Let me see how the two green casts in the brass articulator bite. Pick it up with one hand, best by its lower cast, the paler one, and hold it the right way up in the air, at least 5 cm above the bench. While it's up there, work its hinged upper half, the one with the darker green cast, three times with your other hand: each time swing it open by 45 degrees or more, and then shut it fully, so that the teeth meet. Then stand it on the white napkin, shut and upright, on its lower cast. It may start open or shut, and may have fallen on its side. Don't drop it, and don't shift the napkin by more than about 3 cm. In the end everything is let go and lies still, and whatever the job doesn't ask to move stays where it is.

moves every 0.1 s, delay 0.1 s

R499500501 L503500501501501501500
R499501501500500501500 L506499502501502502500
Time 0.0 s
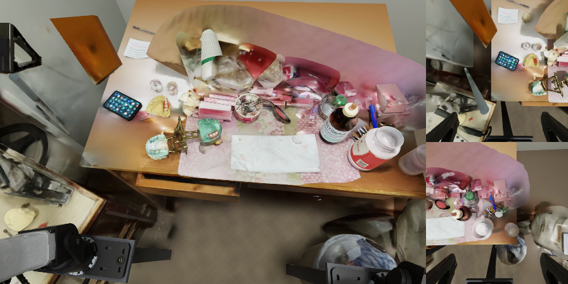C565 R594571305504588547599502488093 L416570324504588548600500490093

R497502503500501503500 L515498506504505505500
R495503504499501504500 L522498509506507507500
R492504507499502506500 L530496512509510510500
R488505509499502508500 L533492513511510512500
R488503508499502508500 L523490512511506510500
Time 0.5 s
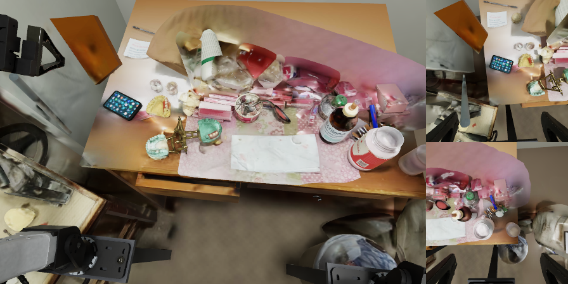C565 R593573306502589545599505486093 L429571327505586551596510474093

R486502508499502509500 L521490512512506509500
R485502510499503510500 L522492513513506510500
R480503512499503513495 L527498511514510508495
R477502513498504515495 L529503509515512505495
R475502514498505516495 L519514505514512498500
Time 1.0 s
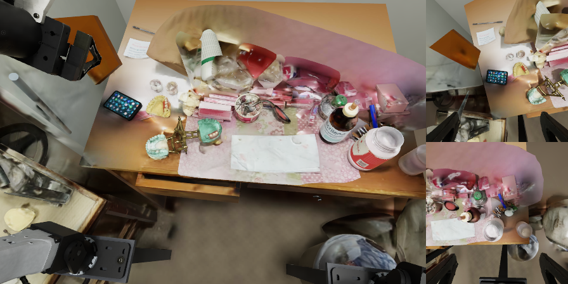C565 R589576310494591542597515483089 L442573330506581559589523460089

R474501514497505516500 L514520502514514494500
R474501511497506516500 L512525499513516489500
R475499510497506515500 L513525499513518486500
R479498507497505513500 L514517502512516486500
R479498507497504512500 L516517501512518485500
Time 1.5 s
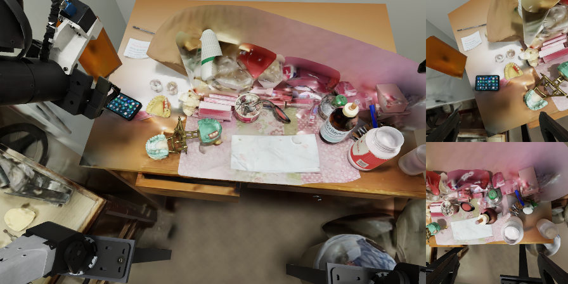C565 R581579314482591538593529475087 L443590326520576562585519450089

R479499507496504512500 L518518500512519485500
R480499506496504511500 L516518498511518486500
R480499506495504511495 L517519497511519486500
R479499505495504511495 L518519497512520485500
R480499504495504511500 L516518497512519486500
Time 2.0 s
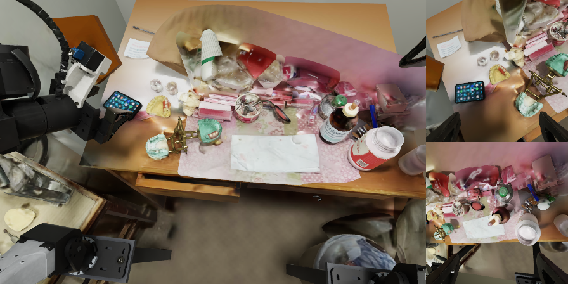C565 R576581317474590534588537469083 L445604323541568561578509438089

R481499503495504511500 L516519495512520485500
R482498503495504510500 L517517496513521484500
R484497503496503508500 L515512497512519487500
R484497502496502508500 L515512496512518487495
R486497501497502507500 L514509496513517488495
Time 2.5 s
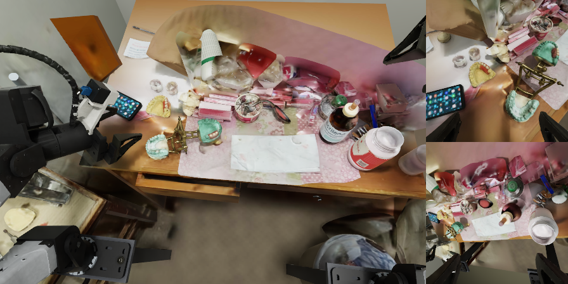C565 R571582319468590530583542463083 L448618320561557555567500426087

R487497500497502506500 L511511494511516489500
R488496500497501506500 L510507495510514490500
R490497500498501505500 L509502496511513491500
R491497501498501505500 L509500495510511492500
R491497500498500504500 L508499495509510493500
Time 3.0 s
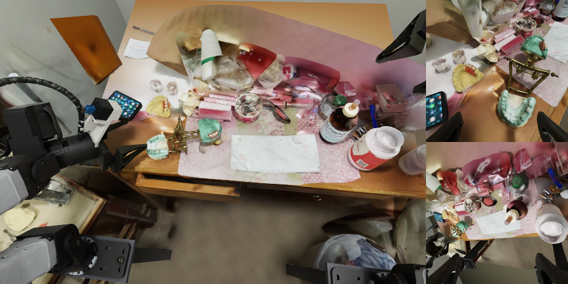C565 R569583319465589528580544459083 L449626318572548550558498418084

R491497500498500504500 L507498495508508494500
R492497500498500504500 L505499495507508494500
R493496500499500503500 L504499495505507495500
R493495500499500503500 L504500495505506495500
R492495500499500503500 L505500494504506495500
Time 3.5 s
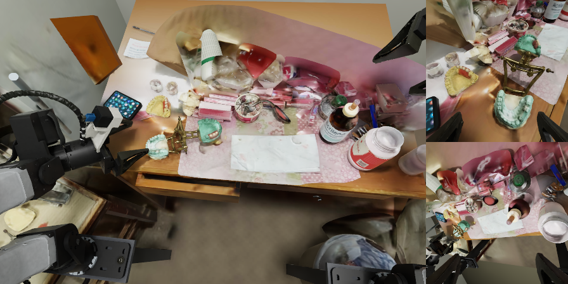C565 R568583320464589527579545458083 L450627317577543548553499415084

R493495500499499503500 L505499495504505495500
R494497499 L504497496503504496500
R496498498 L503495497503504497500
R497498498 L503495497503503497500
R497498499 L503496497502503497500
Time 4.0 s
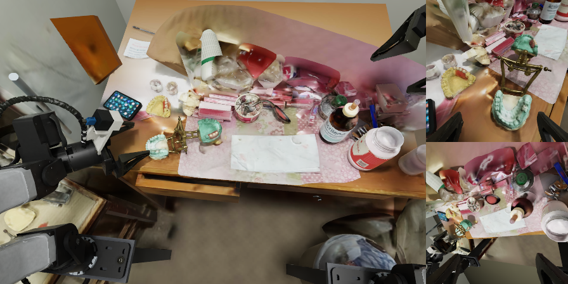C565 R566582320462589527578546458083 L451628317578541547552500414084

R498498499 L503496497502503497500
L502497497501503498500
L502499497
L501500498
hold
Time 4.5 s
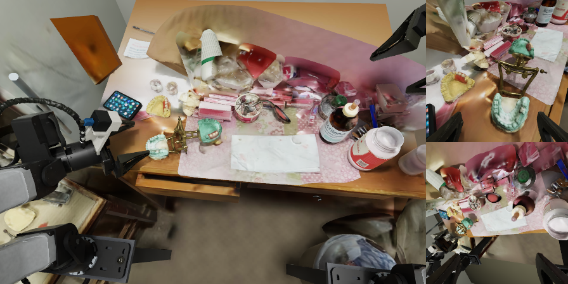C565 R566582319461588526578547458083 L451627316580538546549501413084

hold
hold
hold
hold
hold
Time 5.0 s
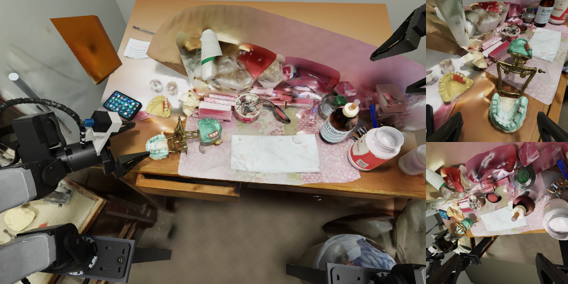C565 R566582319461588526578547458083 L451627316581538545549501413084

hold
hold
hold
L502504501500504499500
L505508501501509498500
L509513500502516496500
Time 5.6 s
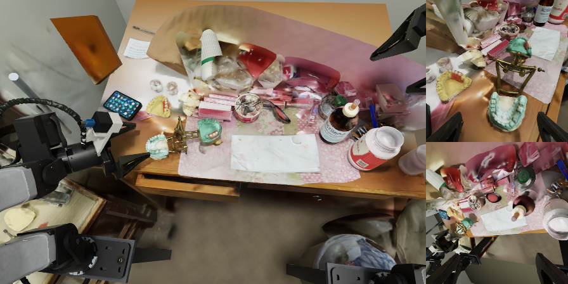C565 R566582319461588526578547458083 L452630315582539542547497412084

L512513500505521494500
L513512499506524493500
L514510497507523492500
L512505493506518493500
L512504490505513495500
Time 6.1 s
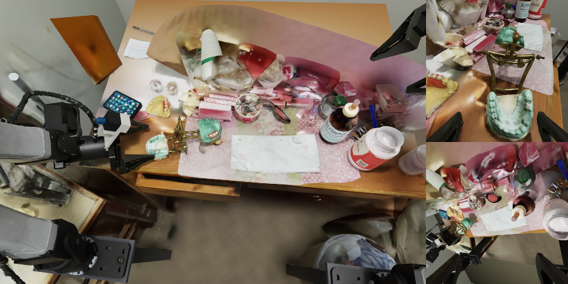C565 R566582319461588526578547458083 L454637319592533522524498403084

L512503489503508496500
L512503492501506496500
L511504494500504497500
L509504495499503497500
L509504496499502497500
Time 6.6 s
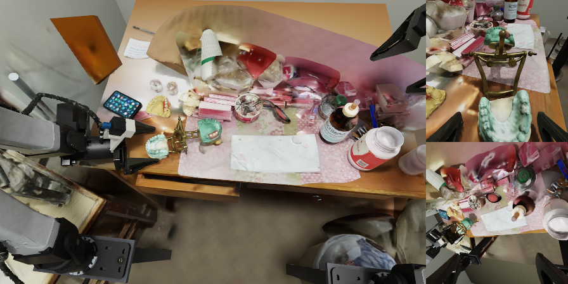C565 R566582319461588526578547458083 L458639317594531517517501402084

L509505496498502497500
L509504496498501497500
L507502496498501498500
L505500496498501498500
L503499496498501498460
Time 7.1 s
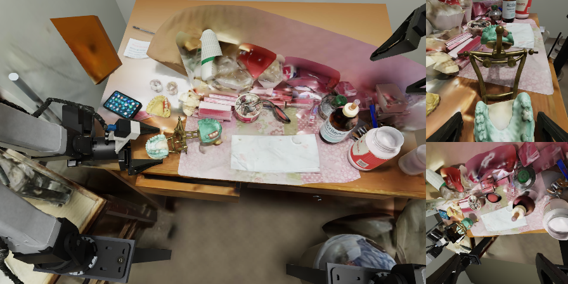C565 R566582319461588526578547458083 L459640317594530516517502401084

L503499496497501498460
L503500496497501498460
L503500496498501498460
L503499496498501498460
L503499496498501499460
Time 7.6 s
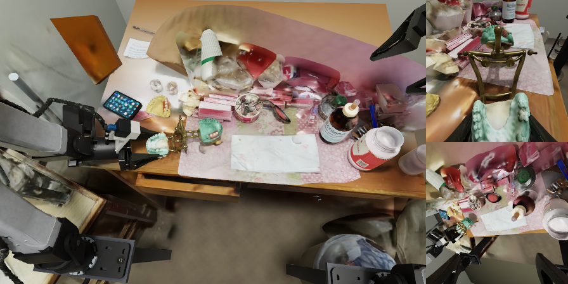C565 R566582319461588526578547458083 L460640317594530516516502401057

L502499497
L501499497
L500500497
L500499498
hold
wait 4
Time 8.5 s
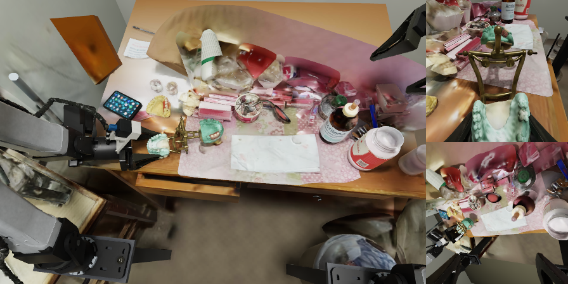C565 R566582319461588526578547458083 L460640317594529515516501401057

hold
hold
hold
hold
hold
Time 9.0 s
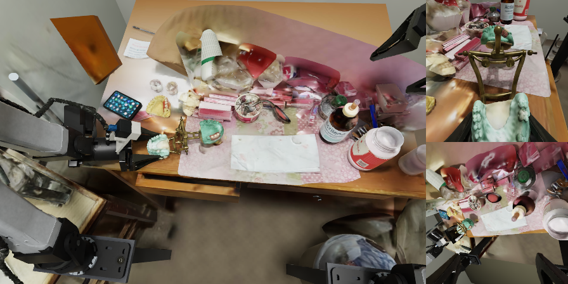C565 R566582319461588526578547458083 L460640316595529515515500401057

R496502502498501502500 L501495501
R492503503496502504500 L502489501
R482507504492505508500 L504478500500498500490
R473509505488507512500 L506467502502498500490
R464510505484509515495 L510464505505497499490
R460510505481511517495 L514466507506497499490
R460509503479512517500 L518476506505495499490
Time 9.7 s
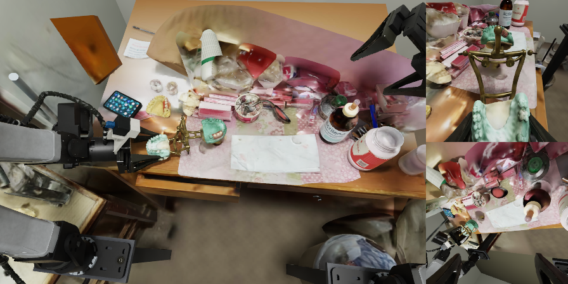C565 R557586323453587517571548448079 L463632312594530514517494402057

R461508500479512517500 L520480509507494499490
R461508498477513516500 L526478513509491499490
R460508496475513515500 L531472517512489498490
R462507496475512513500 L536464519515487497490
R464507495475511512500 L539458522517484495490
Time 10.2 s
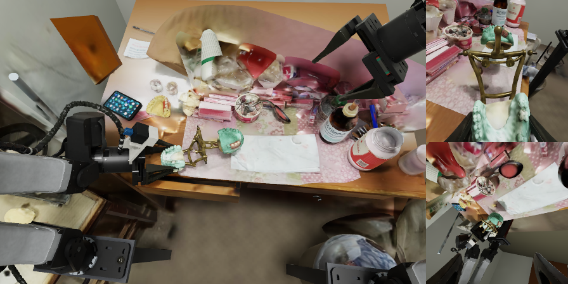C565 R542591324441581502556543429079 L474633304593535513519485403057

R472504494479510510500 L533456527518483493490
R472504492478510509500 L532454528518482492490
R471504491476510508500 L531451529519481490490
R476503492480508506500 L523452531520483490490
R476505491479508506495 L517452531520485489490
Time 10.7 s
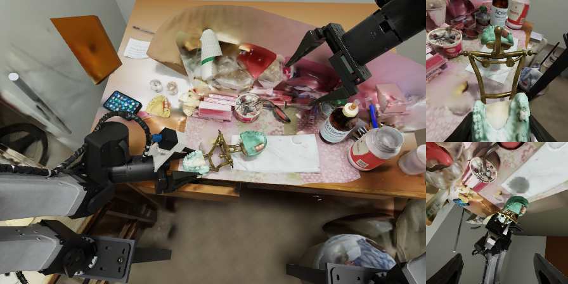C565 R531594324434574491546531417079 L487631300590538519526485405057

R478504490479508505495 L510453533519486488490
R478504491479507505500 L510453532520488488490
R483503492483506504500 L510452529521491488490
R486502491484505504500 L510452527521492487490
R488500490485505503500 L509451527521493487490
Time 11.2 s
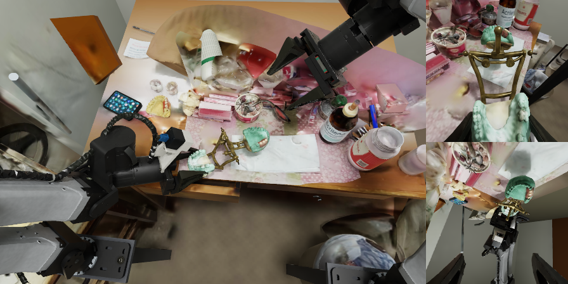C565 R524596323430570484540519410075 L487632302588540525533484407057

R487501490485505503500 L509451527521493487490
R487502491485504502500 L509452526521494487490
R488502491486504502500 L509451526522494487490
R492502492488503502500 L509453524521495488490
R493501491488503502500 L509457521518496489490
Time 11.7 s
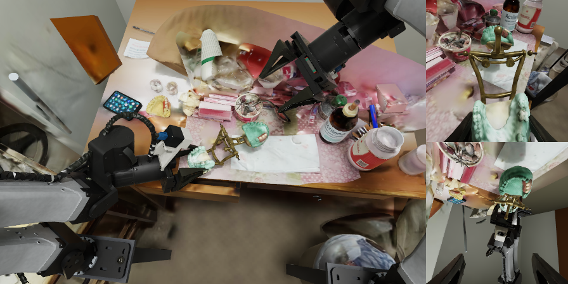C565 R520597322428567480537512408075 L487629304588537530536488408057

R492502492487503502500 L509463517516498490490
R493502492488503501500 L508470513513499491490
R495501492490502501500 L506476509510500493490
R497499492491502501500 L504483505508500495490
R498498492492502501500 L503488504506500496490
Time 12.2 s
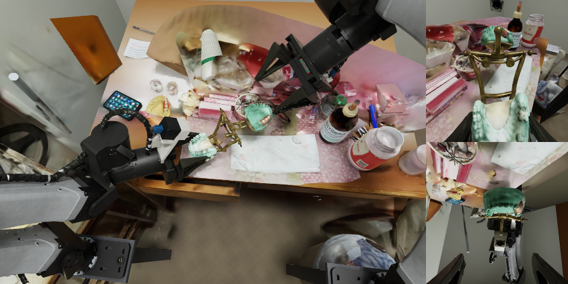C565 R519598322428565478535508407075 L489622308589528535538496408057

R498498492492502501500 L502492502504500497490
R498499492493502501500 L501496501
R499499493494501500500
R499500494495500500500 L499504499
R500501495496500500500 L499505499
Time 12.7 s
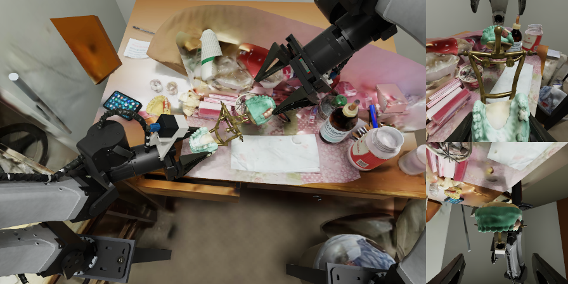C565 R519597321427564476534503406075 L489619309590523537538499407057

R500501498 L499504499
L499503499
L499502499
L499502499
L499502499
L499502499
L499502499
L499502499
R499506501501499501500 L499502499
R498512502500498502500 L500502499
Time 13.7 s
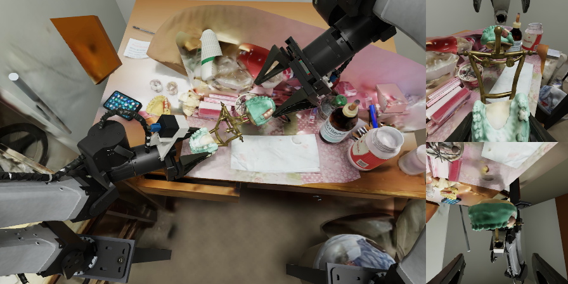C565 R518597320427563474534501406075 L489619309590524536538498407057

R496521502500497503500
R496527501499497504500
R495527501500497504500
R496517501502497504500
R496513501503497503494
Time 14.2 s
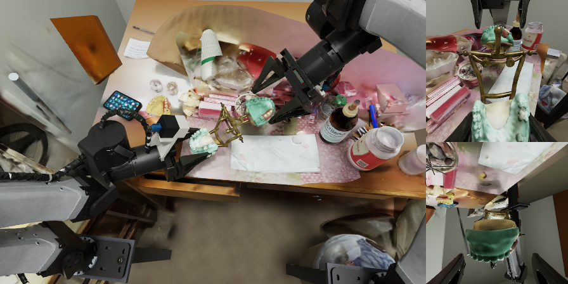C565 R517605320426560471536499407075 L489619309590525536538498407057

R496511500503497503494
R496513499501498502500
R496515499
R497514499501498502500
R498511499
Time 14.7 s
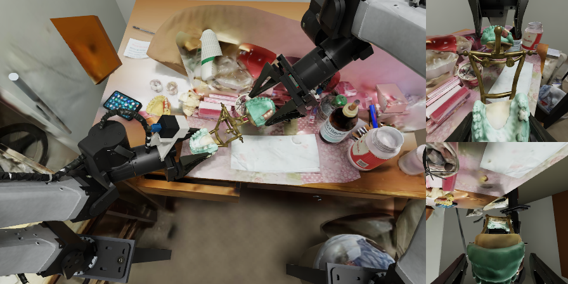C565 R516608320425559470537500407070 L489619309590525536538498407057

R498510499
R497511499
R498509499
R498507499
R499505499
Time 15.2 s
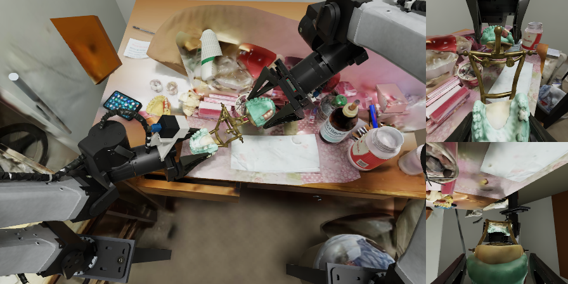C565 R516611321425559470538501407070 L489619309590525536538498407057

R499505498
R499505498
R499504498
hold
hold
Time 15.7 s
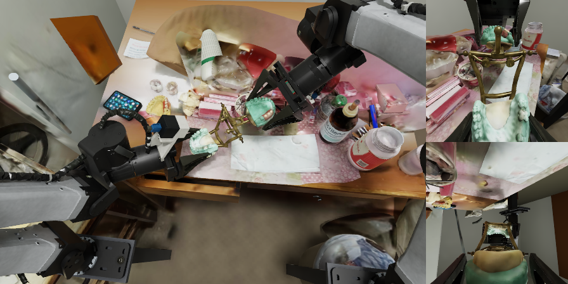C565 R516612320425558470538502408070 L489619309590525536538498407057

hold
hold
hold
R500499500499500500495
R500499500499500500495
R500499500499500500495
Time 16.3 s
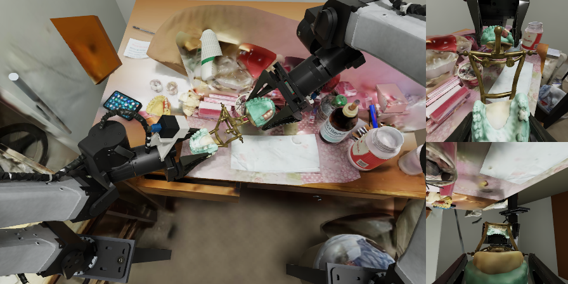C565 R516612320424558470539502408065 L489619309590525536538498407057

R501499500499500500495
R501499500499500500495
R501499500500500500495
R500499501500500500495
R500498501501500500495
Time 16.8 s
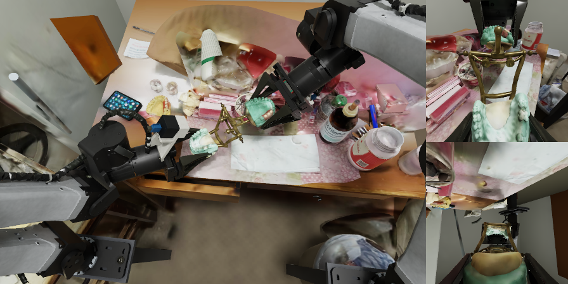C565 R516612320425558469539501408057 L489619309590525536538498407057

R500498501501500500495
R500498501501500500495
R500498501501500500495
R500499501500500500495
R500499501500500500495
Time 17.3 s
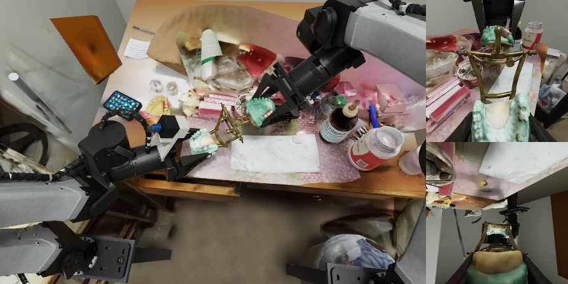C565 R516612320425558469539502408049 L489619309590525536538498407057

R500500500500500500495
R501500500500500500495
R501500500500500500495
R500498499499500500508
R499496498
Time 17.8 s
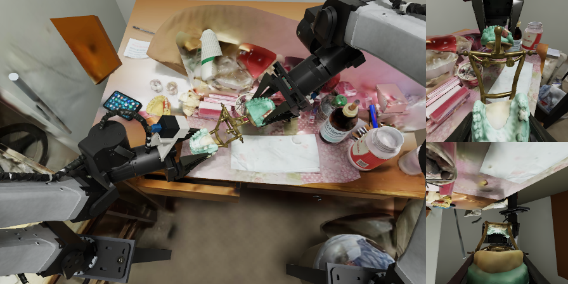C565 R516612320425558469539502408049 L489619309590525536538498407057

R499492498
R499488497
R498485497
R497482496498501500500 L499502499
R495480496 L499504499
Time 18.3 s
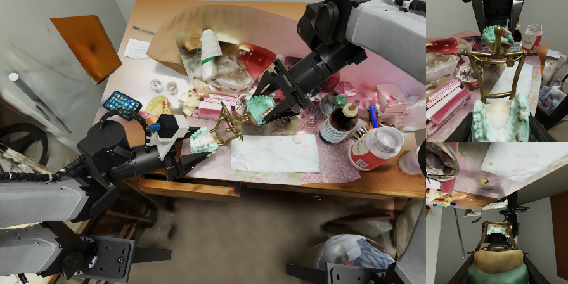C565 R516610320425559469539502408049 L490618309590522537538499408057

R494478495 L499505498
R491477494497501501500 L499507498498501502490
R489475492497502502500 L499509497497501503490
R487474491496502502500 L499510497497501503490
R484472490496502503500 L499511496497501504490
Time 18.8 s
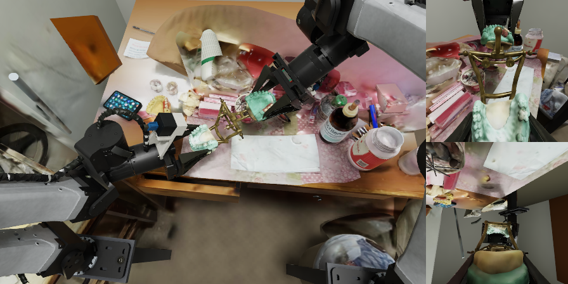C565 R515608321427562470540503409049 L490617309590521538539499408057

R481469489496503504500 L499510497497501503490
R478467487495503506500 L499510497497501503490
R475465486495503508500 L500508497498501503490
R471461485496503509500 L500507498
R467458485497502511500 L500504499
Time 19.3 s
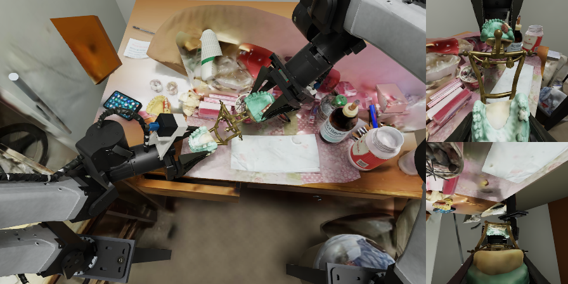C565 R514608320431566469539498408049 L489619309590525537538498408057

R466456485499502512500
R466457487501501513500 L502494501
R467458487502501513500 L503489502502500496490
R467462488503500513500 L504488502502500495490
R467466489503500512500 L504487503503500495490
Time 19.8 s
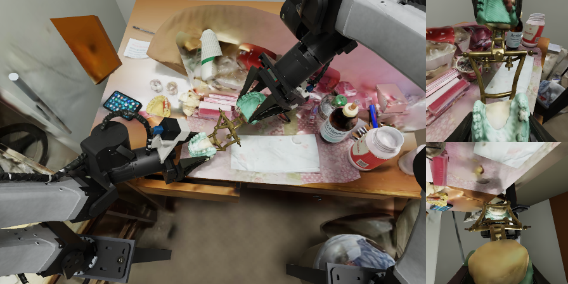C565 R508603317430564469538496407048 L488623308589529535538497408057

R469471490503500511500 L503486503504500495490
R471476491503500510500 L503485504504500495490
R473480492504500510500 L503485504504500495490
R475484492504500509500 L503486504504500496490
R476489492503500507500 L502487503504500496490
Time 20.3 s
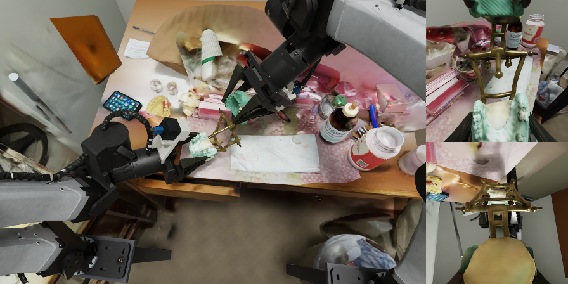C565 R500599314427561469537498407048 L489622308589529535538496408057

R477493493503499506500 L502489503504500497490
R477496493504499506500 L502489503504500497490
R479499494504499505500 L501491503503500498490
R483503496504500503500 L501493503503500498490
R487506497505501500500 L500494503
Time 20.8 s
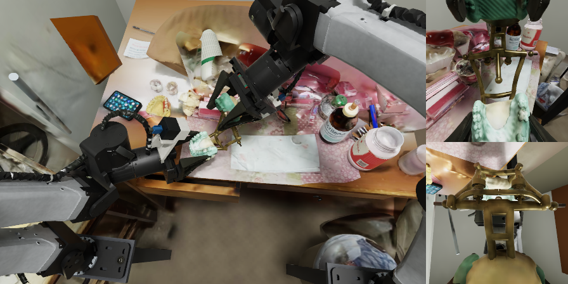C565 R494599311425557467539498408048 L489621308590526535537497407057

R491511498506502494500 L500495502
R495515499508503488500 L500497501
R498515501511503481500
R501516502513503477500 L499505500498500502490
R502514504514503475500 L499507499497499503490
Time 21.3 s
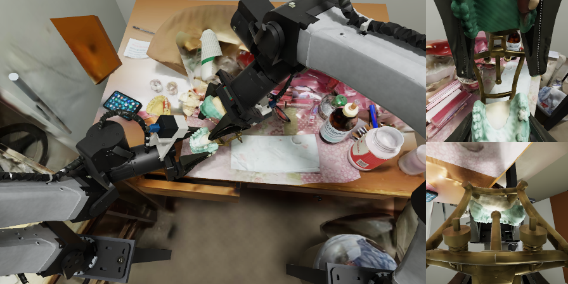C565 R490605308433568470540498408047 L490618308591522535536499407057

R503513505514504474500 L498508500497499503490
R504515505513504474500 L497510500496498503490
R505520505511504474500 L497513500496498504490
R506518505508504480500 L498513499496499504490
R506516505507504482500 L497511500496498503490
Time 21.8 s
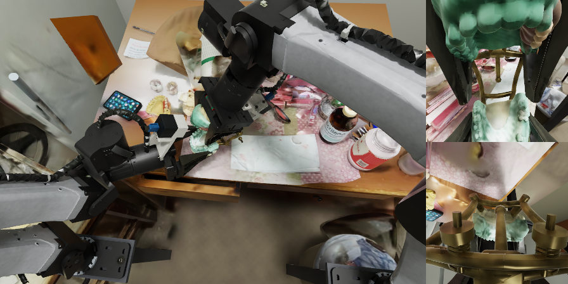C565 R488608308454587481540501408047 L490617308591522535536500407057

R506513505508503483500 L497508501497498502490
R505511505508503485500 L498506501
R502510504507502488500 L499504500
R499508503505501491500 L499504500
R497506502504501493500 L499503500
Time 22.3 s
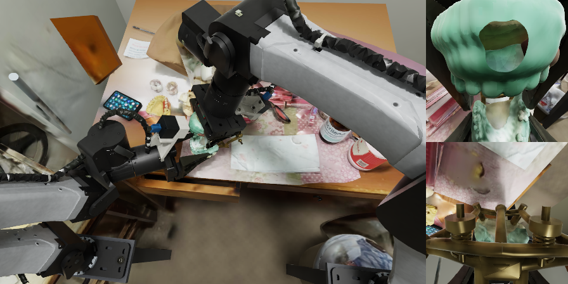C565 R489612308467593487540501408047 L490619308590524535537498407057

R498504502504501495500 L499502499
R500503502503501496500
R501501502502501497500
R501501502502501497500
R501501502502501498500
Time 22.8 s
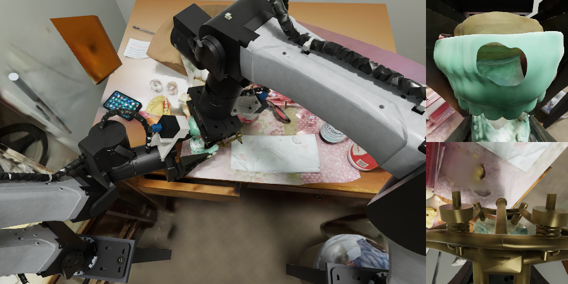C565 R488612308469594488540501408047 L490619308590525536537498407057

R501501502502501498500
R501501502502501498500
R500501502
R500501502
R500500502
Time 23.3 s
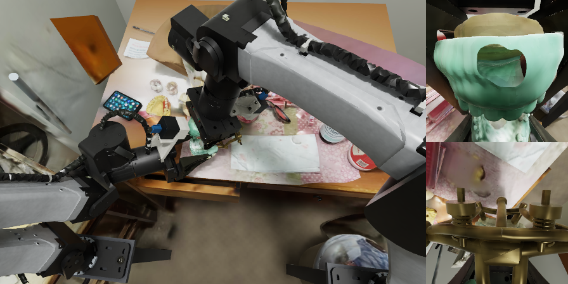C565 R488613308471595489540502408047 L489620308590525536537497407057

R500500502
L501498501
L501498501
L501498500
R500500501500500500514
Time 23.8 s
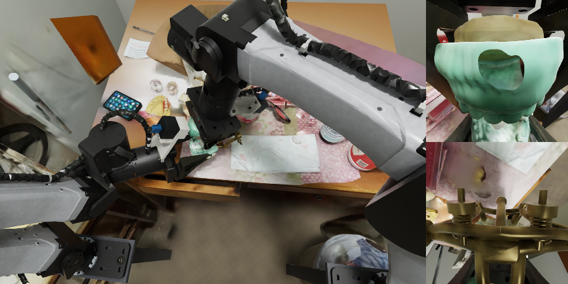C565 R488613308471595489540502408047 L489620308590525536538497407057

hold
R500501501500500500495
R501501500500500500495
R501501500500500500495
R500501501500500500495
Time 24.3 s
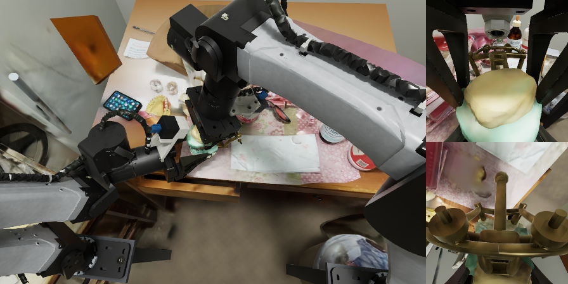C565 R488612308471595489540502408053 L489620308590525536538498408057

R500501501500500500495
hold
hold
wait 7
R500501500500500500505
R500501500500500500505
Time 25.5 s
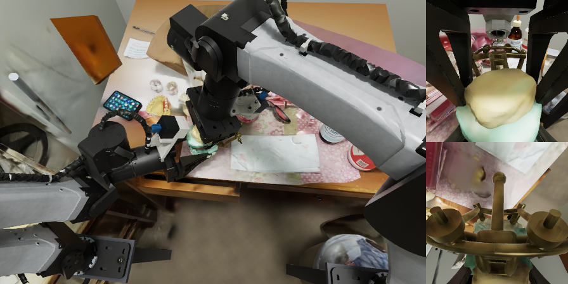C565 R488613308471595489540502408050 L489620308590525536538498408057

hold
hold
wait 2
R501499499500500500505
R501499499500500500505
hold
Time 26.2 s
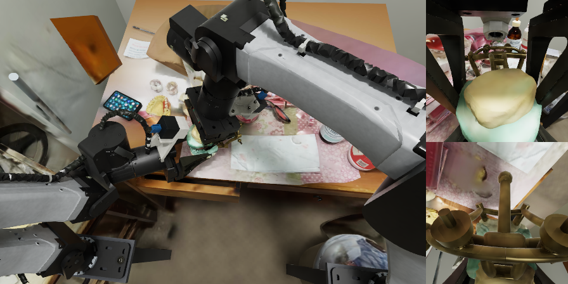C565 R487613309471595490540502408056 L489620308590525536538497407057

R501499498
R501499498
R501500498
R502499499
R502499499
R501499499
R501499498
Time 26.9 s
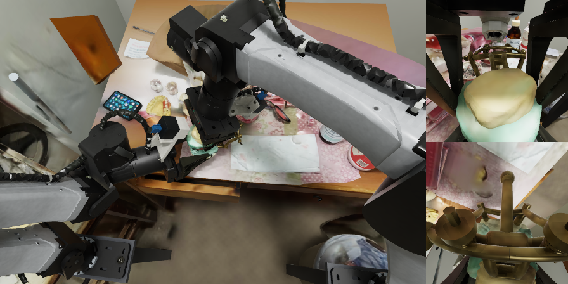C565 R487613309471595490540502408056 L489620308590525536538497407057

R501499499
R502498499
R501498499 L500498501
R501498499 L500498501
R501498499 L500498501
R501498499 L500498501
R501498499 L500498501
R501498499
R501498499 L501498501
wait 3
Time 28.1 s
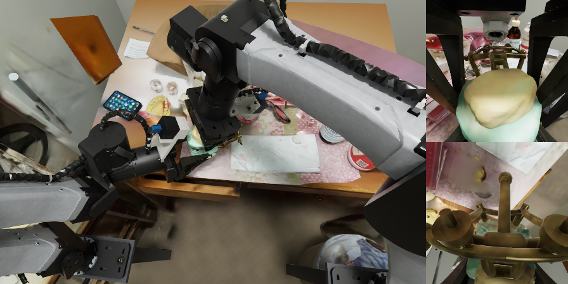C565 R488613308471595489540502408056 L489620308590525536537498407057

hold
hold
R500500501500500500495
R500500501500500500495
R500500501500500501490
R499500502501500501490
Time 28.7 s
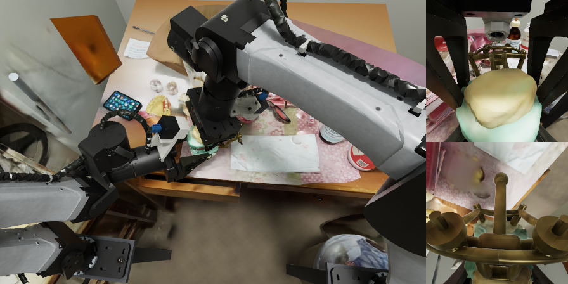C565 R488613308472595488540501408050 L490619308590525536537498407057

R498500502501500501490
R498500502501500501495
R498500502501500501495
R494496500499499507495
R490492497497498514505
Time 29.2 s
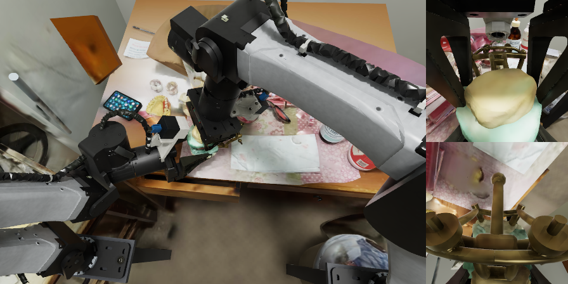C565 R488613308471595489539501408049 L490620308590525536537498407057

R489487496494497519500
R489482496492497523500
R489478497491496526500
R490477496490496527500
R492475497491496527500
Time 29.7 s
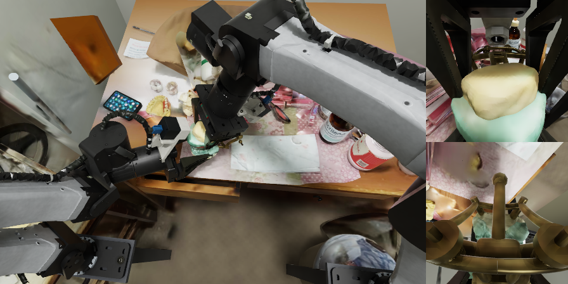C565 R488610308453586482538501408048 L490619308590525535537499407057

R493475498491496527500
R495475498491495527500
R497474498491495528500
R499474498492495528500
R501474498492496528500
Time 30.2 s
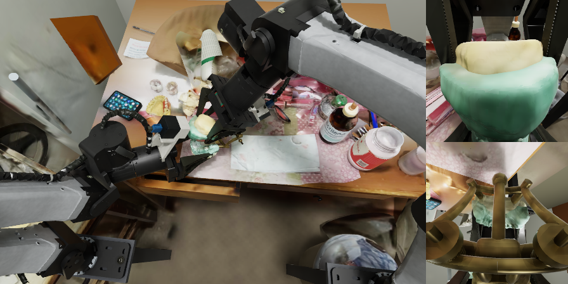C565 R489605308432568472538500408048 L490619308590524536537498407057

R503474500493496528500
R505474500493496528500
R508475500493496527500 L499501499
R510476500493496527500 L499502499
R512479500493496526500 L499502498
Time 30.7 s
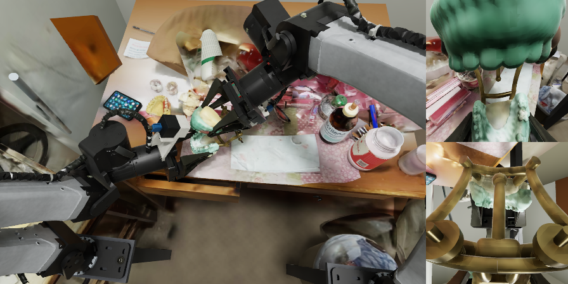C565 R491599310416543466538501408048 L490618309590523537538499408057

R513484500493497524500 L498505497
R513492501493498519500 L498508496497501502490
R512500502493499514500 L497511495496501503490
R509508503495500504500 L496512495495501503490
R506514503498501496500 L496512495495501503490
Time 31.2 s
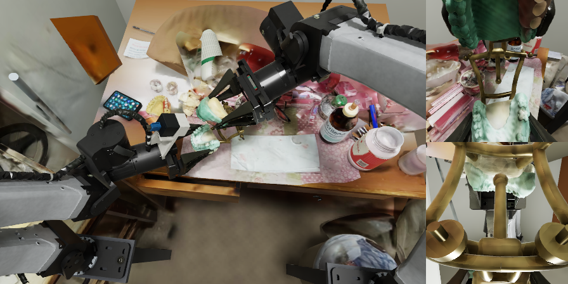C565 R493595311410524463539504408048 L490617310590521537538502407057

R503518502500502488500 L497512495494501503490
R501521501503502481500 L497512495494501503490
R499522500505503477500 L497511495495501503490
R499519499507503474500 L497508496496501502490
R499516499508503474500 L498504497
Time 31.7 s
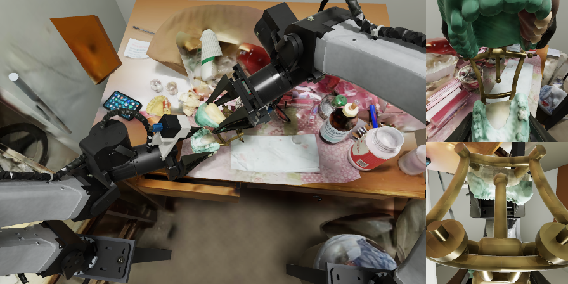C565 R492600310415540465539501408048 L490619309590525536537499407057

R500513499509502474500 L498501498
R501513499509502475500 L498501498
R502513500510502475500 L498501499
R503514501510502475500 L499502499
R504514502510502475500
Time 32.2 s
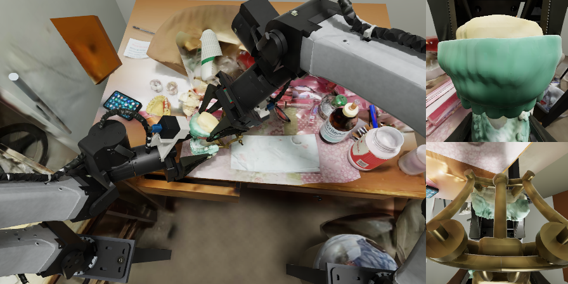C565 R489604308430566471538500408048 L490619308591525534536498407057

R505514503510502475500 L499502501
R506516504510502475500 L499503501
R506519504509502475500 L499505501
R506522504508501475500 L499506501498498501490
R505524504507501476500 L499507501498498501490
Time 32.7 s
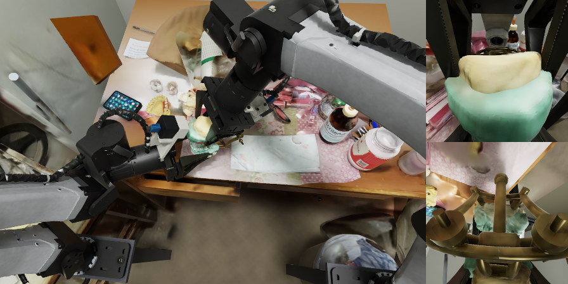C565 R488607308450585483538504407048 L490618308591523534536500407057

R505524504507501477500 L499506500
R504522504506501481500 L500505500
R503519503504500484500 L501502500
R500513501501499490500
R497509500499499495500
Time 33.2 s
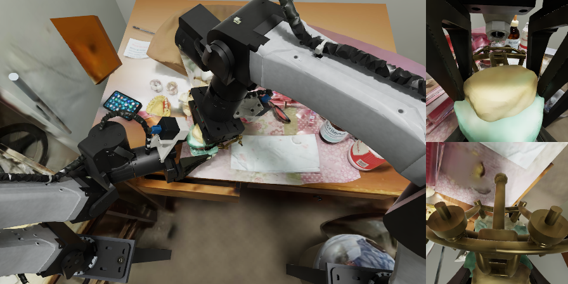C565 R488612308468594490539504408048 L489620308590525535537498407057

R494500499497498504500 L501498501
R492493498495498510500 L501498501
R490489498493497515500 L500498501
R489485496491496521500 L500498501
R490479496490496524500 L501496501
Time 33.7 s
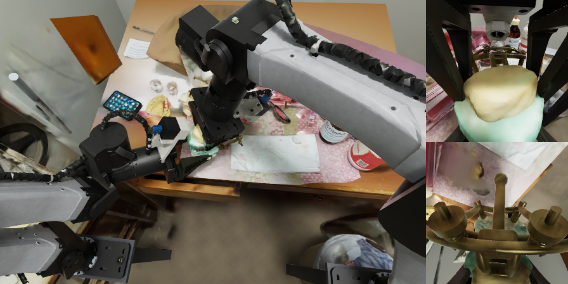C565 R488612308462592486539502408048 L489621308590526535538496407057

R491475496490496527500 L501495501
R492474497490496527500 L501495501
R494473496490496528500 L501495500503501500490
R495472497491496528500 L501495500
R497472497491496528500 L501496500
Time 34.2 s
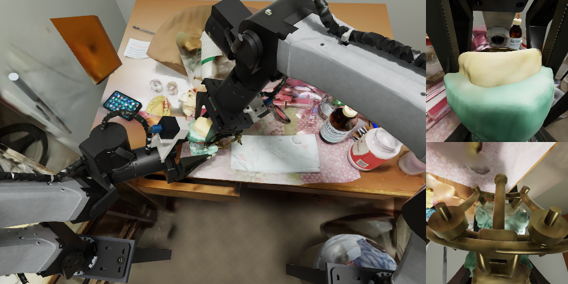C565 R488607309440576476539501408048 L489621308590526536538496408057

R499472497491496528500 L501496500
R501472497491496528500 L501497500
R503473497491496528500 L501497499
R505474497491495527500 L501498499
R507475497491495527500 L501499499
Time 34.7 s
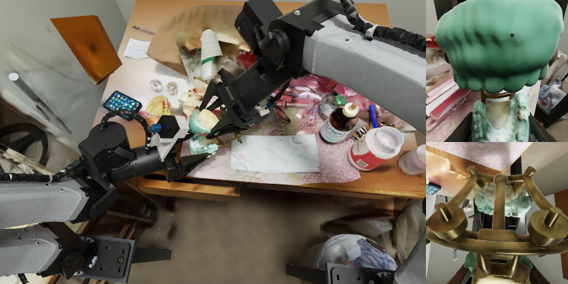C565 R490602310422554469538502408048 L489619309589525537539498408057

R509477498491496527500 L501501498
R510482498491496525500 L500504496
R510485498492497522500 L500505496497502500490
R510488499492498519500 L499506496496501500490
R509495500492498515500 L499508495495501501490
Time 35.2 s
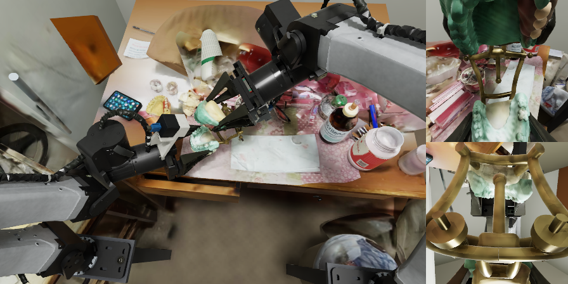C565 R493596310412531464539505408048 L490617310590522538538503408057

R509500501492499511500 L499509495494501501490
R508503502493499508500 L498510495494501501490
R507504502494500506500 L498510495494501501490
R506504501494500504500 L498510495494501501490
R505504501495500502500 L498510495494501501490
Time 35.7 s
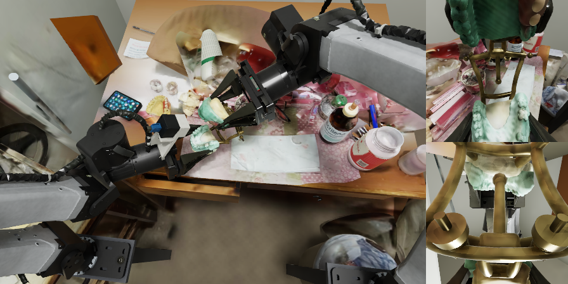C565 R494595311410523463540505408048 L490617310590522538538503408057

R505505501495500502500 L498510495493501501490
R505504502495500502500 L498509495493501501490
R505504502495500502500 L498510495493501501490
R505504502495501502500 L498510495493501501490
R505504502495501501500 L498509495493501501490
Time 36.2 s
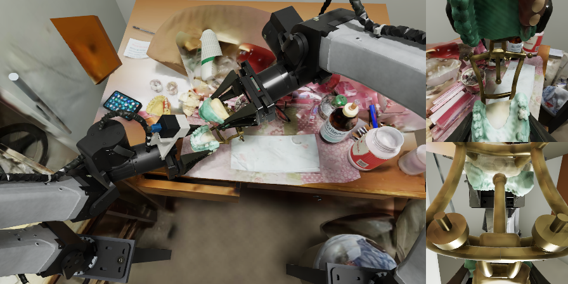C565 R494595311410522462540505408048 L490617310590522538538503408057

R505504502495501501500 L498509495493501500490
R504504502495501501500 L498509495493501500490
R504503501496501500500 L498508496494501501490
R504503501497501500500 L498508496495501501490
R504504501497500500500 L498508496495501501490
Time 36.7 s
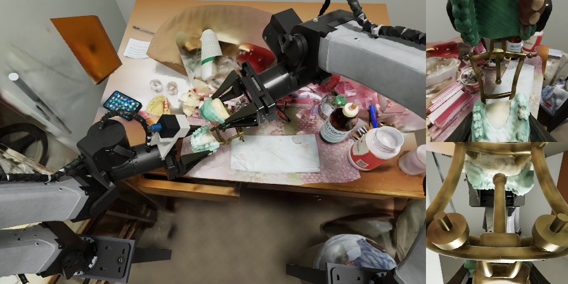C565 R494595311410520462540504408048 L490617309590523537538502407057

R504504501497501500500 L498508496495501501490
R503503501 L498508496495501501490
R503502501 L499507496496501500490
R503502501 L499507497496501500490
R503502501 L498506497496500500490
R503502501 L498506497496500500490
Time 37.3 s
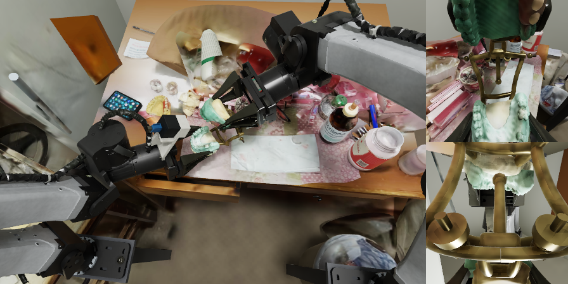C565 R495596311410519462540504408049 L490618309590523537537501407057

R503502501 L498506497496500500490
R502502501 L498506497496500500490
R502502501 L498506497496500500490
R502502501 L498506497496500500490
R502502501 L498506497496500501490
R502502501 L498506498497500501490
R502502501 L498506498
R502502501 L498506498
R502501501 L498506498
R501506502501501493500 L498506498
R499510502502502488500 L498506498
R497513501505502482500 L498506498
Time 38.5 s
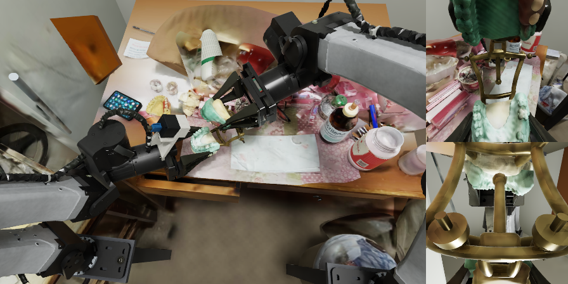C565 R495596311410519462539502408049 L490618309590523536537499407057

R495515501507502477500 L498505499
R495513500510503474500 L498502500
R495510499512503473500
R496509499513503473500 L500497501503500499490
R497509500513503473500 L500497502503499499490
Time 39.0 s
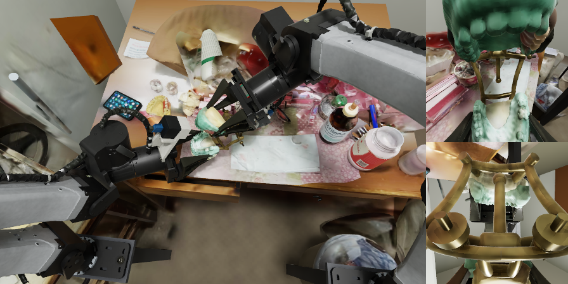C565 R492602309418544464539498408049 L490620308590526534536496407057

R498509500513502473500 L500497503503499499490
R499508501513502474500 L500497503503499499490
R500509502513503474500 L500496503503499499490
R500510501513503474500 L500498503
R501512502513503474500 L500499502
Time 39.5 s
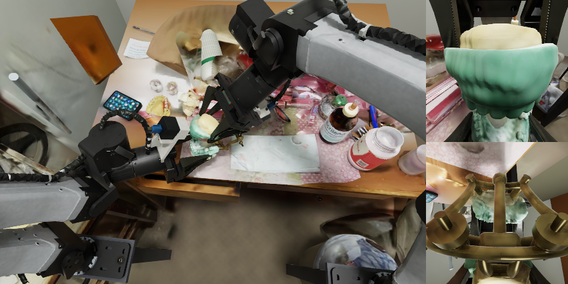C565 R489606308434569471539500408049 L490620308591525534536498407057

R502513502512503474500 L500499502
R502514503511503474500 L500500502
R502517503511502474500 L499502502
R502520503510502475500 L499504501498498501490
R502520504510502477500 L499504501498499501490
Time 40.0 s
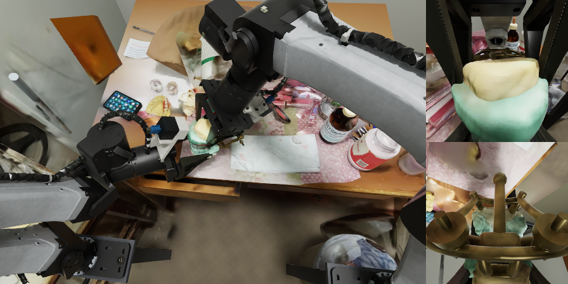C565 R489609307454587482539501408049 L490618308591523535536500407057

R501519504509502480500 L499504501
R499517504508501483500 L500502501
R497511502506501490500
R494506501504500495500
R491497500501499503500 L500498501
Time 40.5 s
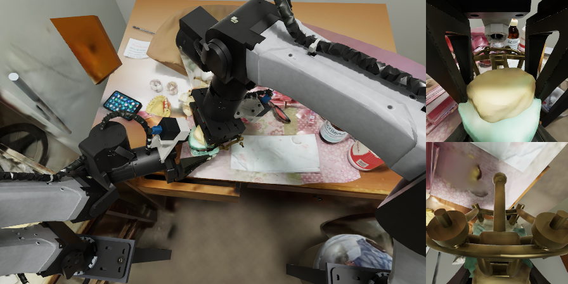C565 R489613307467594487539501408048 L490620308591525534536498407057

R489491499499499508500 L500498501
R488486499496498514500 L500498501
R486482498495497520500 L500498501
R487478497494497524500 L501498501
R488474497494497526500 L501497501
R490471497495497526500 L501496501
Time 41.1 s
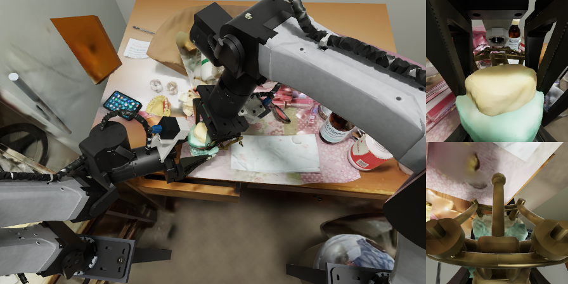C565 R488611308452585479539499408048 L489620308590526535537497407057

R491469497495497527500 L501496501
R493468498495497527500 L501496501
R495468498495497527500 L501496501
R497469498495497526500 L501497500
R499469499495497526500
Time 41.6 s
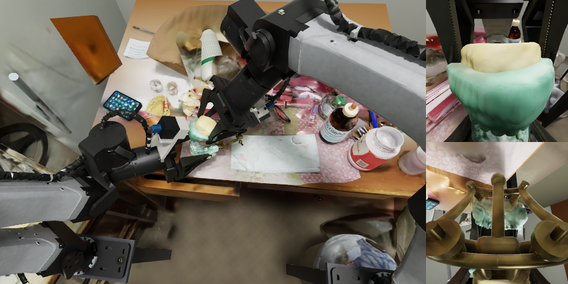C565 R489606309431566470539499408048 L489620308590525535537497407057

R501470499495497526500
R503471499495497526500
R505472499495498526500
R507473499495498525500
R508476499495498523500 L500501498
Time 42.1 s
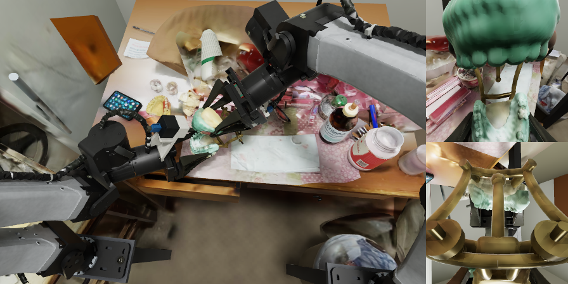C565 R492601310416540464539500408048 L490619309590524536538498407057

R510478500495498522500
R509486501496499517500 L499503497
R509495501495500512500 L499507496497501502490
R504505501497501502500 L498510495495501503490
R501511501499501493500 L498510495495500503490
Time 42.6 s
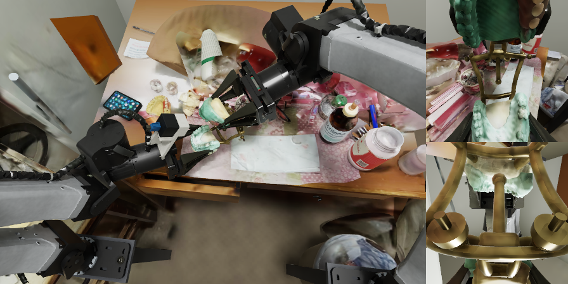C565 R495595311410522463539504408048 L490617309591521537537501407057

R498515501502502485500 L497510495495500502490
R496517500504502479500 L497509496495500502490
R494518499507503475500 L497508496496500502490
R494516498509503472500 L498505497
R495514498510503472500 L498502497
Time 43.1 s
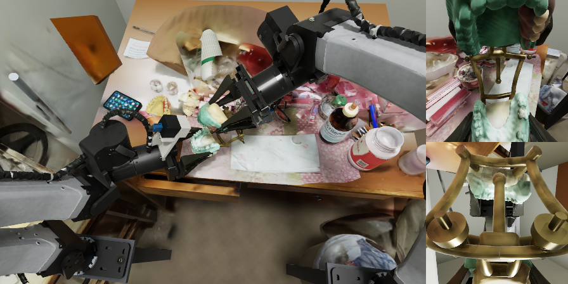C565 R493601310415538464539501408048 L490620309590525536537498407057

R495511498510503472500 L499500498
R496511498511503473500 L499499499
R498511499511503473500
R499511499511503473500
R500510500511503474500
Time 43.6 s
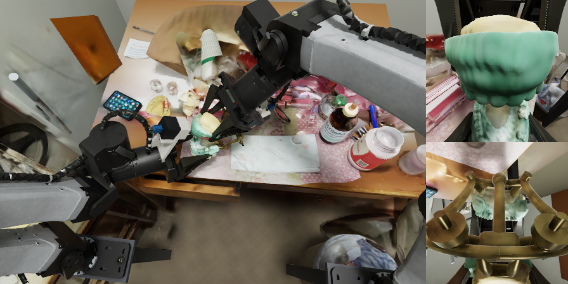C565 R490605308430565470540500408048 L490620308590525535537498407057

R500512500511503474500
R501514501511503474500
R501516502511503474500 L499503501
R502518503510503474500 L499504501
R502518503509503476500 L499505501
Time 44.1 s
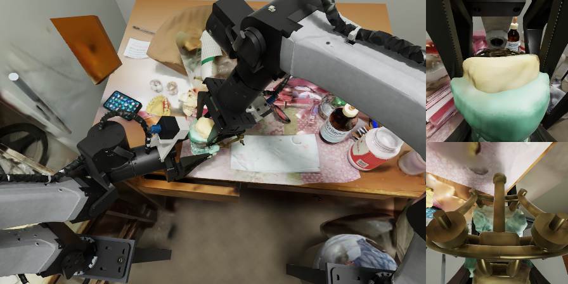C565 R489608308450584480539502408048 L490618308591523535536500407057

R502517504509503479500 L499505501
R502516503508503482500 L499504500
R500514503506502486500 L500503500
R497512502505501489500 L500503501
R496510501504500491500
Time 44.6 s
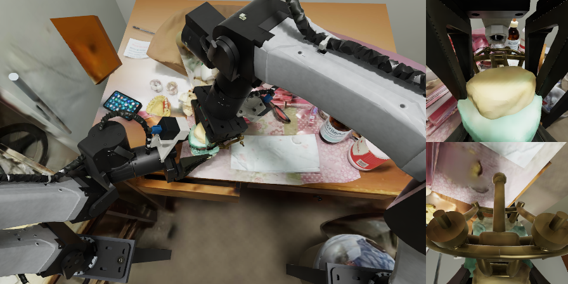C565 R489612308465593486539501408048 L490619308590525535536499407057

R496508501504501493500
R496506502503501495500
R496505501503501495500
R496505501503501496500
R496504501503501496500 L500498500
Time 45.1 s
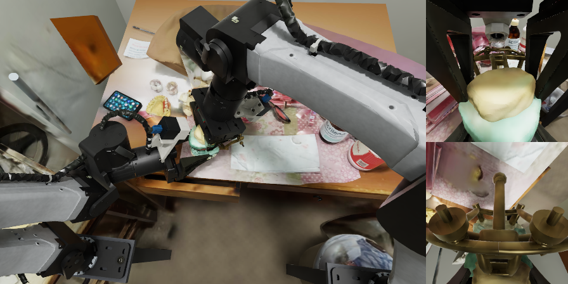C565 R489613308467594487540501408048 L490620308590525535537498407057

R496504501503501496500 L500498500
R496504501502500497500 L500498500
R496504500 L501498500
R497503500 L501498500
R497503499 L501497500
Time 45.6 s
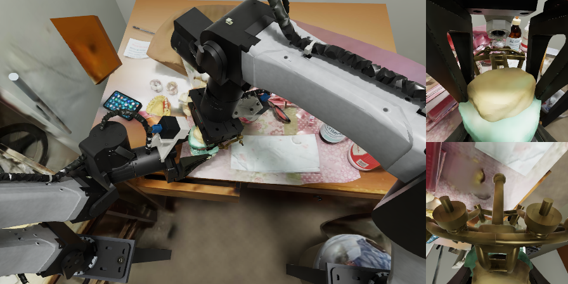C565 R489614308471595490540503408048 L489620308590526536538497407057

R497502499 L501496500
R497502499 L501496500
R497501499 L501496500
R497501499 L501496500
R498501499 L501496500
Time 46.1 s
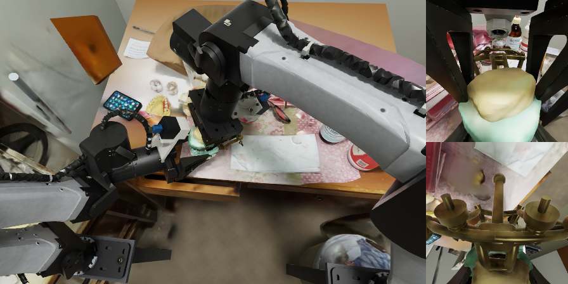C565 R489614308471595490539502408048 L489621308590526536538496408057

R498501499 L501496500
R498501499 L501496500
R498500500 L501496500
R498500500 L501496500
R498500499 L501496500
R498500499 L501496500
R498501500 L501496500
L501496500
R499498500 L501496500
R499496499 L501496500
R499496500500500500532 L501496500
R499496500500500500532 L501496500
R500495500500500501518
R502490503 L500508499497501502490
R503487503 L499513498495500503490
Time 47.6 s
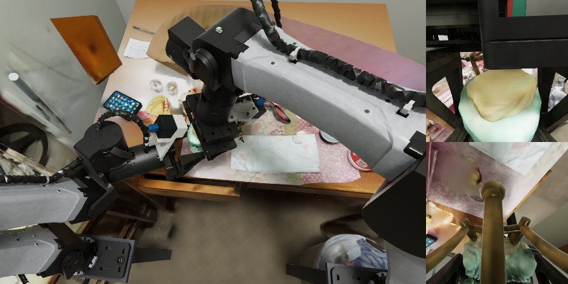C565 R487616307473596488539500408079 L490616309591521537538501407057

R503487503 L499513498494500503490
R505482504 L499513498494500503490
R505478503 L499512498495500503490
R508469503 L499511499495500503490
R512463504 L500507499496500502490
R521460508503498501500 L502504500
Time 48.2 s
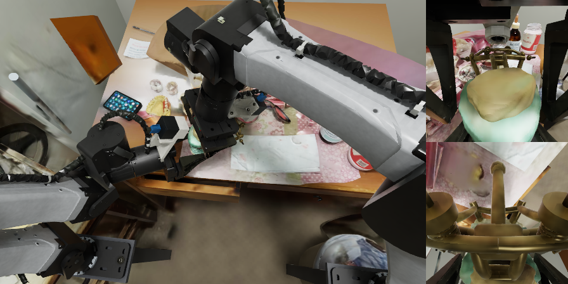C565 R487610308471595490539502408079 L489619308590525536537499407057

R529461510504496500500 L505501501499501500490
R527474507502496499500 L504499501
R532478509504494499500 L511499502501503499490
R535480511507491500500 L518500502501504499490
R535481512509491500500 L520500502502505499490
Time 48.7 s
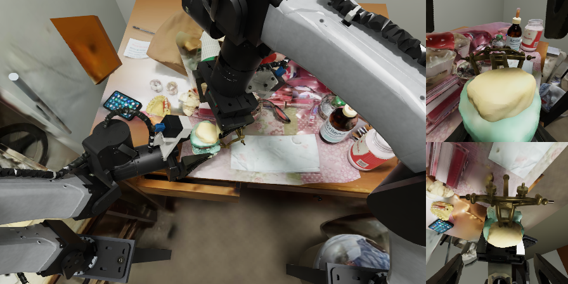C565 R496601313470595492542505409079 L492622309590528534536497407057

R539476514512490501500 L524497502503506498490
R541474513513488501500 L528495504505507497490
R545476514514487500500 L534495505505508497490
R548478514515487499500 L535496504506509497490
R549481512515487498500 L535497502506509497490
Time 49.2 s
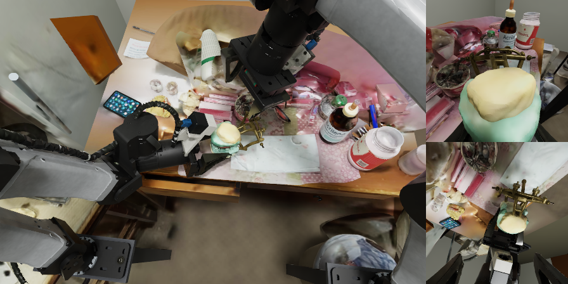C565 R510593320467595500550517415079 L503626311592530526528496404057

R548480512516486497500 L534497501506509497490
R548479511517486497500 L535498500505510497490
R548480509517485496500 L535498500505510497490
R544483506515486495500 L531498500505510497490
R542483506516486494500 L528502499504509498490
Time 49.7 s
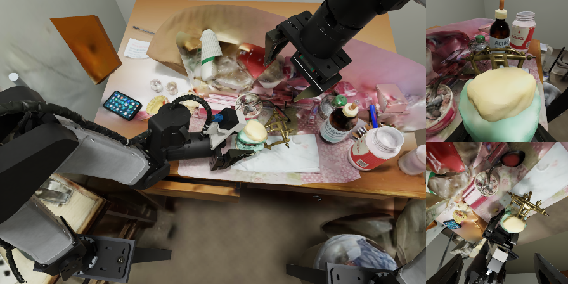C565 R528588324468594509560528425079 L517627313594528517518498402057

R539484504515487494500 L524506497503509498490
R537486502514488494500 L521508496502508499490
R527488503512491496500 L513505495502507499490
R520490503510493496500 L509506495503505499490
R515492503509494496500 L506508496503504498490
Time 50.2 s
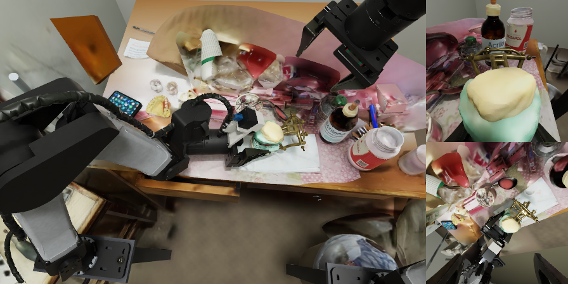C565 R539584324470594516569532435079 L524631314595528511512499401057

R513493503508495497500 L505510496502504498490
R512492502507497497500 L504509496502504498490
R509492502506498498500 L503503496504503497490
R507492502506499498500 L504498497505503496490
R507492502506499499500 L504497497505503496490
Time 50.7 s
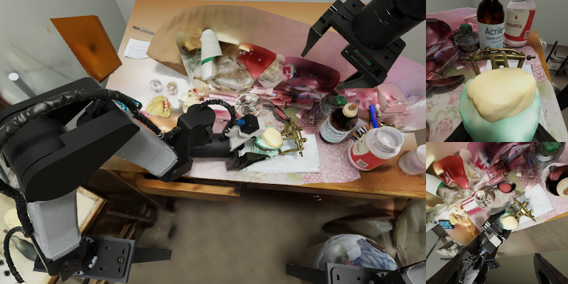C565 R541584324471594516572533438079 L525638314595530510511497401057

R507492502506499499500 L503498497504503496490
R506493502505500499500 L503500497504503496490
R503496502503500499500 L503499497504503496490
R501500502 L502497497504503496490
R500502502 L502497497503502497490
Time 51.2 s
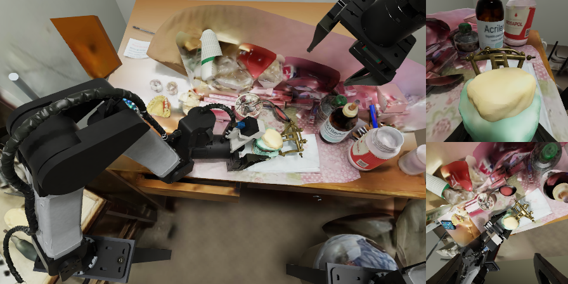C565 R542582325472594521572535440079 L525639314595529510511499401057

R500502501 L501496496502502498490
R500502500 L501496496502502498490
R500502500 L501496496502502498490
R500502500 L501496496502502498524
L501497496502502498524
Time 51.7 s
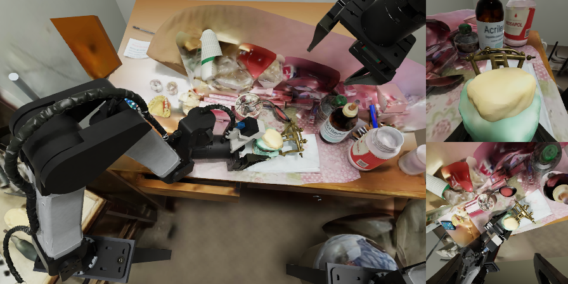C565 R542582325472594521572535441079 L525639314596528510510499401059

L500498497502502499521
L497509496498501503500
L495515497496500506500
L495515497495499506500
L495515498495499506500
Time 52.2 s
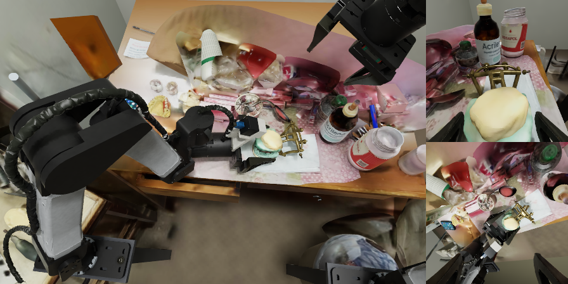C565 R542582325472594521572535441079 L527635313597522508508504400079

L495513498496499505500
L496510499497499504500
L497506500498499502500
L498503501
hold
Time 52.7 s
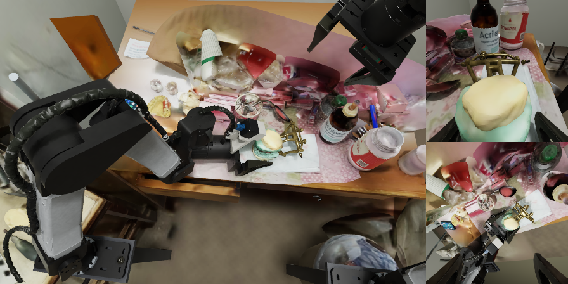C565 R542582325472594521572535440079 L526638313596526508508501400079

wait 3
L498495501
L496491501
L490476500
L486459500
L484443502
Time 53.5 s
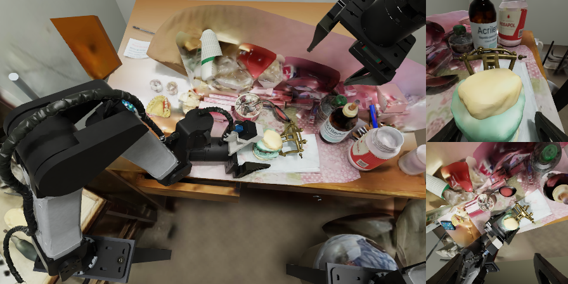C565 R542582325472594521572535440079 L523635311596528508508500400079

L485439501
L488458497
L490478494498502503500
L493498494496502504500
L495504496497502504500
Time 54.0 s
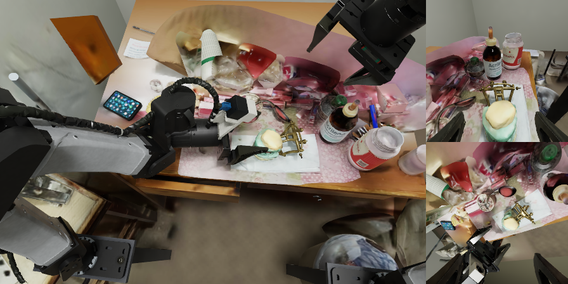C565 R542582325472594521572535440079 L520617312596524510510503401079

L497502497498502502500
L497498498
L498495499
L498495499
L499494499
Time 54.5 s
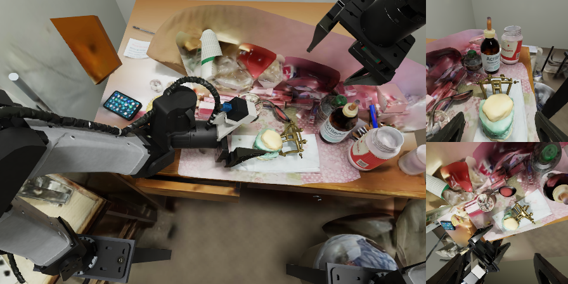C565 R542582325472594521572535440079 L519619312596527509509500400079

L500494499
L501496499
L501498500
hold
hold
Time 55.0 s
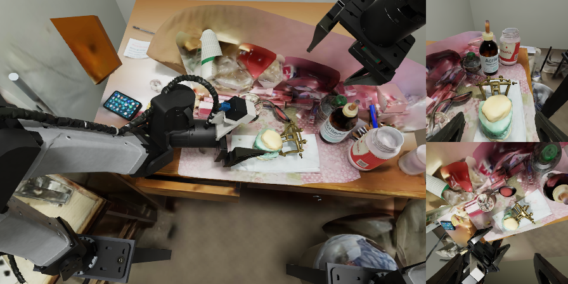C565 R542582325472594521572535440079 L519618312596526508508501400079

hold
hold
hold
hold
hold
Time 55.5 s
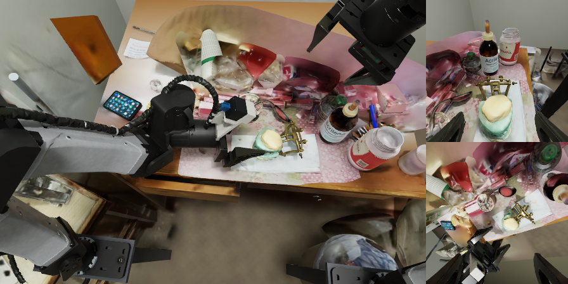C565 R542582325472594521572535440079 L519618312596526508508501400079

hold
hold
hold
hold
hold
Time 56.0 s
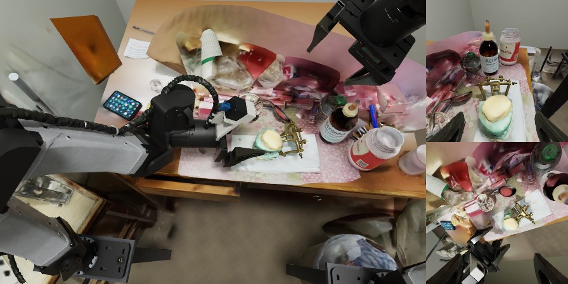C565 R542582325472594521572535440079 L519618312596526508508501400079

done
